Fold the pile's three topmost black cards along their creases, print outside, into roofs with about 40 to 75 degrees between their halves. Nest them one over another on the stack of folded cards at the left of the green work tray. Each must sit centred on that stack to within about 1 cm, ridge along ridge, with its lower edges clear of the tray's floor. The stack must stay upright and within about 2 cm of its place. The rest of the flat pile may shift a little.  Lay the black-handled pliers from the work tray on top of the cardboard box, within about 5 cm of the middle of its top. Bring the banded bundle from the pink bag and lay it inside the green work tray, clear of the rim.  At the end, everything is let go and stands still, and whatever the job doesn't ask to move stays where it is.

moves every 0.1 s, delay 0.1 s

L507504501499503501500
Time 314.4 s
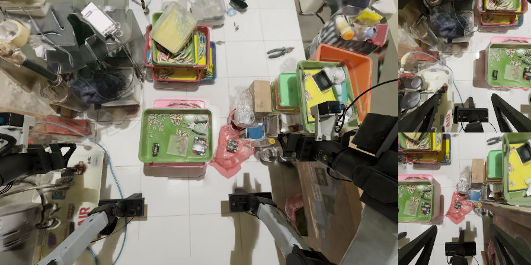C580 R576606268497588548600501504092 L399607258496589545600503505092

L514508501499506502500
L525515502498512503500
L532517503499515504500
L524509501500512503500
L524508500501512504500
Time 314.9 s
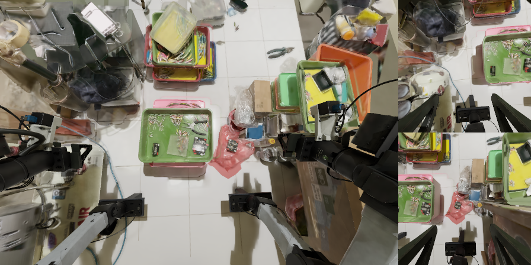C580 R576606268497588548600501504092 L408614259500592540600504492092

L528511501501514504500
L528512501500514504500
L528513501500515504500
L530514503500516505500
L528513502500515504500
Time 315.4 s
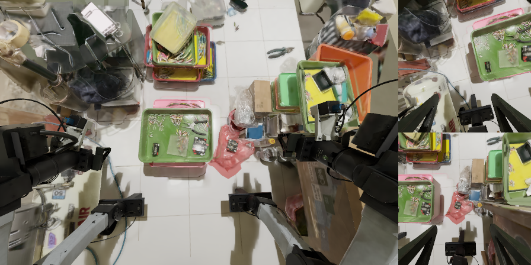C580 R576606268497588548600501504092 L420620259503593537596507473092

L529514503499515504500
L531518504498516505500
L528518504498515505500
L528519504498515505500
L531519504498516505500
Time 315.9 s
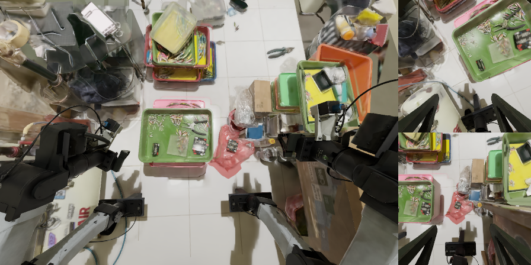C580 R576606268497588548600501504092 L433627259507594533588510453092

L528517504498515504500
L529519504498516504500
L532519504498517504500
L529517503498516504500
L530519503498516504500
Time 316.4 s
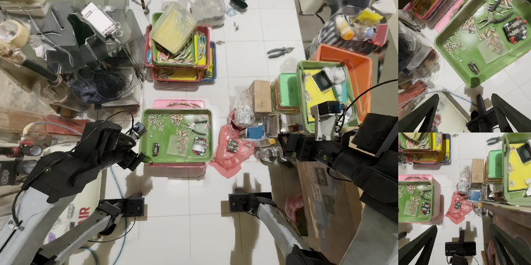C580 R576606268497588548600501504092 L445635260509596528575512435092

L532520504498517504500
L530518503498516504500
L531518504498517504500
L534516506499518503500
L532512507500516502500
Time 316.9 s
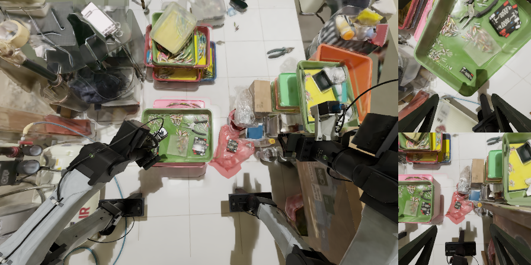C580 R576606268497588548600501504092 L456645260507598520559511420092

L535510509501517502500
L539508511501518501500
L537506511502517500500
L538509510501518500495
L540509510500519500495
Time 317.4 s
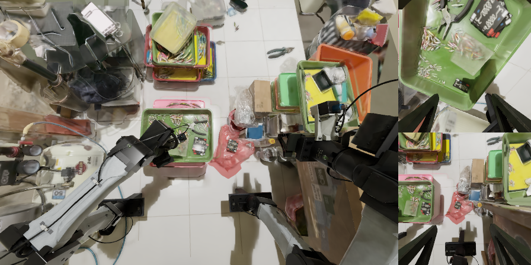C580 R576606268497588548600501504092 L468654260505599513541510409091

L538507509501517500500
L539510508500518500500
L542511508499519500500
L539509508499517499500
L538512504498518500500
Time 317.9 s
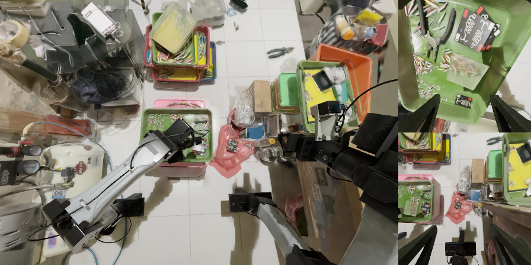C580 R576606268497588548600501504092 L481661263503600509520509402088

L540513504498519500500
L538510505498517499500
L535511503498516500500
L532509503498515499500
L531507503498514498500
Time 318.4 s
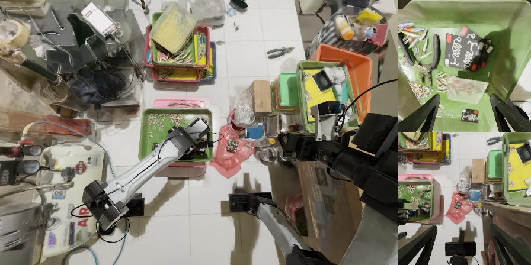C580 R576606268497588548600501504092 L492668264499600505500505400088

L527506502498512498500
L523503501499509498500
L521502501499508497500
L519501501499507497500
L518502501499507497500
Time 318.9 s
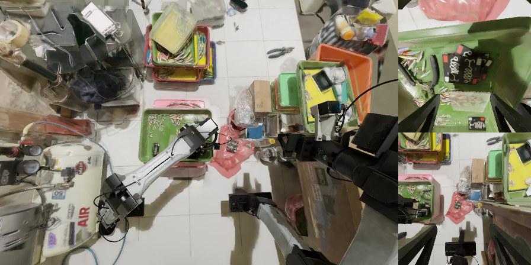C580 R576606268497588548600501504092 L498671265498600503489502401088

L517503500499507498500
L518503499499507498500
L518502500499506498500
L516501500499505497500
L513499500499504497500
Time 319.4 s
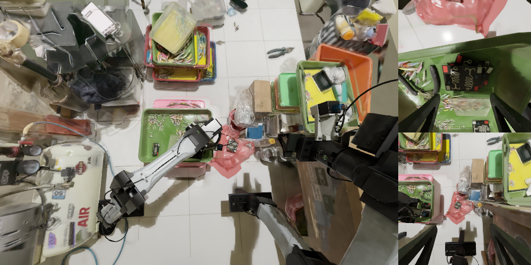C580 R576606268497588548600501504092 L501673265497600502483501401088

L511498500499503497500
L511498500499502497500
L510498499499502497500
L510498499499502497500
L508499498499502497500
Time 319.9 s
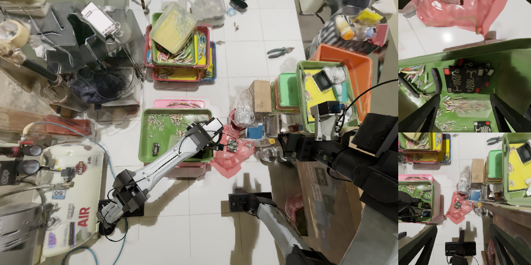C580 R576606268497588548600501504092 L503673265498600501482501402088

L506499499
L503500499
hold
hold
hold
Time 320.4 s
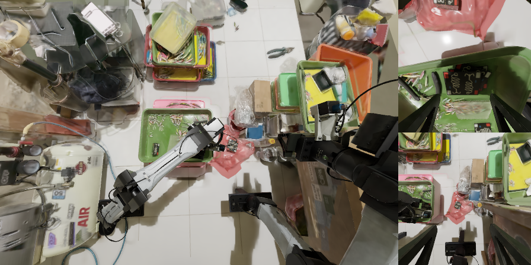C580 R576606268497588548600501504092 L504673265500600500480500402088

L505502502500500494493
L509504503498501489493
L503505498496501491500
L496503495496501495500
L493500498498500497500
L492496500
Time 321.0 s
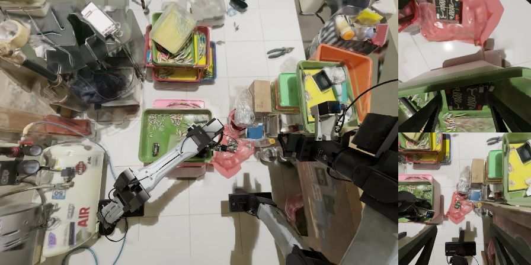C580 R576606268497588548600501504092 L509678265509600498478501402081

L492495501
L492495502
L492495502
L492495502
L491495502
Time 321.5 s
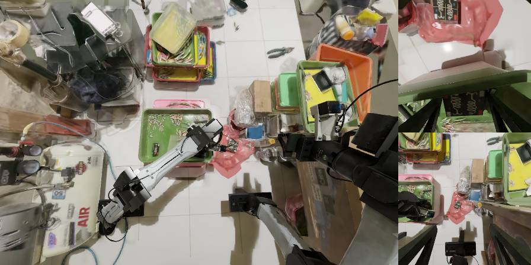C580 R576606268497588548600501504092 L509679264510599498477500403081

L491495502
L491495502
L491495502
L491495502
L492495502
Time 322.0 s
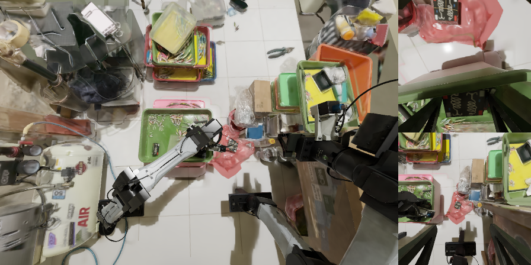C580 R576606268497588548600501504092 L509679264511599497477500403081

L493495502
L496495502
L498495501
L500496501
L500496500
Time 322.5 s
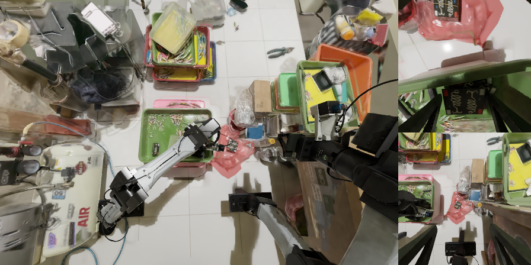C580 R576606268497588548600501504092 L507679265511599497479500402081

L501496500
L501497500
hold
hold
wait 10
L501499500500500500483
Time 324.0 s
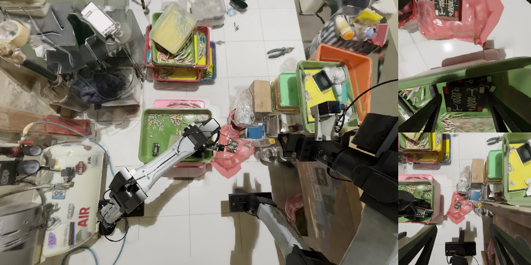C580 R576606268497588548600501504092 L507678265510599498479500402081

L500500499500500500483
L501499500500500500492
hold
hold
hold
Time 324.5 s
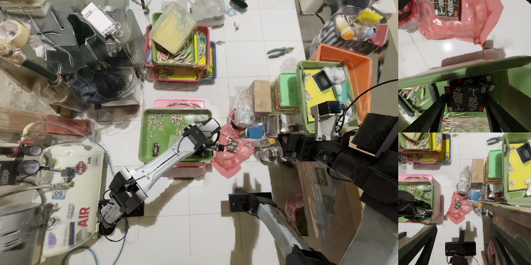C580 R576606268497588548600501504092 L506678265510599498479500402066

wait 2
L499490500
L498480500
L494474501501495499500
L489472501502490498500
L481477500501482499500
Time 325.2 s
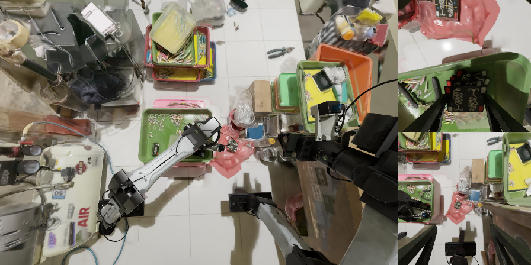C580 R576606268497588548600501504092 L506673264510599498480500402066

L471487498499477501500
L465500498497473502500
L464507498497472503500
L463507497497471503500
L464504496498471503500
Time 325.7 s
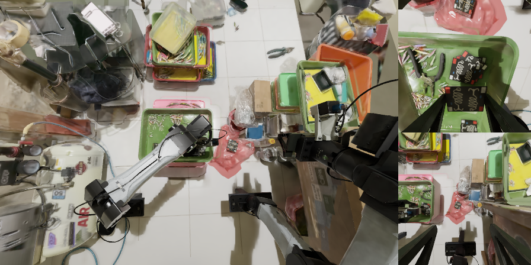C580 R576606268497588548600501504092 L498666264513599502504501400066

L464502496498471502500
L465503497498471502500
L464504497498471502500
L464505497498471503500
L463505496498471503500
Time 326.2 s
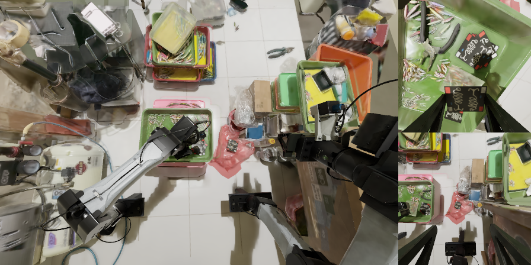C580 R576606268497588548600501504092 L485664264511599505541500409066

L464505497499471502500
L464505496498470502500
L464505496498470502500
L464506496498471503500
L463507495498471503500
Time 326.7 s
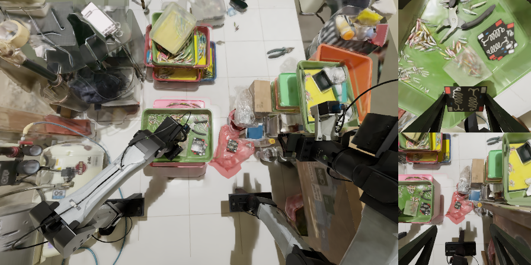C580 R576606268497588548600501504092 L474662263509599508570499429066

L463507495498471503500
L463508495498471503500
L464509495498471502500
L466510495498473502500
L473510495498479503500
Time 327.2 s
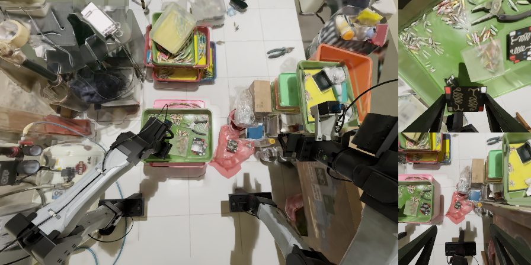C580 R576606268497588548600501504092 L462661263505599509590499457066

L477511495498482503500
L478512494498484503500
L478512495498485503500
L480511495498487503500
L484511495499490503500
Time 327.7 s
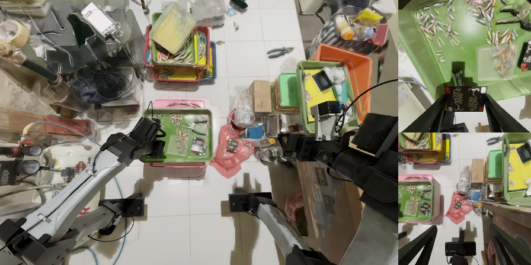C580 R576606268497588548600501504092 L456661263503599510597499477066

L484511495498491503500
L483511495498491503500
L482511495498491503500
L483511494498491503500
L487510494498494503500
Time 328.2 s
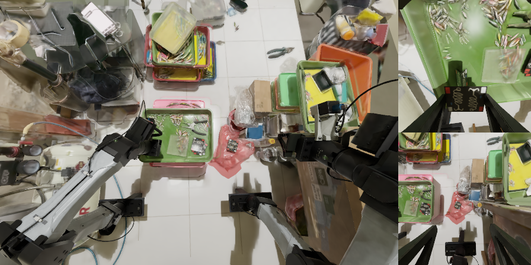C580 R576606268497588548600501504092 L452661263502599510599499487066

L489510495498496503500
L491511495498497503500
L491511495498498503500
L491511494498498503500
L491511494498498503500
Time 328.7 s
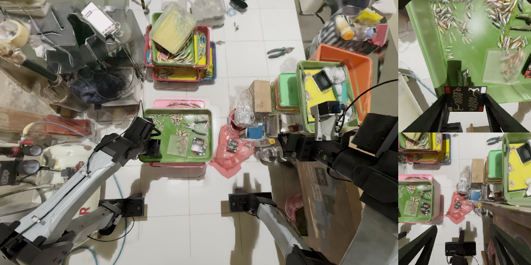C580 R576606268497588548600501504092 L451661262502600510599499490066

L493508496499498503500
L495504499
L497502500
L499501499
L500501499
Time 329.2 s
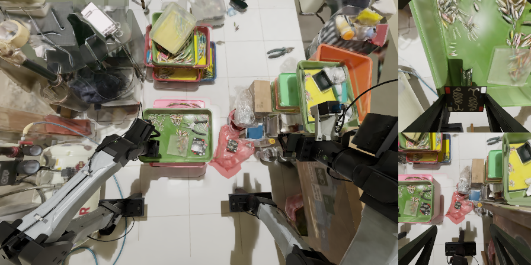C580 R577606268497588548600501504092 L449664261499600509600502492066

hold
hold
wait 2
L503509500
L505518500
L504521498
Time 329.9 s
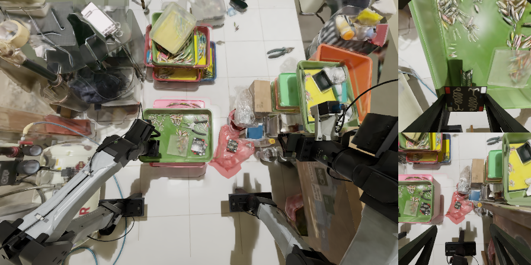C580 R577606268497588548600501504092 L449665262500599510600501492066

L502520496497500501500
L501519496496500501500
L501520496496501502500
L501522496496501502500
L501523496496501502500
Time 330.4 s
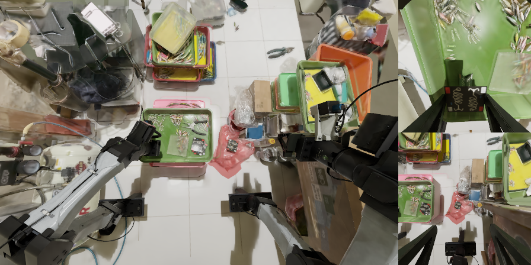C580 R577606268497588548600501504092 L450669263501599512600500493066

L501523495496501502500
L501522495496501502500
L501518495496501502500
L501517495496501502500
L501518495496501502500
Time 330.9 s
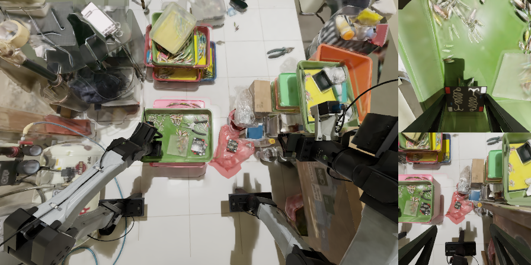C580 R577606268497588548600501504092 L450673263501599512600500493067

L501520495496501502500
L501521494495501502494
L500521493495501502494
L501516494496501502492
L501512495496501502494
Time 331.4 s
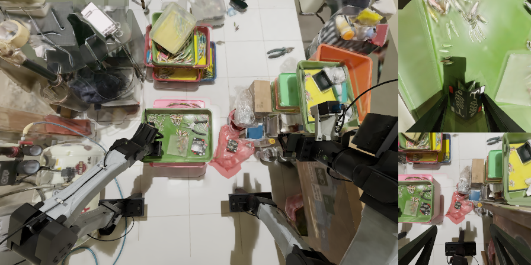C580 R577606268497588548600501504092 L450677262500599512600500494060

L501511496496501502500
L501511496496501502500
L501510496496501501500
L502509496497501501500
L502507497497501501493
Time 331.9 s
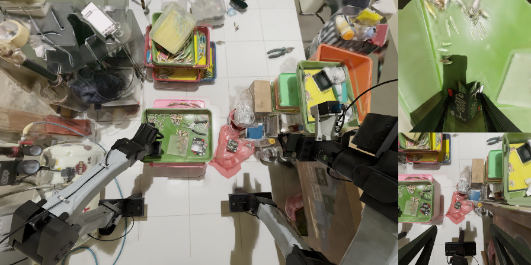C580 R577606268497588548600501504092 L449678262500599510600501494056

L502504498498501500493
L501502499
hold
hold
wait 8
L501499501501500500484
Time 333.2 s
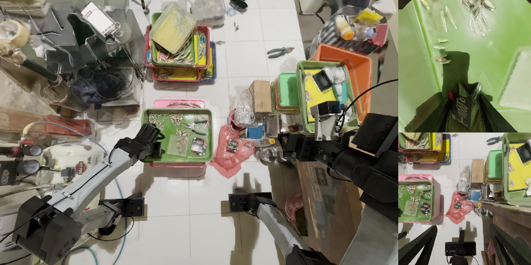C580 R577606268497588548600501504092 L450680261499600508600502493049

L500499501501500500484
L500499501501500500492
hold
hold
hold
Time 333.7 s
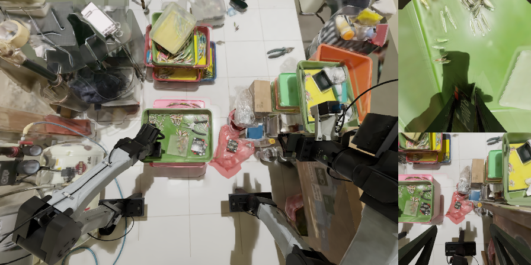C580 R577606268497588548600501504092 L450680261499600508600502493034

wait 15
L500500500500500500512
L500500499500500500512
L500500499500500500506
hold
hold
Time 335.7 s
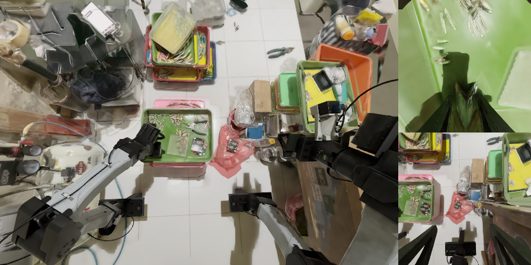C580 R577606268497588548600501504092 L450680261499600509600501493045

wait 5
L500490500
L500479500
L505463502500501500513
L514450510502502499513
L522456516505509498508
L523470515505516498500
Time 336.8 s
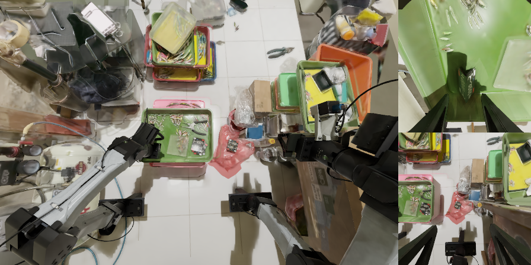C580 R577606268497588548600501504092 L451670259497600505600503491058

L523485509502521500500
L524492507500524501500
L528496508500526501505
L528502508499527502505
L528504507498527502500
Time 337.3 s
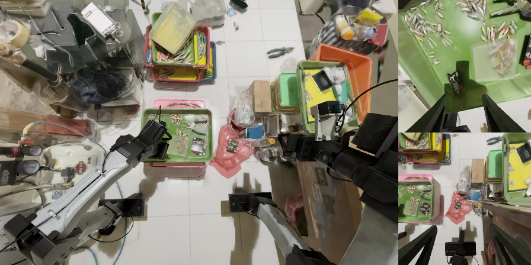C580 R577606268497588548600501504092 L460664261501600509594503465063

L529504507498527502500
L530503507498527502500
L531504506498527502500
L531504506498528501507
L531505506498528501507
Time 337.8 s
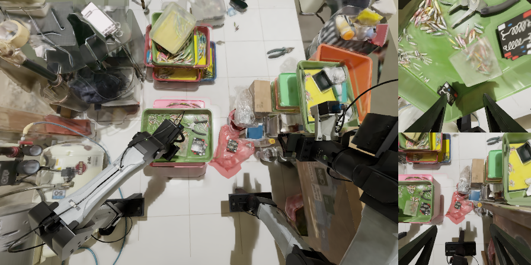C580 R577606268497588548600501504092 L471664262501600508577504436065

L531505505498527501505
L531505505498527502500
L531505505498527502500
L531506506498528501500
L530507505498528501505
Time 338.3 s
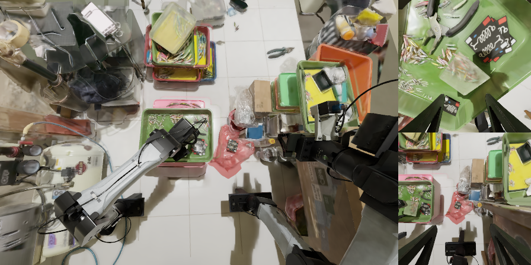C580 R577606268497588548600501504092 L482665263502600507551505414072

L530509504497528501505
L530511504497528502500
L530513504497528502500
L528516504498528501500
L526517503498526501500
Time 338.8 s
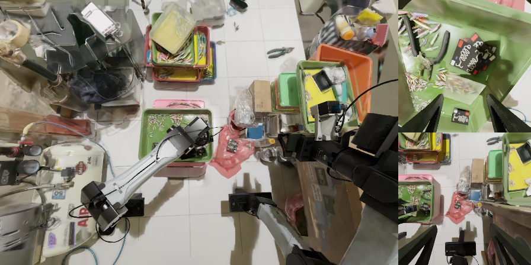C580 R577606268497588548600501504092 L492666264501600505519504402076

L519514502498520501500
L517514502497517501506
L515513502497515501506
L515514502497514500500
L513514501497512501500
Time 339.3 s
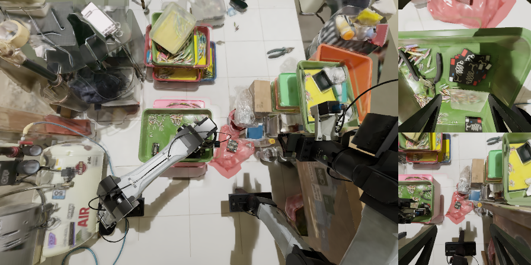C580 R577606268497588548600501504092 L499669265501600504495504400082

L510512500497510501500
L510512501498509501500
L510512500498509501500
L511514501497509501500
L509513500497508501500
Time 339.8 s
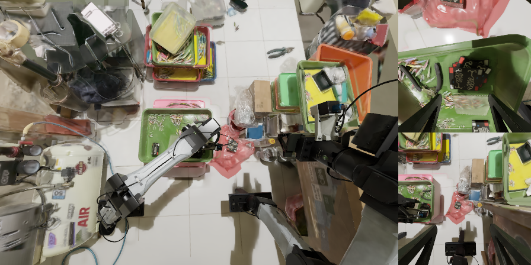C580 R577606268497588548600501504092 L501671265501600503484504401082

L507512501497505501500
L505510500497503500500
L505509500498502500500
L505509500
L505509500
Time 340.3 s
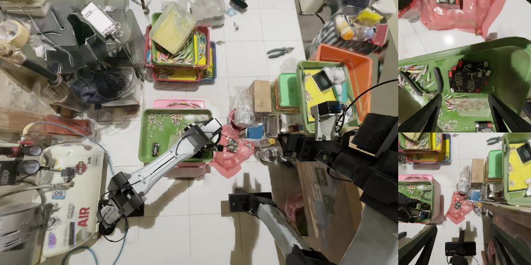C580 R577606268497588548600501504092 L502672265501600503479503402082

L504508500
L502505499
hold
hold
hold
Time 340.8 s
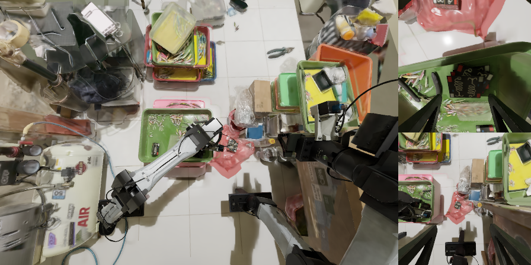C580 R577606268497588548600501504092 L504674265501600501478501402082

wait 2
L499504500
L499507500
L499510500499501501500
L498512499
L497514498
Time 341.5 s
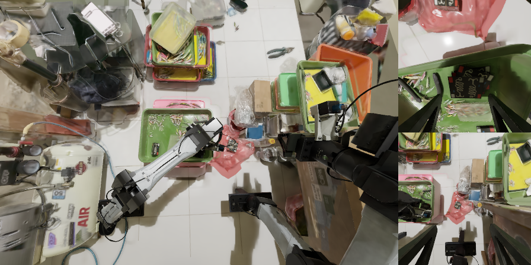C580 R577606268497588548600501504092 L504675266501600501478501402082

L498512499
L497511498
L495512496
L494512496
L494511496
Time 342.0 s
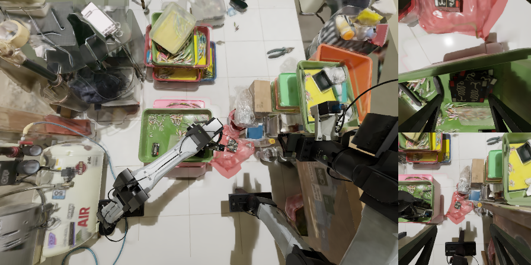C580 R577606268497588548600501504092 L505676266502600502477502403082

L494510496
L494510496
L494510496
L495507497
L498504499
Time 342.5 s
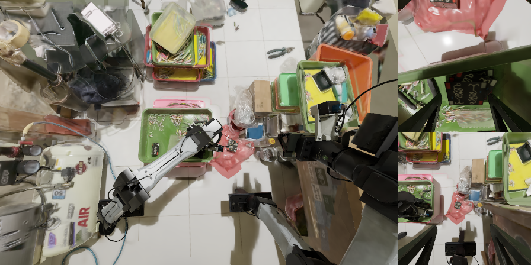C580 R577606268497588548600501504092 L504678265501600500477501403082

hold
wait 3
L501502499
hold
hold
hold
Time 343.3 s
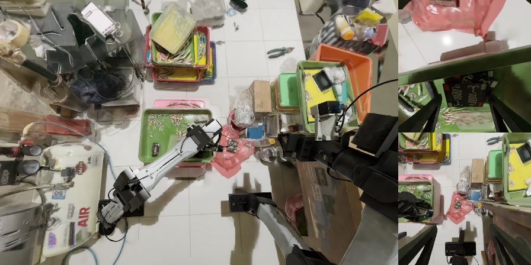C580 R577606268497588548600501504092 L504679265500600500477500403082

hold
hold
L500500499500500500483
L500499500500500500482
L500499500500500500491
hold
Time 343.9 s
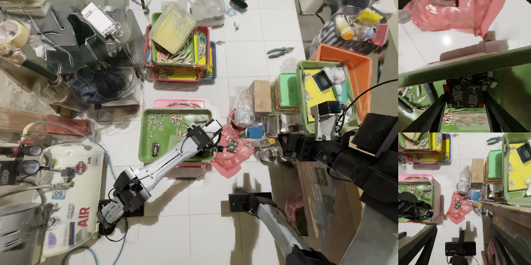C580 R577606268497588548600501504092 L504679265500600500477500403067

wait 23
L500487501
L499477501
L495472501501495499500
L489472502501490498500
L482474501502482498500
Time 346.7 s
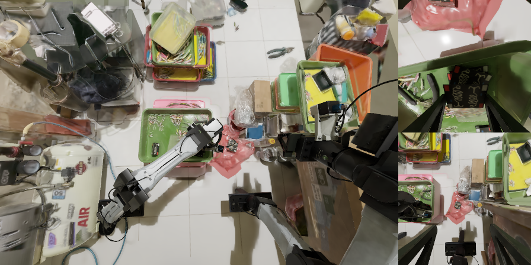C580 R577606268497588548600501504092 L503675264498600499478498402067

L478473501503476497500
L471475501502472498500
L469480502502470498500
L468485501502470499500
L468486499502470499500
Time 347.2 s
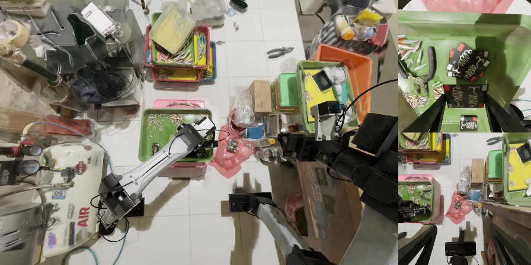C580 R577606268497588548600501504092 L495670263498600498505499400067

L468486499502470499500
L467485500502470499500
L467485501502470499500
L467486500502470499500
L468487499503470499500
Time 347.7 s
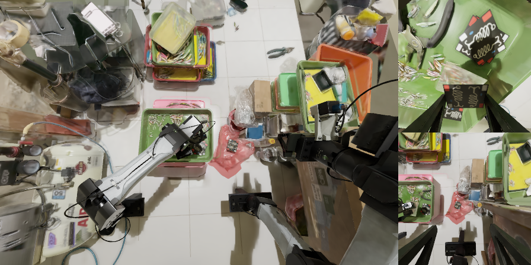C580 R577606268497588548600501504092 L484668262497600498539499408067

L468488499503470499500
L467488499502470499500
L466488499502469499500
L467489498502469499500
L468489497502470499500
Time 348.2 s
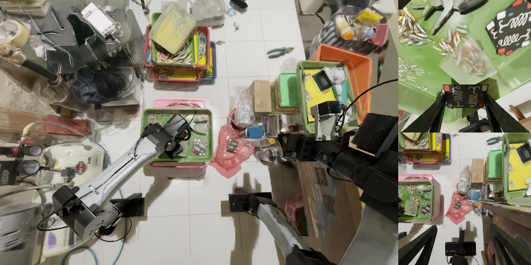C580 R577606268497588548600501504092 L474666262497600497566500425067

L468491497502470500500
L468492497502470500500
L467494497502470500500
L469495497503472500500
L476495497503479500500
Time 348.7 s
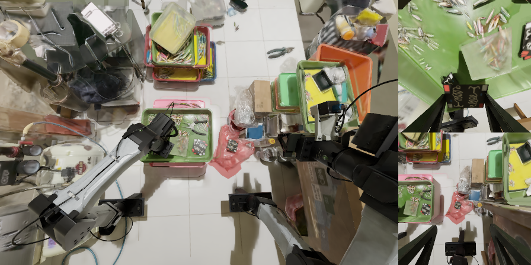C580 R577606268497588548600501504092 L462664262497600497590501456067

L479496497502482500500
L480497497502483500500
L480498498502484500500
L482497497503486500500
L485496497503489500500
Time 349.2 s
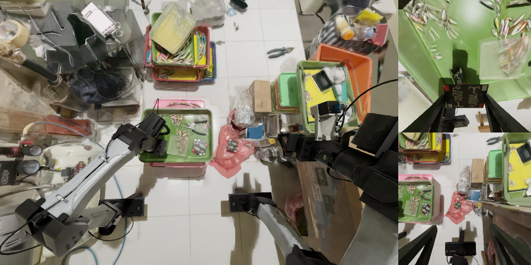C580 R577606268497588548600501504092 L456664261498600496597502476067

L486496497502490500500
L485497498502490500500
L483498497502489500500
L485498496502490500500
L489497497502493500500
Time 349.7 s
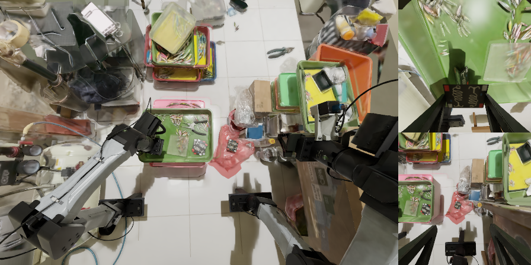C580 R577606268497588548600501504092 L452664261498600496599502486067

L492497497502496500500
L492497497502497500500
L492497497502497500500
L492497497502497500500
L494497499502498500500
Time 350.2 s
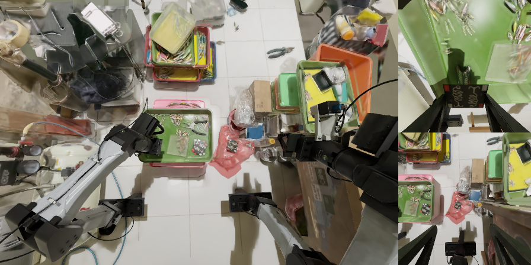C580 R577606268497588548600501504092 L451664261498600497599502490067

L496498500
L497500500
hold
hold
hold
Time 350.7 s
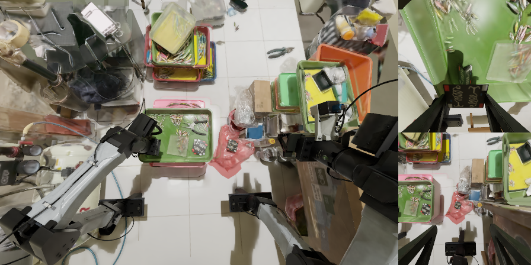C580 R577606268497588548600501504092 L450664260498600498600501491067

hold
L500508499
L499517497500499500500
L498521496
L498521496
L499518498
L499518497
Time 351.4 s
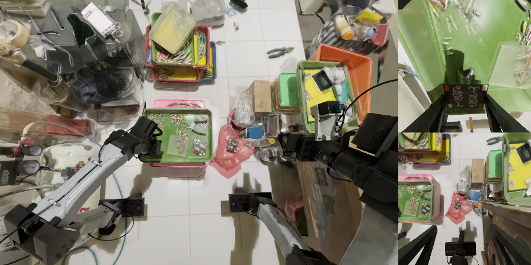C580 R577606268497588548600501504092 L450669260500600500600500492067

L499518497
L499519497497500502500
L499520497497500502500
L499521497496500502500
L498519495496500503500
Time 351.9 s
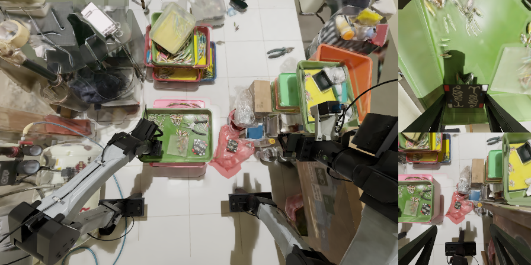C580 R577606268497588548600501504092 L450673261501600502600499492067

L498519495495500503494
L498520495495500503494
L498522495495500503495
L498519495496500502492
L499516495496500502494
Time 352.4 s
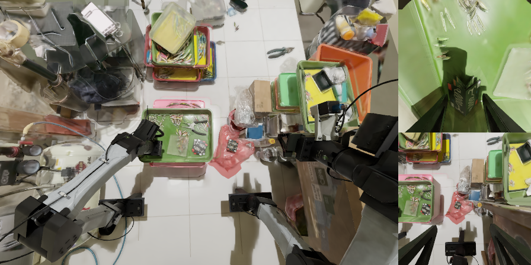C580 R577606268497588548600501504092 L450676261500600501600500493060

L499513496496500502491
L499512496496500502493
L499511496496501502500
L499511496496501502500
L499511497496501502500
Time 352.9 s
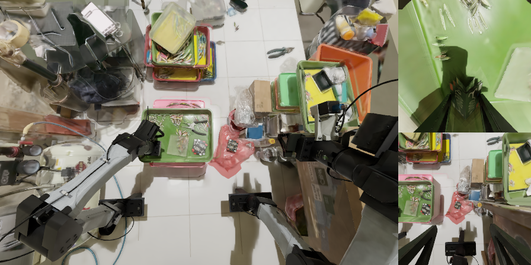C580 R577606268497588548600501504092 L450677261500600501600500493049

L500509497497501502500
L500504499
hold
hold
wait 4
L500499501501500500484
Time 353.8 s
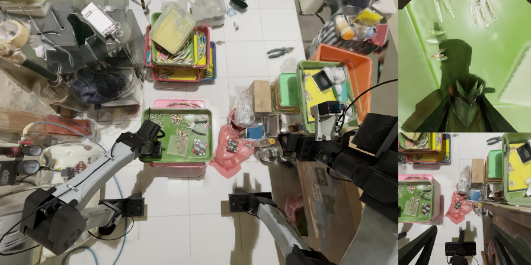C580 R577606268497588548600501504092 L450680260498600498600502493049

L500499501501500500484
L500499501501500500492
hold
hold
hold
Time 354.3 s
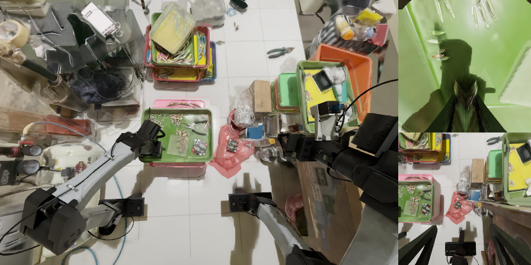C580 R577606268497588548600501504092 L449680260498600498600502493033

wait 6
L500499499500500499512
L500499499500500499512
L500499499499500500507
hold
hold
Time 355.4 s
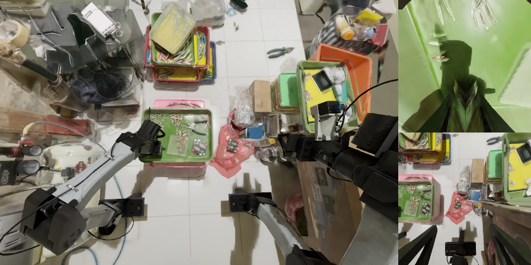C580 R577606268497588548600501504092 L449680260498600498600502493045

hold
L501490499
L501480499
L505462504502500498511
L511446512505500497511
L523450516507493496509
L532463514507487496505
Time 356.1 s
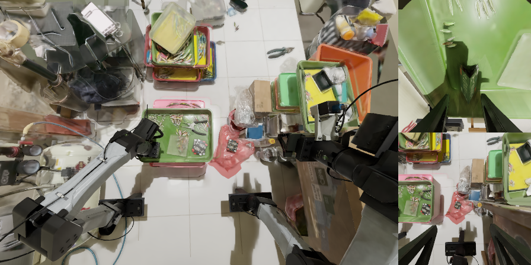C580 R577606268497588548600501504092 L449670258496600494600504493057

L540482508504480497506
L543493506502475498500
L546502506500472499505
L545507505498471499500
L545507505499470499506
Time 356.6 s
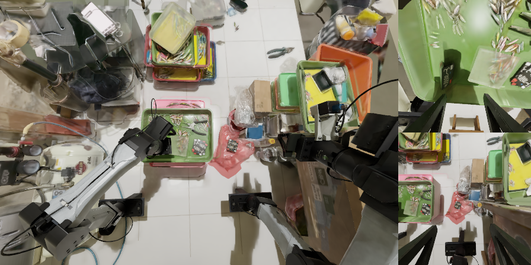C580 R577606268497588548600501504092 L464663261498600499599502514066

L546506504499470499500
L547506504499470499505
L547507504499469499500
L547508503499469499505
L547509503499469499500
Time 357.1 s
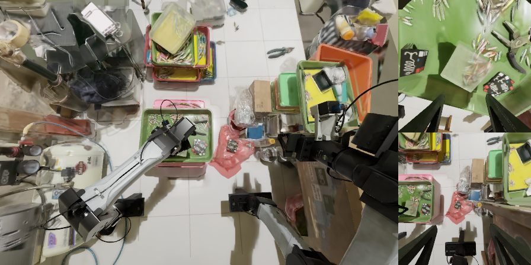C580 R577606268497588548600501504092 L482665262499600499590501544074

L546512503499470499506
L541514502499472499500
L529513501499478499500
L524514500498480500500
L522513501498483500500
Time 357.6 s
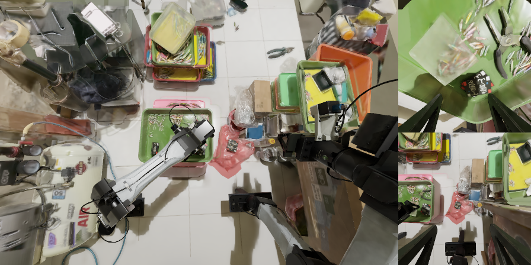C580 R577606268497588548600501504092 L496668263500600500572500569080

L522515501499485499500
L519515499499487500500
L515511499498490500500
L514510500499491500505
L513510500499492500505
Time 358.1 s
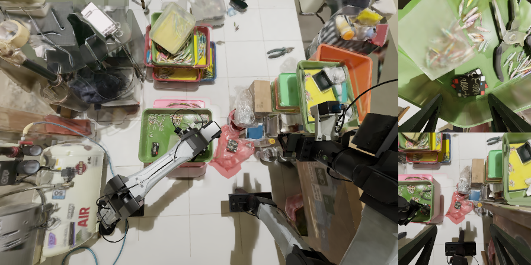C580 R577606268497588548600501504092 L502671263500600500561500579082

L513512500499493500500
L513512499498493500500
L512513499498493500500
L510511499498494500500
L508509498499496500500
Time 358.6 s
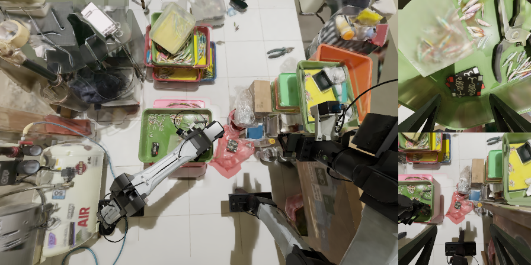C580 R577606268497588548600501504092 L505673264500600500555500583085

L507508498
L506507498
L505507498
L505507498
L505506498
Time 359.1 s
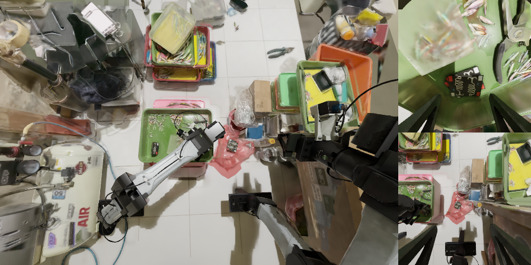C580 R577606268497588548600501504092 L506674264500600500553500585085

L503504499
L502502500
hold
hold
hold
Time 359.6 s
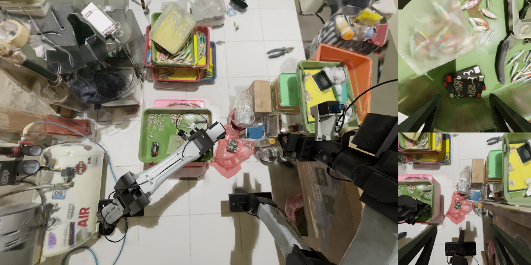C580 R577606268497588548600501504092 L507675263500600499553501585085

L499503500
L499506500
L498509499
L497511499
L495514497
L493515496498501503500
L493514496498501503500
L493512496498501503500
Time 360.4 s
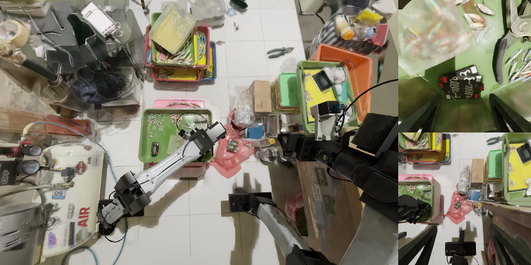C580 R577606268497588548600501504092 L508677264502600500553499585085

L493510496
L493509496
L493509496
L493509496
L495507497
L497504498
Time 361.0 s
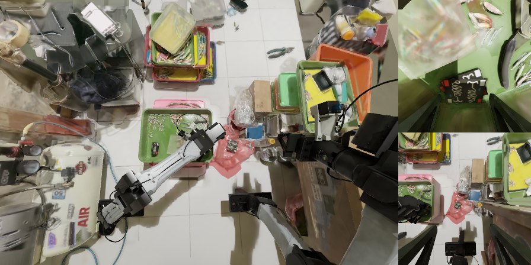C580 R577606268497588548600501504092 L507679263500600499553501585085

L499502499
hold
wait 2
L500500500
L500501499
hold
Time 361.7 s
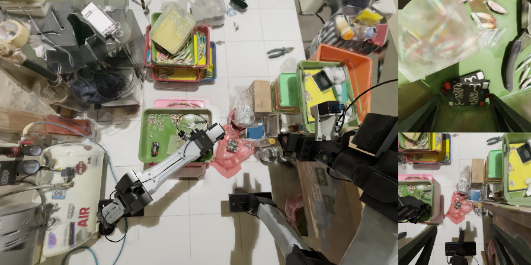C580 R577606268497588548600501504092 L506680263499600498553502585085

hold
hold
hold
L500496499498500500500
L500492499496500500500
L502492501497500499500
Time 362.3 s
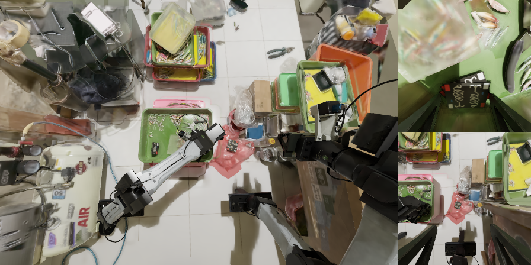C580 R577606268497588548600501504092 L506680263499600498553503585085

L505494504
L506495504
L505496505
L505497505
L504498505
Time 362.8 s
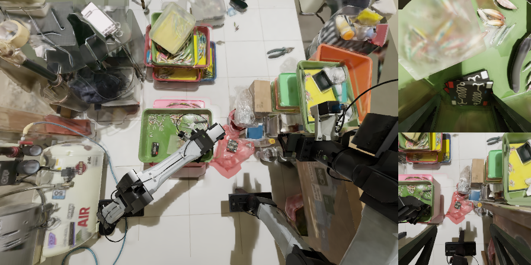C580 R577606268497588548600501504092 L506679262498600495554505584085

L504498505
L503498504
L503498504
L503498504
L503498504
L503498504
L502498503
L501498503
L500498502
L500498502
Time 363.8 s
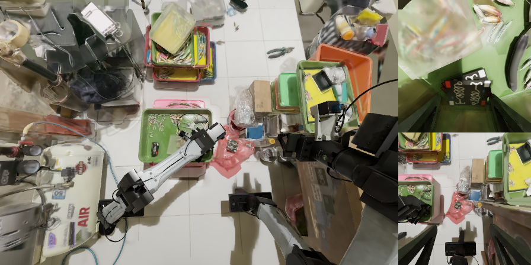C580 R576606268497588548600501504092 L507679262499600495554505584085

L499498502
L500498502
hold
hold
hold
hold
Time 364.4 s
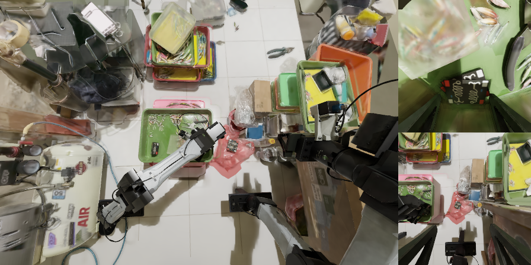C580 R576606268497588548600501504092 L507679263500600496554504584085

L500501500502499500500
L500502500504499500500
L499502498503499500500
L495501495
L496497497
L496496497
L496496497
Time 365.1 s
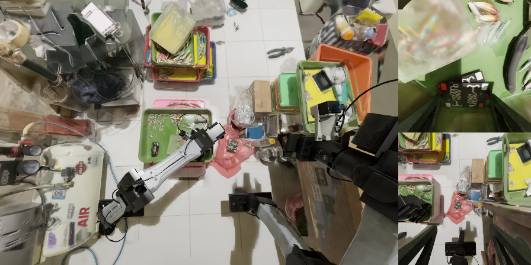C580 R576606268497588548600501504092 L508681263501600497554502584085

L496496498
L497497499
L499496499
L501496499
L502497500
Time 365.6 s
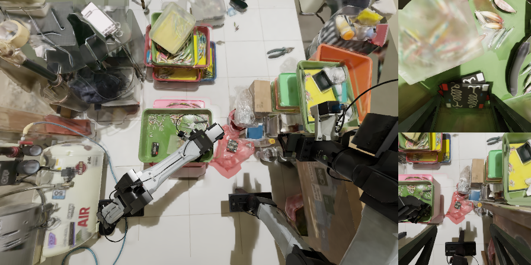C580 R576606268497588548600501504092 L506681263499600498552503585085

L502497500
L502497500
L502497500
L502497500
L502498499
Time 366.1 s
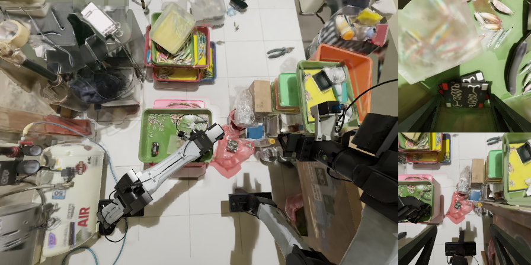C580 R576606268497588548600501504092 L506680263499600498552502585085

L502499500
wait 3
L501496500
L500494499
L500494500
L501494500
L501497500
L501499500
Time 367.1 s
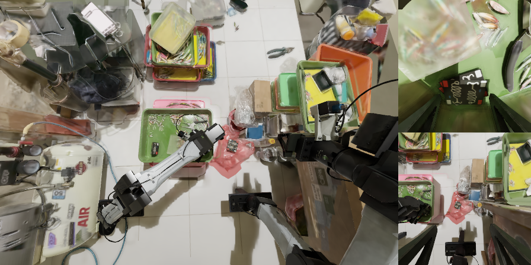C580 R576606268497588548600501504092 L506679263500600499553501585085

L501500500
L500501499
hold
hold
hold
hold
hold
L500502499
hold
hold
hold
hold
hold
hold
hold
hold
L500502500
L500502500
L500502500
L500502500
L500502500
L500502500
L500502500
L500502500
L500502500
L500502500
L500502500
L500502500
L500502499
L500502500
L500502500
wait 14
L500499500500500500479
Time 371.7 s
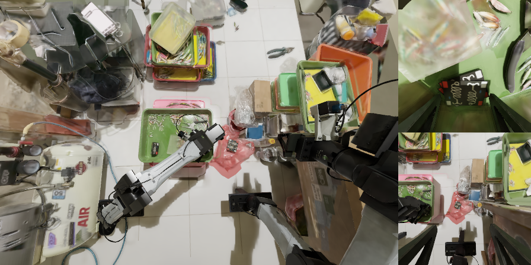C580 R576606268497588548600501504092 L506680263500600499553501585085

L500498500500500500479
L500498500500500500490
L501498500
L501498500
L501498500
L501498500
L501498500
L501498500
L501498501
L501498501
L501498501
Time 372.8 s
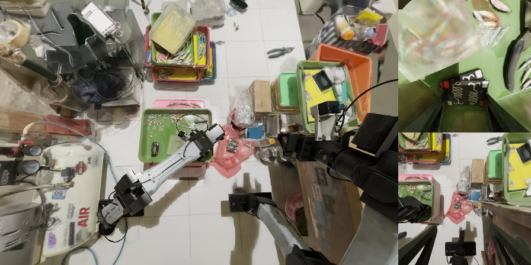C580 R576606268497588548600501504092 L506680263500600499553501585067

hold
hold
L500489500
L500479500
L492471501501504499500
L485469501501509499500
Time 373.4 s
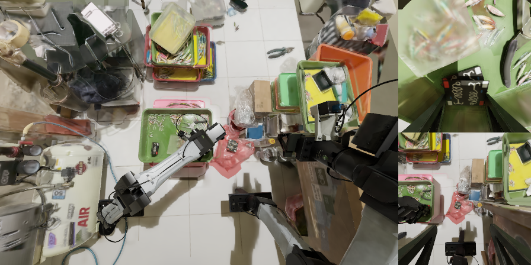C580 R576606268497588548600501504092 L506677263499600498553502585067

L472470500501516499500
L462469500502522497500
L454472502502524497500
L451477503502526498500
L452482501502528499500
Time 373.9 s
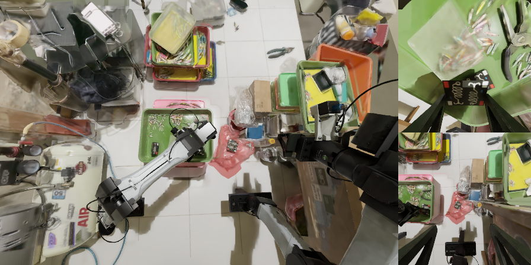C580 R576606268497588548600501504092 L495670261498600497569504573067

L452484499502529499500
L452484498502530499500
L452483499502530499500
L453483499502530499500
L453485499502530499500
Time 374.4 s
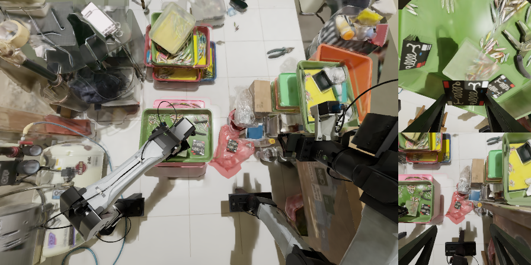C580 R576606268497588548600501504092 L478666260498600496588504547067

L452487498502530499500
L455489498502528499500
L466492498502522499500
L471494497503520499500
L474497496502518500500
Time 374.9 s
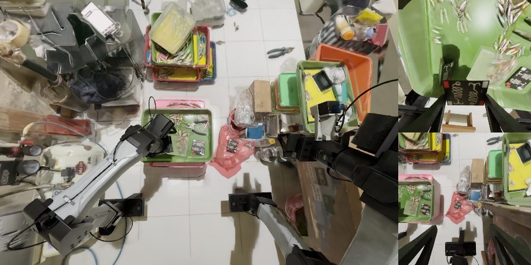C580 R576606268497588548600501504092 L462663260498600496598502518067

L473496496502515500500
L476496498502513500500
L480496498502510500500
L483496498503509500500
L484497497503508500500
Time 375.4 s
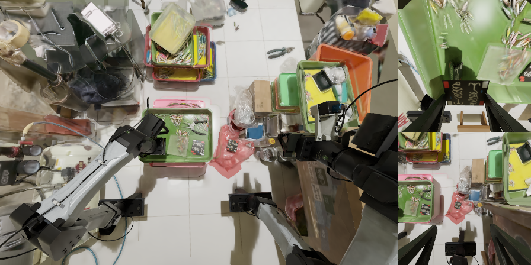C580 R576606268497588548600501504092 L456663260498600496600502502067

L483497497503507500500
L482497498502506500500
L482497498502506500500
L484497497502505501500
L488496497502504500500
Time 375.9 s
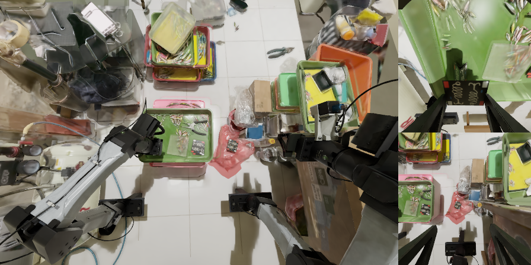C580 R576606268497588548600501504092 L453663260499600496600501496067

L490496497503502500500
L491496497
L491496497
L491496497
L493497499
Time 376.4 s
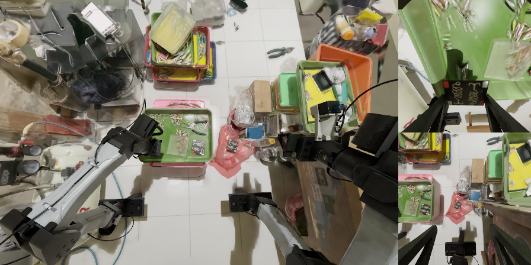C580 R576606268497588548600501504092 L451663259499600497600501493067

L495499500
L497500500
hold
hold
hold
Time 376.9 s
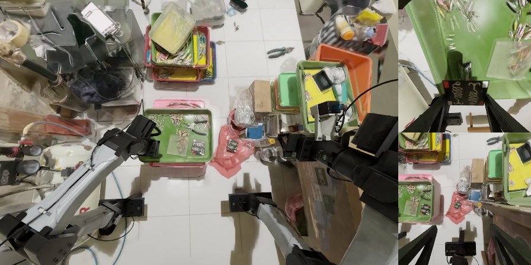C580 R576606268497588548600501504092 L450662259499600498600501492067

hold
L499508498
L499516496
L499521496
L499520497
L500517499
L500517498
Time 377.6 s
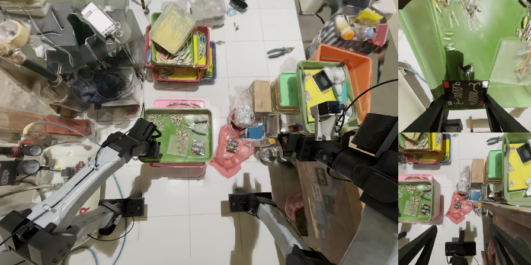C580 R576606268497588548600501504092 L449668259499600500600501492067

L500517498
L499518498497500502500
L500519498497500502500
L499522497496500502500
L499522496496500502494
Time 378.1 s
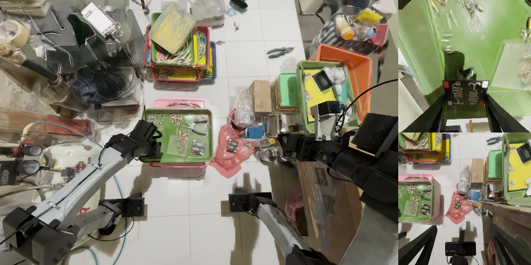C580 R576606268497588548600501504092 L450671259500600502600500492067

L499522496495500502494
L499521495495500502495
L499522495495500502489
L500520495496500501493
L500518497496500501500
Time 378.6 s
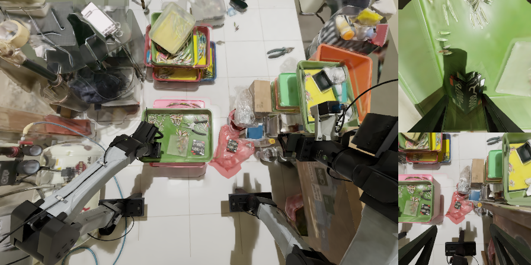C580 R576606268497588548600501504092 L449676259499600502600501492057

L500515496496500501493
L500513496496500501493
L500511496496500501500
L500510496496500501500
L500510496496500501500
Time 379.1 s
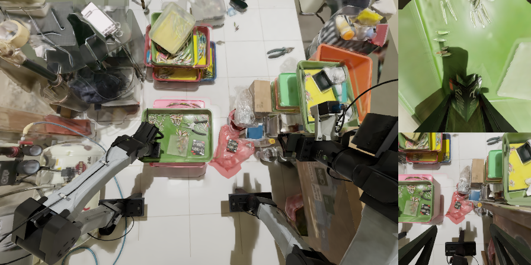C580 R576606268497588548600501504092 L449677259499600501600501492049

L501508497497500501500
L501504498
L501502499
hold
hold
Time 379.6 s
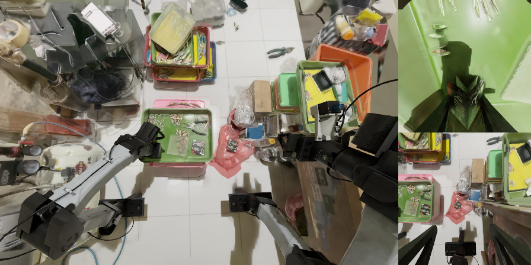C580 R576606268497588548600501504092 L449680258498600498600502492049

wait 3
L501500500500500500484
L501500500500500500484
L500499501500500500492
L500499501
hold
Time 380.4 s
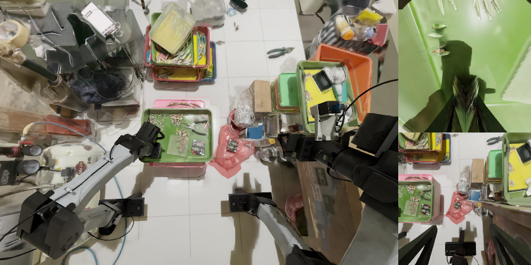C580 R576606268497588548600501504092 L449680258498600498600502492034

hold
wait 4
R492507502499497499500 L501499501500500500512
R485513503499494499500 L501499501500500500512
R476522504497490498490 L501491501500500500509
R471526504497488497490 L501482501
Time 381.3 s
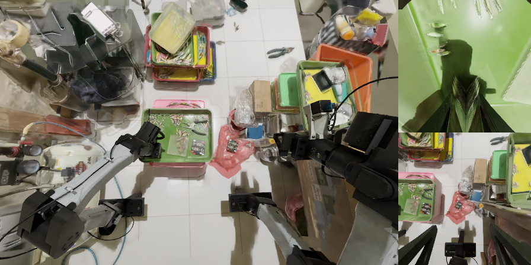C580 R573609269495588547600501509090 L449680258497600498600502492046

R474524503498489497494 L502478504
R474524502497489497491 L503467507504500498506
R473525502497489496492 L502457508505500497506
R470527504498487496500 L503449509506500497500
R482520502498492497500 L504460511507500496500
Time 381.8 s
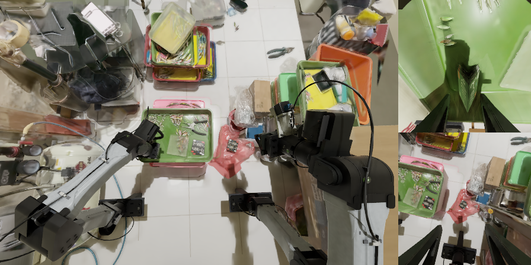C580 R560619271488590542596500528075 L448672256495600493600505492053

R483521502497492497491 L499461509508500496507
R478524505497490496491 L491458505507499498507
R471532506496487496500 L487449506509499498500
R480526504496490496500 L491457510510500497500
R481526503496490496492 L485461508512500497507
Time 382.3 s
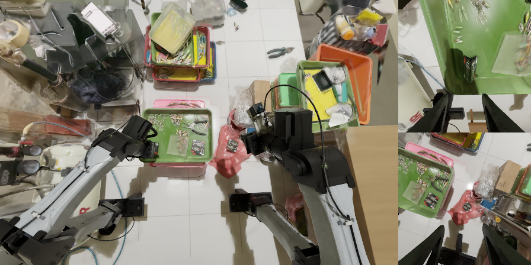C580 R550626273484591539592499540067 L446660257496600495600504494060

R477526505497489496492 L477463504512500499506
R471532505496486495500 L470458503513499500500
R480527503496490495500 L477466503511500500500
R481526502496490495491 L476467504511500501506
R478526504497488496491 L473465503512500501506
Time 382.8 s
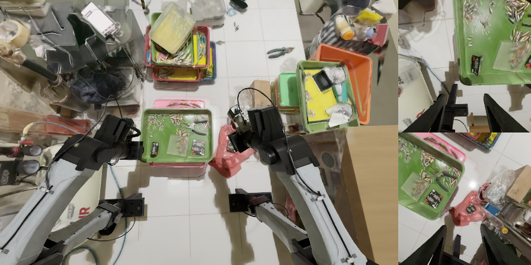C580 R539636275482593532584498553058 L438647257499600506600502497067

R472532505496486496500 L467459503514500501500
R480528502496489496500 L475464504513501501500
R479527501496489496492 L475465503512501501507
R476527503497487496492 L472466501511501501507
R470531504496485496500 L467460501512500501500
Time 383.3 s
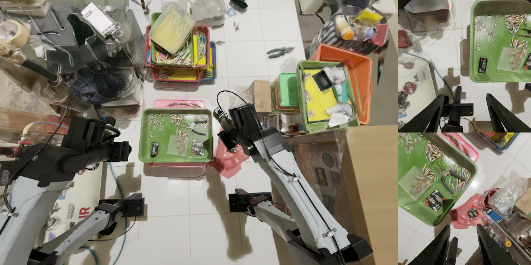C580 R530645277481595526576497565046 L428637258498599515600502499076

R479525503497488496500 L477465501512501501500
R477521505498488497491 L478465501512502501506
R473520508499487498491 L474465499511501501506
R467524509499485498500 L469460499513500501500
R474518506499488499500 L479466499511502501500
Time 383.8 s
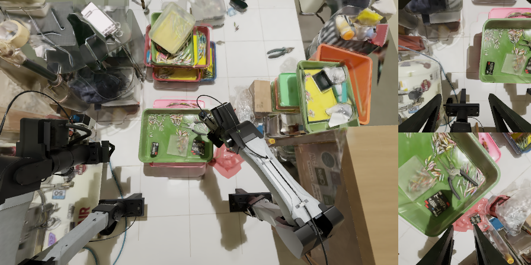C580 R520657278482597518565498576036 L416627258496597525600503503083

R475517507499488499494 L481467498511503501506
R473514509500488500494 L481469498510503500506
R472517509499488500500 L479468497511502500500
R475517505498489500500 L484469497510502500500
R480511505499491501500 L491475497509503500500
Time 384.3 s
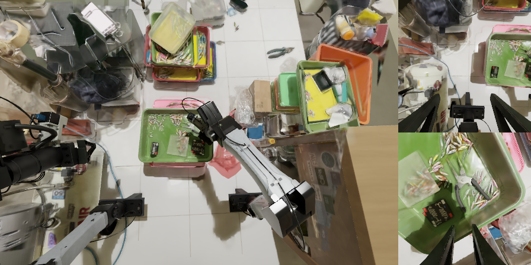C580 R512664280483598513555498584031 L407618259495594534600503506088

R482508505500492501500 L493478497508503500500
R483506505500493501500 L494480497507503500500
R484507504500493501500 L494480497507502500500
R486507503500494501500 L495481497507502500500
R486507503500494501500 L496483497506502500500
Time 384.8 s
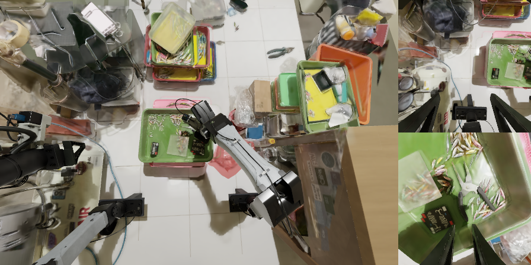C580 R507669281484598510548499588031 L402612259495592539600503506088

R486506504500494501500 L496483497506502500500
R486506504500495501500 L496483498506502500500
R487505503499495502500 L497485498506501500500
R489504502499496502500 L499488498505502500500
R491502501500497502500 L501490498504502500500
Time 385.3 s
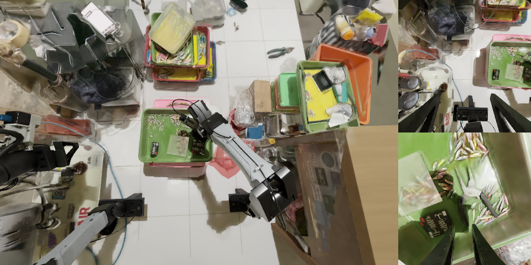C580 R505671282484598509544499590031 L400609258495591542600502506088

R492501501500497501500 L501490498504502500500
R493501501 L501490498504501500500
R493501501 L501491498504501500500
R495502500 L501492498503501500500
R496502499 L501493498
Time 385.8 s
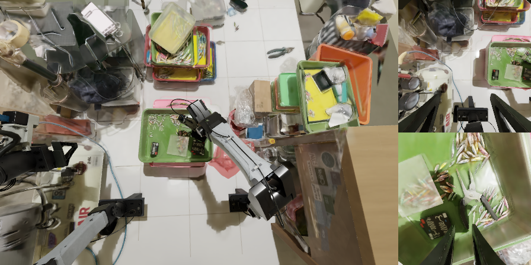C580 R503671282483598509543499591031 L399608259496590543600502505088

R498501500 L501495498
L501498499
hold
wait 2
R495508502500501500500
R492514502500502500500
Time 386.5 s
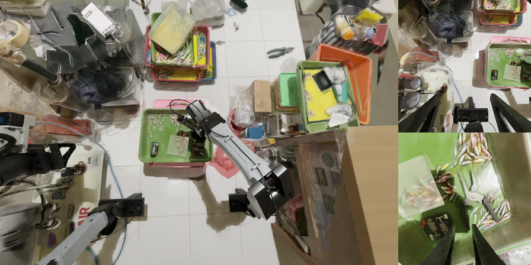C580 R502672283482598509541499591031 L400607258496589545600502504088

R492516500
R495515498499503499500
R497513499499504500500
R500513498499504499500
R502512496498504498500
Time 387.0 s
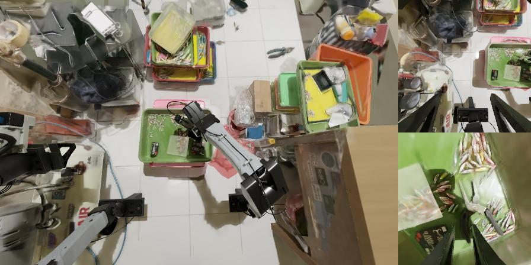C580 R498676284481598510541499591031 L400607258496589545600502504088

R504513495497503498500
R505514495498503498500
R505515495498503498500
R507516493497503498500
R508515492497503497500
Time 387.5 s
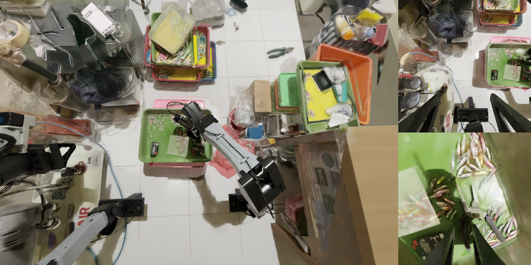C580 R497679285480597511542498591031 L400607258496589545600502504088

R508513491497503497500
R508510492497503497500
R508509492497502497500
R507509492497502497470
R507509492497502497470
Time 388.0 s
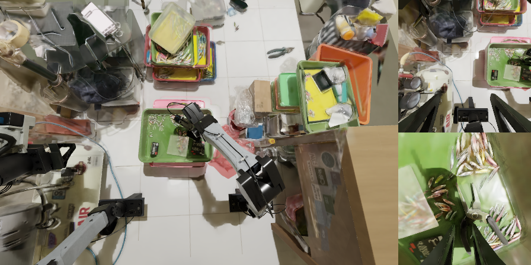C580 R497680285480597511542498591020 L400607258496589545600502504088

R506507494498502498491
R506507494498502498491
R507507494498502498491
R506507494498502498491
R507507494497501497491
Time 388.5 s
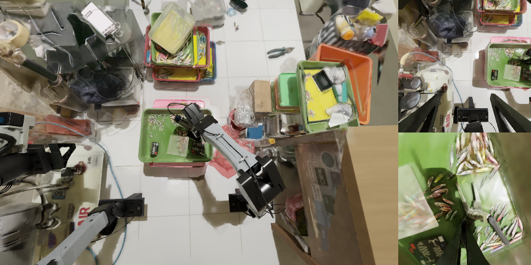C580 R497680285480597511543499590010 L400607258496589545600502504088

R506507494497501497491
R506507494498501498491
R506507494498501498491
R506507494497501497491
R506507494497501497491
R506507494498501498491
R503503497499501499517
R500500499500500500517
R502498498499500499513
R503495498498501498500
R505495497
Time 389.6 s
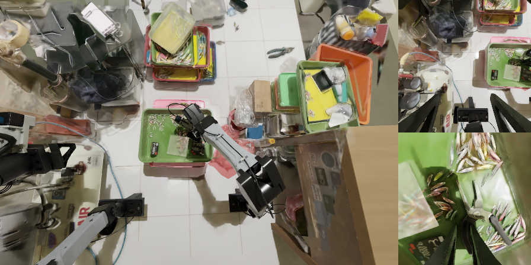C580 R498681284480598510543499590025 L400607258496589545600502504088

R504494499
R501494502
R502494502
R502494502
R502494502
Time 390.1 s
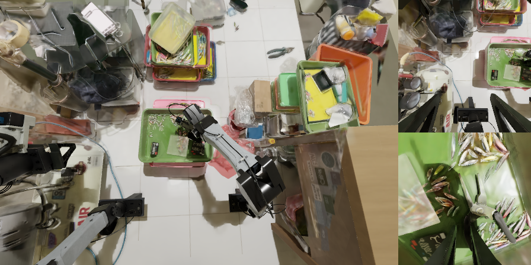C580 R499681282482598508544501590025 L400607258496589545600502504088

R502494502
R501494502
R501494502
R501494502
R501494502
R501494501
R501494501
R500494501
R500495501
R500497501
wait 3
R501500501
R502500502
R502502502
R502505502
R502507502
R502510502
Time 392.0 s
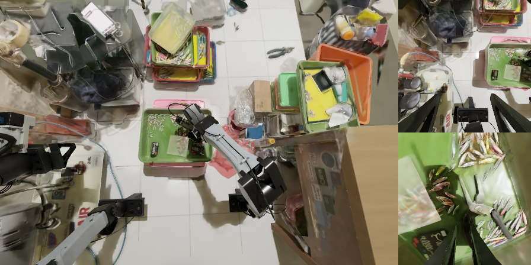C580 R499680282482598509544500590025 L400607258496589545600502504088

R501509502
R501508502
R502507502500500500475
R501507502500500500475
R501506502500500500491
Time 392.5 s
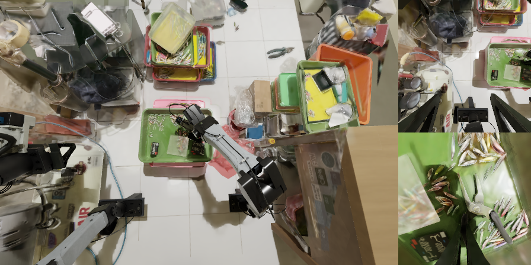C580 R499681283482598509544500590010 L400607258496589545600502504088

R502506501499500500491
R502506501499500500491
R502506501
R502506500
R502506500
R502506500
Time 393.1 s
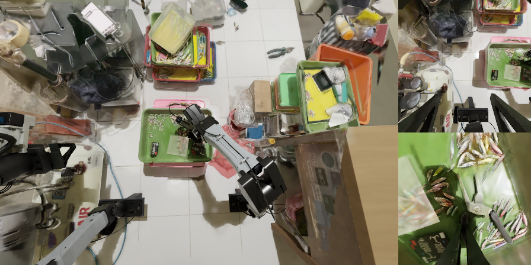C580 R499681283482598510544499590010 L400607258496589545600502504088

R502506500
R502506499
R502506499
R502506499
R502506499
R502506499499499499514
R502506499499499499509
R502506499499499499506
R500504499
R499502499
R499502499
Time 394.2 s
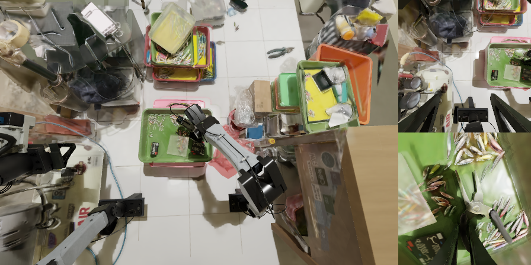C580 R500682283482598509544500590019 L400607258496589545600502504088

R499502499
R499502499
R499502499
R499502499
R499502499
R499502499
R499502499
R499502499
R499502499
R499501499499500499481
R500501500499500499481
R500501500500500499490
R500501499500500500490
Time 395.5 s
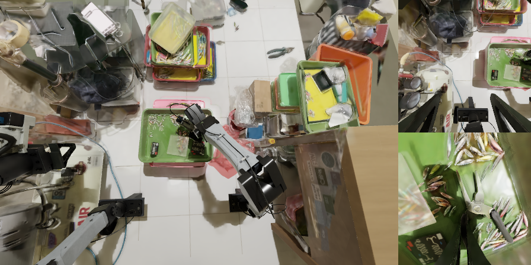C580 R500682283482598509544500590011 L400607258496589545600502504088

R500501499500500499490
hold
R501491498
R503481497
R505462496
R505443497
R512433508505505503490
R519425519509509506490
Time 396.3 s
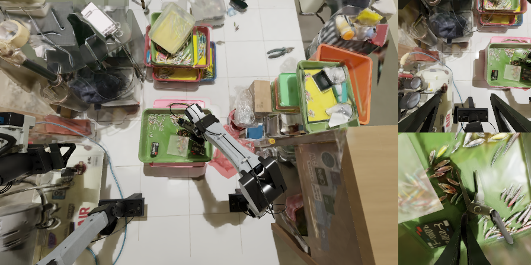C580 R503678279487599501543505590011 L400607258496589545600502504088

R529436528510516506490
R539451531510521504490
R540466527508521500490
R535472523507519501490
R533472521506518502490
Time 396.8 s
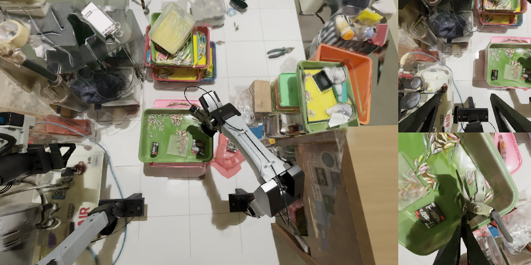C580 R515667287486599507559503581011 L400607258496589545600502504088

R532472520506518502490
R536471522506519502490
R536471523507520502490
R532471524508518502490
R534470525508519501490
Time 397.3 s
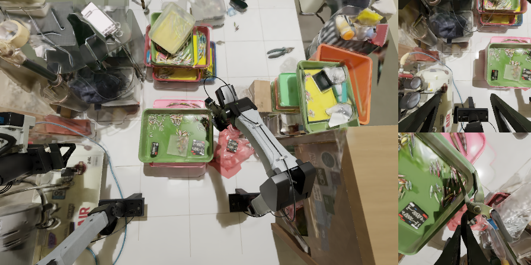C580 R529667294489599508575503567011 L400607258496589545600502504088

R535470527508520501490
R533473525507519501490
R535479525506519500490
R536484524504520500490
R534488522503519500490
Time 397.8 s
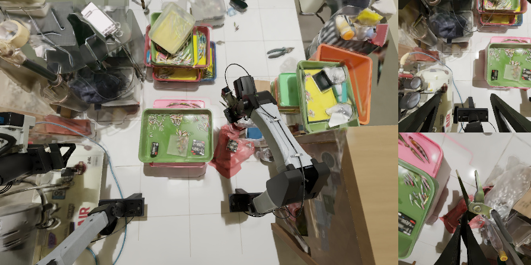C580 R543663302490598515587501549011 L400607258496589545600502504088

R536491523504520500490
R536492524504520499490
R533491523504519499490
R535493524505519499490
R537495524505520499490
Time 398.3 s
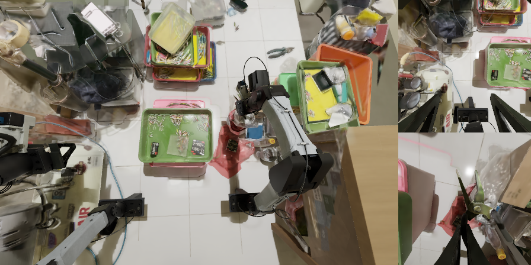C580 R556665309494599515596501530011 L400607258496589545600502504088

R535495523505519499490
R536496525505520499490
R537496527505521499490
R535494526506519498490
R537495524505520498490
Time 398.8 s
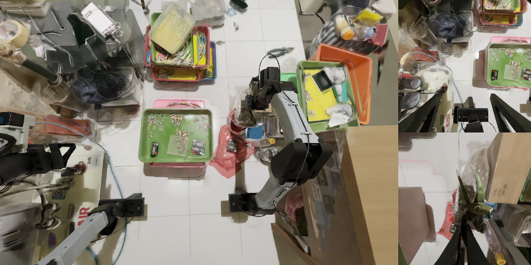C580 R570671317498599515600501506011 L400607258496589545600502504088

R538496525505521498490
R535495524505520498490
R534501522504520498490
R533504522503521498490
R527502520503519498490
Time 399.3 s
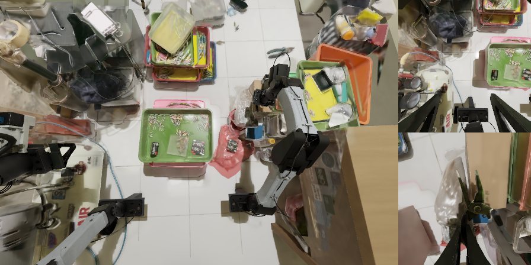C580 R583677325502599516599501484011 L400607258496589545600502504089

R523507519504514498490
R518507519504509498490
R515507520505505498490
R514505519505504498490
R512497515505504498490
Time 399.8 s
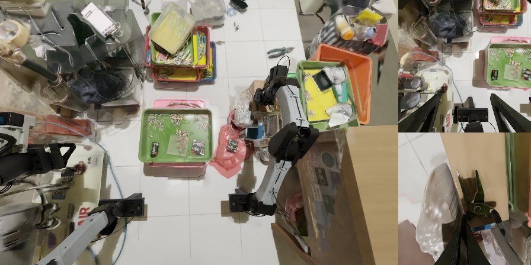C580 R589687330504599514596500473011 L400607258496589545600502504089

R510493515506503497490
R509491516506503497490
R508491515506503497490
R508492513505503498490
R508492512504503498490
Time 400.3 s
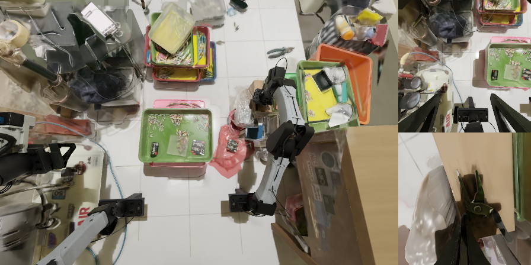C580 R590693332504599514596500472011 L400607258496589545600502504089

R508492513505503498490
R508492511504503498490
R507490510504503498490
R507487510505503498490
R507486507504503498490
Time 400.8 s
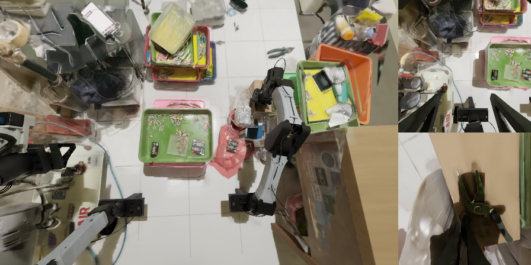C580 R590696334504599515596500472011 L400607258496589545600502504089

R507486506504503498490
R507487506504503498490
R506487506503503498490
R506487505503503498490
R505487505503502498490
R504490503
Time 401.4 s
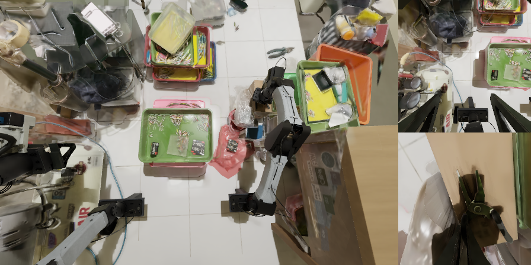C580 R591695335505598517596500470011 L400607258496589545600502504089

R502490503
R501490504
R500490504
R500491504
R500493502
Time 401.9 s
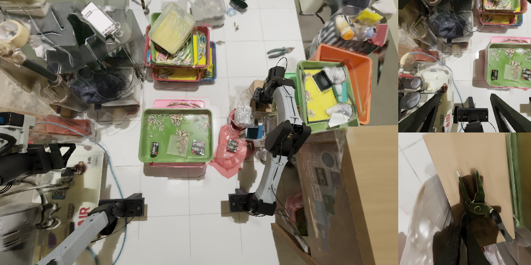C580 R592694336507598517595499470011 L400607258496589545600502504089

R499493501
R499493501
R500494501
R499495501
hold
hold
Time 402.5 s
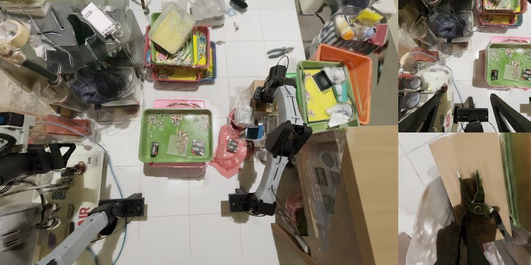C580 R592692336507598519595499470011 L400607258496589545600502504089

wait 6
R500504499
R500507499
R499509499
R499512499
R499515497
R499516497
R499518496
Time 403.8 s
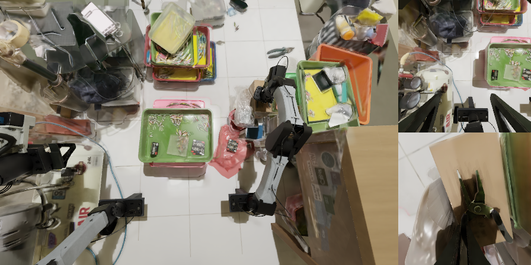C580 R593693337507598520595499470011 L400607258496589545600502504089

R499519497
R499521495
R499522494497500501490
R499523494497500501490
R499524494497500501490
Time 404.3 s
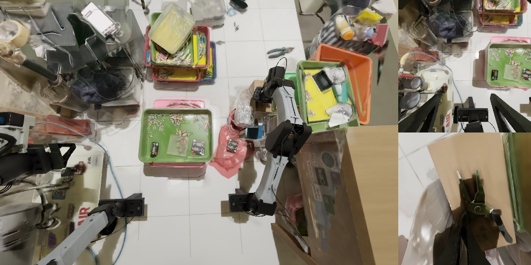C580 R593695337507598521595500470011 L400607258496589545600502504089

R499526493496500501490
R498527493496500501490
R498528493496500501490
R498528492496500501490
R498528490495500501490
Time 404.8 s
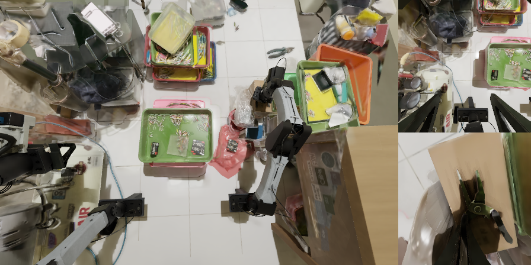C580 R593695338507597523595500470011 L400607258496589545600502504089

R498528490495500501490
R500500500500500500490
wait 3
R500501500500500500514
R500501500500500500512
R500501500500500500509
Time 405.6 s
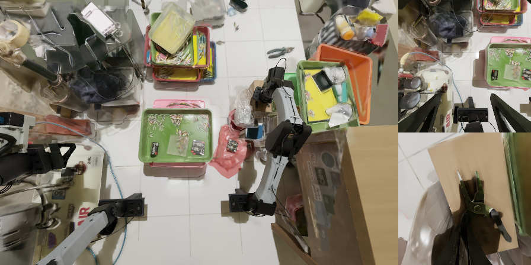C580 R593696338507597523595500470018 L400607258496589545600502504089

hold
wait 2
R500501500500500500508
R500501500500500500508
hold
hold
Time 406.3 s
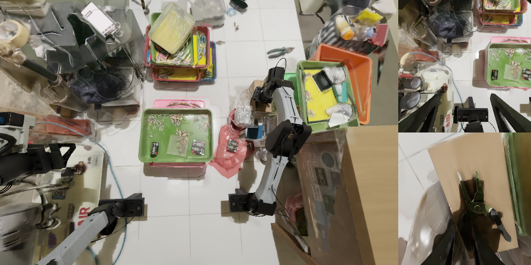C580 R593696339507597523595500470029 L400607258496589545600502504089

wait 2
R500491499
R499481498
R497462494
R496446493
R489441482505500499510
R482446470508499498510
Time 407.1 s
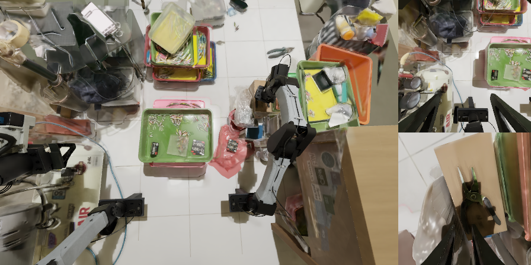C580 R592686335507597521595500469032 L400607258496589545600502504089

R478468458506499498515
R473490456503499499511
R472507455500499499505
R481514467497499500500
R483511468498500499509
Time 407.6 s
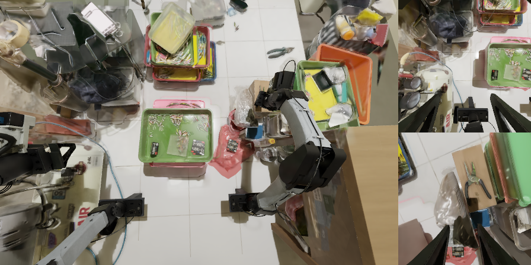C580 R585672321510594533596501471049 L400607258496589545600502504089

R482507468501500499509
R477505459502499499505
R482503472
R483504471500500499510
R483507468501500498510
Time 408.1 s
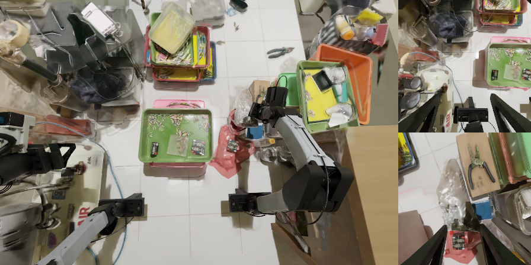C580 R579671309510592538596501472060 L400607258496589545600502504089

R478509458501500498505
R484507470
R485507471500500499510
R484509468501500498510
R479510458501500498505
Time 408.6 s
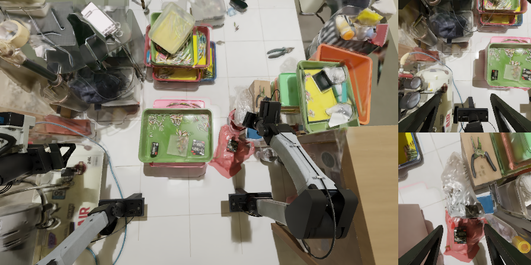C580 R572671297512590543596500473074 L400607258496589545600502504089

R485508470
R488514472500501499509
R487522470501501498509
R483529461500500498500
R486536465
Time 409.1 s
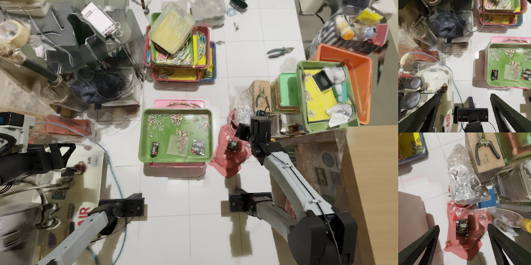C580 R565673285512586549597501475084 L400607258496589545600502504089

R490541471497502499500
R493546473496503498500
R494551475494502498500
R497552475492502498500
R499547477492502498500
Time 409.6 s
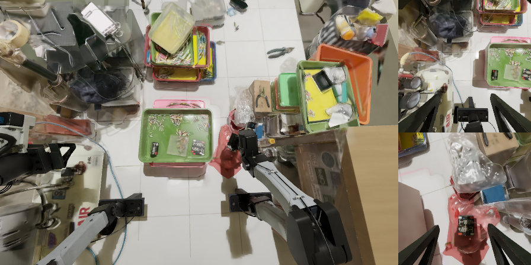C580 R560686278512584553597502475084 L400607258496589545600502504089

R500540479493501498500
R500532482493501498500
R501529482493500497500
R500526484494500498500
R501526483494500498500
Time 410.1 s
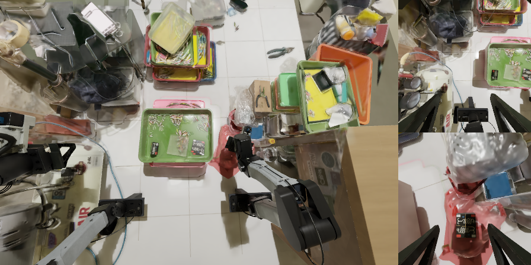C580 R559695276512585552596502474084 L400607258496589545600502504089

R501525483494500498500
R501524483494500497500
R501523483493500497500
R502523484493500497500
R502520485494500498500
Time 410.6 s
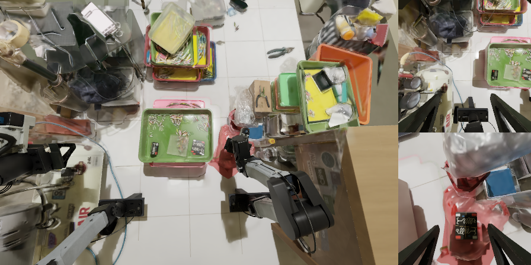C580 R558699274512585552597502474084 L400607258496589545600502504089

R502518485494500498500
R502516485494500498500
R502515486494500498500
R502515486494500498500
R502515486494500498500
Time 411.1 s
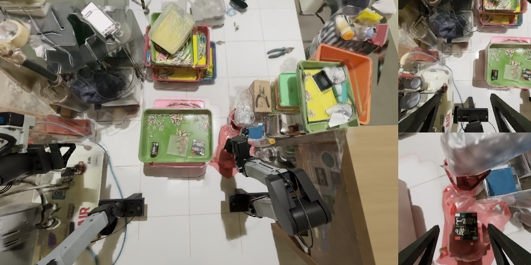C580 R558701274513585551596501474084 L400607258496589545600502504089

R502511489496500498500
R501505494
R501502498
hold
hold
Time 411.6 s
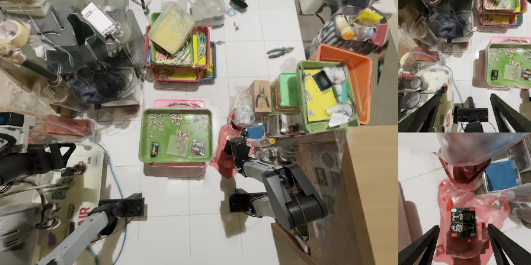C580 R559704271514587548596499474084 L400607258496589545600502504089

hold
hold
R499511500
R498520500
R499519497
R500517497
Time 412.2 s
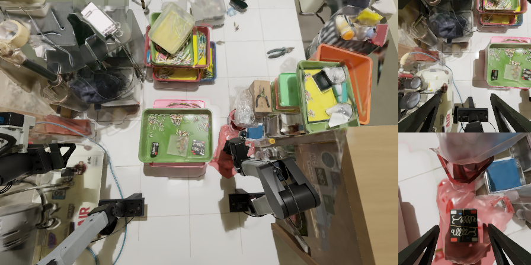C580 R559708271514587548596499474084 L400607258496589545600502504089

R499514502
R499516500
R499512501
R498508503
R497506505
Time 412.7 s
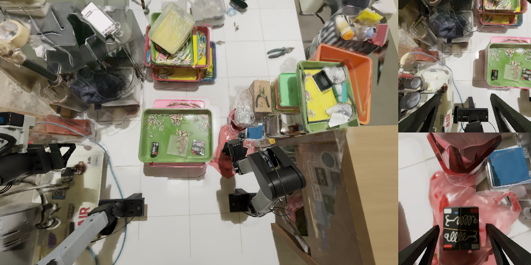C580 R559714269515587547596498473084 L400607258496589545600502504089

R497507506
R497507506
R497507507
R497505507
R497503507
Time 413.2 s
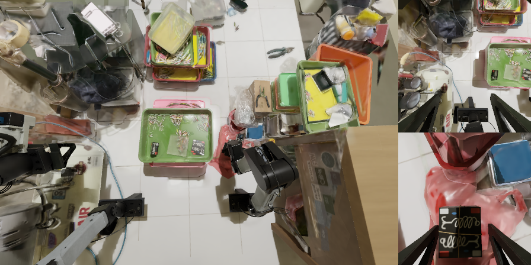C580 R559718269515587546596498473084 L400607258496589545600502504089

R497500508
R497499508
R497498508
R497498507501501501469
R497498507501501501469
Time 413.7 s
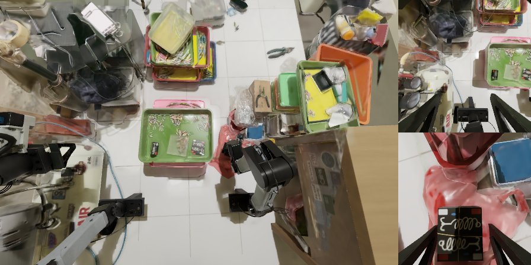C580 R559719269515587546596498473077 L400607258496589545600502504089

R498499505501500501485
R499499502500500500495
R499500501500500500495
R499500501500500500495
R500499501500500500505
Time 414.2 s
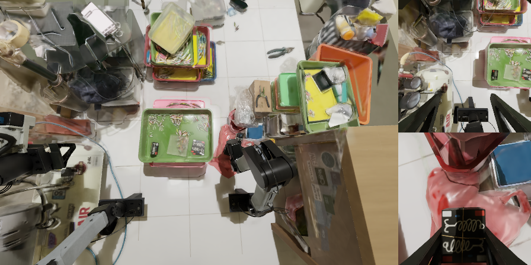C580 R558718271514587547596499473059 L400607258496589545600502504089

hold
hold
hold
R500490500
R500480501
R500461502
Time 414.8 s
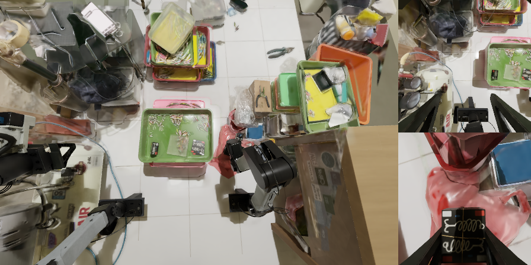C580 R559718270515588545596497473059 L400607258496589545600502504089

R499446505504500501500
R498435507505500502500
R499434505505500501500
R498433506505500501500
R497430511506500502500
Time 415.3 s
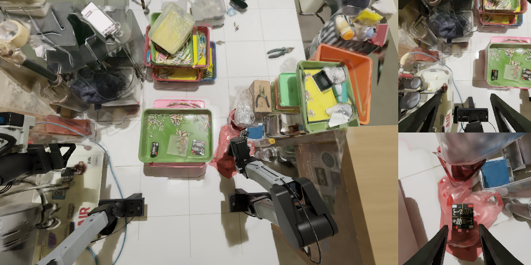C580 R559699268516589543596496473054 L400607258496589545600502504089

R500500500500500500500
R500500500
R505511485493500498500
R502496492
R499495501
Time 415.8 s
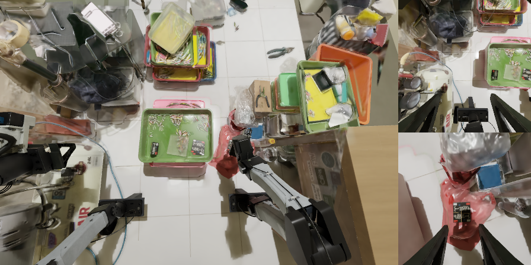C580 R559689268517589541596495473054 L400607258496589545600502504089

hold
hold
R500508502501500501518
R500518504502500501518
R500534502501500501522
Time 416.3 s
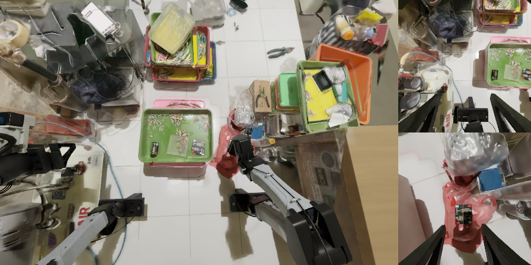C580 R559688270515588546596497473067 L400607258496589545600502504089

R503548495499499500514
R504544491497499500507
R504541489496499499500
R502536492498499500500
R503533492
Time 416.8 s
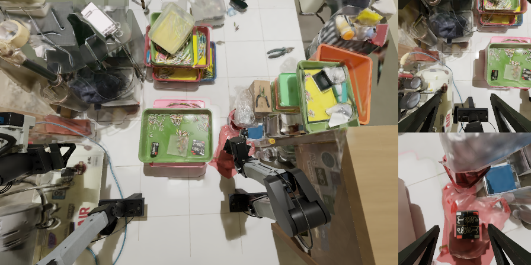C580 R558702273514585551596501473085 L400607258496589545600502504089

R504530489496499499500
R503525491497499500500
R503522492
R503517491497499499500
R502515492497499499500
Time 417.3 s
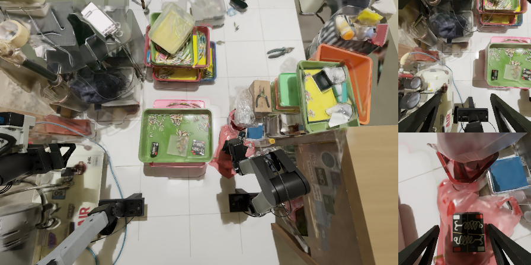C580 R558711272514585551596501473085 L400607258496589545600502504089

R502514493497499500500
R503515493497499500500
R502515495
R502515495497499500500
R502513495497499500500
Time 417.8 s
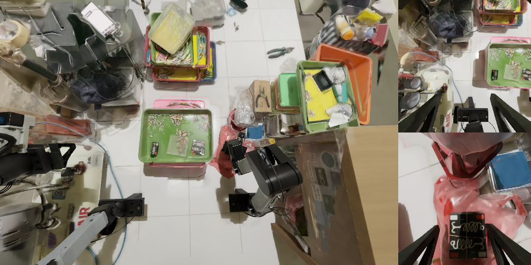C580 R558715271514585551596501473085 L400607258496589545600502504089

R501509498
R500506499
R500505500
R500505500
R500505500499499500464
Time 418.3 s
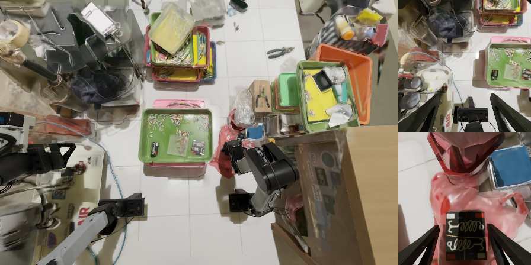C580 R558716270514586549596500473085 L400607258496589545600502504089

R500504500499499500464
R500502500499499500483
R500501500500499500491
R500501500500499500491
R500501500500500500491
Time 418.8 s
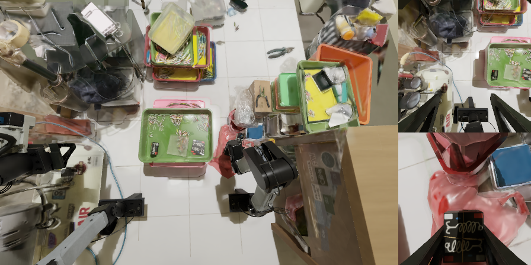C580 R558717271514586549596500474059 L400607258496589545600502504089

hold
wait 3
R500490499
R500481499
R500462501
R499446504503500501490
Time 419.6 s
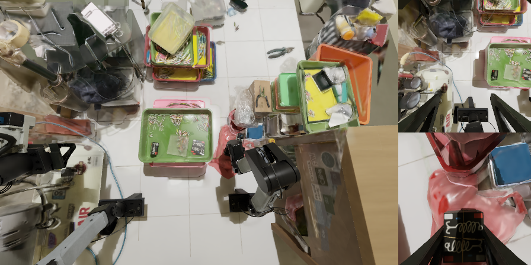C580 R559715269514588546597498474059 L400607258496589545600502504089

R499433509506500502490
R499429509506501502490
R499428509506501501490
R497425514508500501490
R497423517509500502490
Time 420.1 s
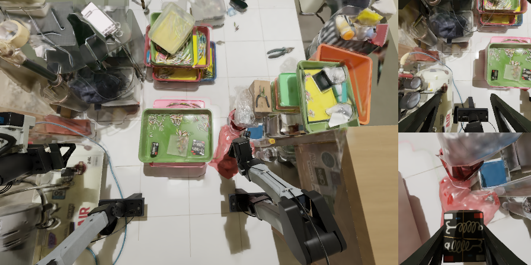C580 R559692267514589543597497474059 L400607258496589545600502504089

R497423515508500501490
R493425515507500501490
R488426515508500501490
R476441518508497501490
R466455519508494501490
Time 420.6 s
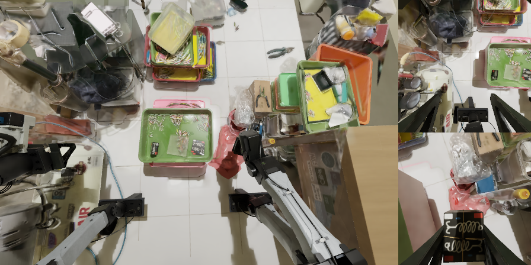C580 R557665270513589544597498475059 L400607258496589545600502504089

R464468516506492500490
R463481514503493499490
R462488514503493499490
R460490515503493499490
R460490515504493499490
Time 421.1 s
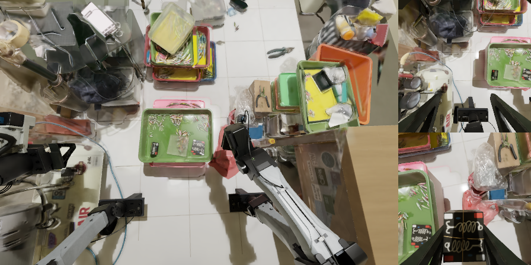C580 R541658276505588547599500489059 L400607258496589545600502504089

R459488516505493500490
R459488517505493500490
R458488518505493500490
R456488518505493500490
R456488517505492500490
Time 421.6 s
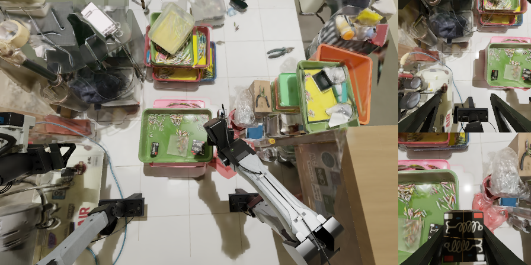C580 R524658282500588547600499502059 L400607258496589545600502504089

R457492516505491500490
R457496516505490500490
R458499515504489500490
R465507511504491500490
R473512507503494501490
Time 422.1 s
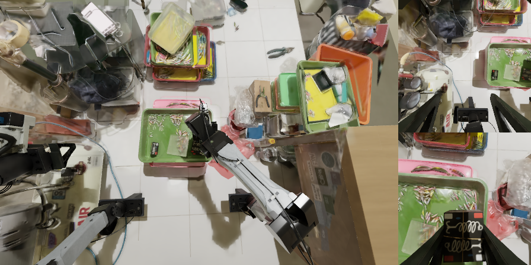C580 R508661288494588548599499514059 L400607258496589545600502504089

R480515503503496500490
R484513502502497500490
R488508500502497500490
R492507498
R494507497
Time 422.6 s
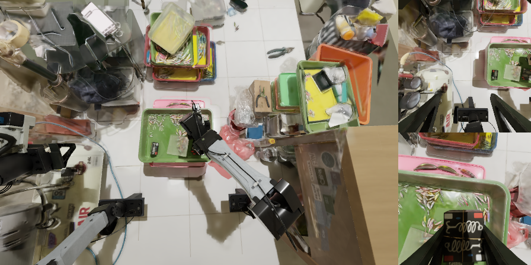C580 R502668291492587549599500517059 L400607258496589545600502504089

R496509495
R498512493
R498512493
R497511494
R497510494
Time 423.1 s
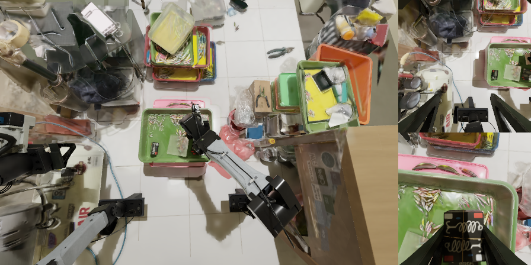C580 R501671291491586550598500517059 L400607258496589545600502504089

R497507493
R498505493
R497502494
R497501494
R497501494
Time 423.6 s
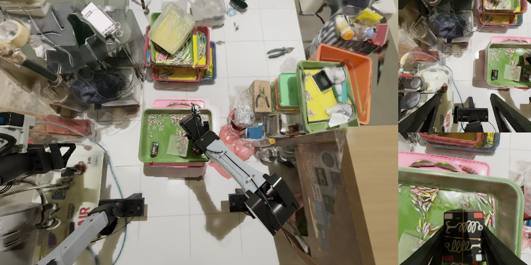C580 R501673291491586550598500517059 L400607258496589545600502504089

R497501494
R498501496
hold
hold
R501498500
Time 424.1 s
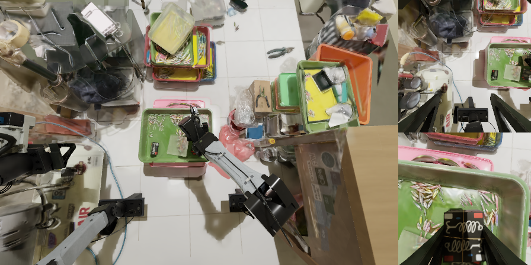C580 R500674290491587549598499519059 L400607258496589545600502504089

R501498500
R501497501
R501497501
R500497501
R500497501
R500497501
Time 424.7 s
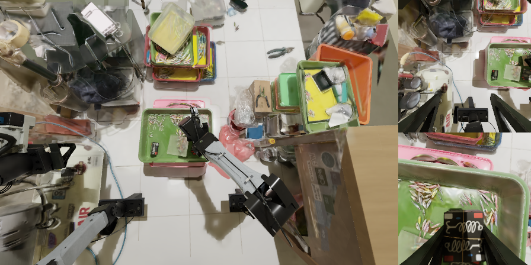C580 R501674289492587549598499519059 L400607258496589545600502504089

R500497501
R499497501
R499497501
R500497501
R499498501
R499497501
R499497501
R499498501
R499497501
R499497501
R499501501
R499504501
R500505500
R501509499
R502512498
R503515497
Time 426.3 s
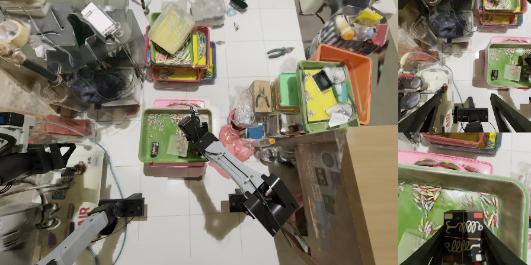C580 R500673291490585551598500519059 L400607258496589545600502504089

R504517496498500498490
R504517495497500498490
R505516495497500497490
R504516495497500497490
R504516495497500497490
R504515495497500497490
R504515495497500497490
R504515496497500498490
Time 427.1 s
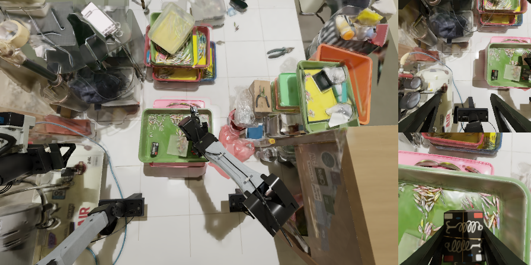C580 R500674291490585552598500519059 L400607258496589545600502504089

R503512496498500498490
R502507498
R500503500
R500503500
R500503499
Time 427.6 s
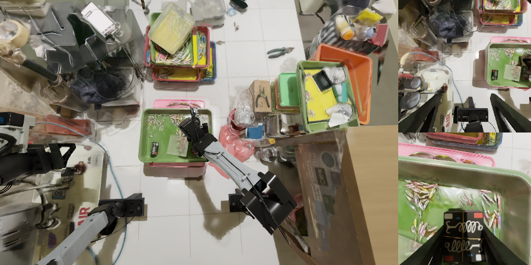C580 R500677290491586551598499519059 L400607258496589545600502504089

R500500500
hold
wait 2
R500500500500500500528
R500500500500500500528
R500499500500500500517
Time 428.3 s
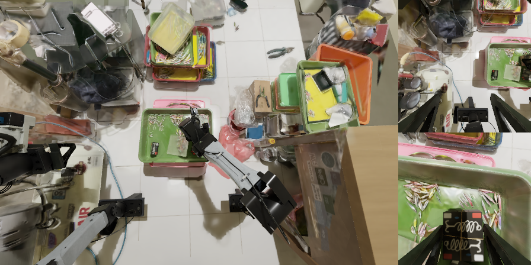C580 R500677290491586551598499519077 L400607258496589545600502504089

hold
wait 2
R500488498
R500478496
R501457494
R499434495505500504500
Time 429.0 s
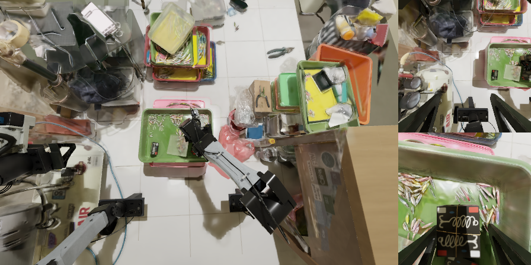C580 R503678287496589546598495519085 L400607258496589545600502504089

R506417497508500507500
R516415498508501508500
R530425495507501506500
R538435495505501505500
R537447496504500505500
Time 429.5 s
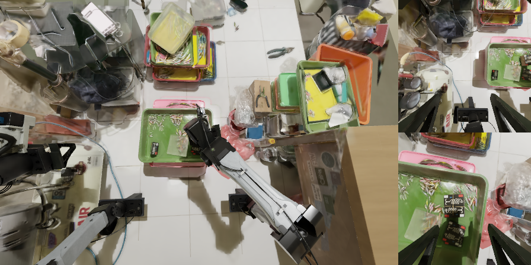C580 R510654282495588548598496519085 L400607258496589545600502504089

R531456496504499504500
R517471497503498504500
R507482499502498503500
R502489500501499503500
R501490500501500503500
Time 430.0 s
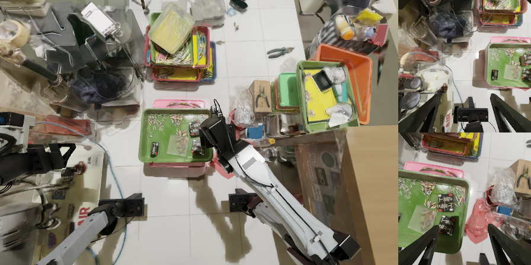C580 R520643280493586550598496519085 L400607258496589545600502504089

R501490501501500503500
R501490501501500503500
R501489501502500503500
R500489502502500503500
R499491502502500502500
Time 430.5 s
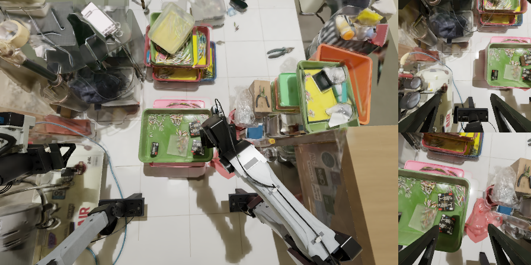C580 R520642280492586550598498519085 L400607258496589545600502504089

R500496501
hold
hold
hold
hold
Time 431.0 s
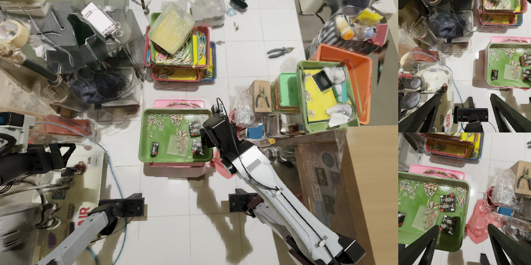C580 R520641280491586551598499519085 L400607258496589545600502504089

hold
hold
hold
hold
hold
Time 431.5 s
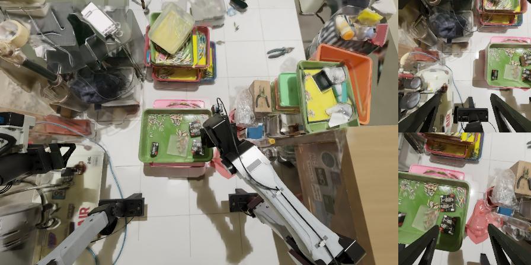C580 R520640280491586551598499519085 L400607258496589545600502504089

hold
hold
hold
hold
hold
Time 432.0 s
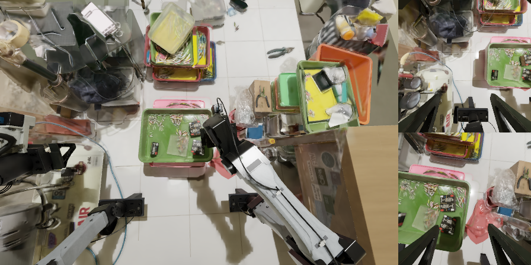C580 R520640280491586551598499519085 L400607258496589545600502504089

done
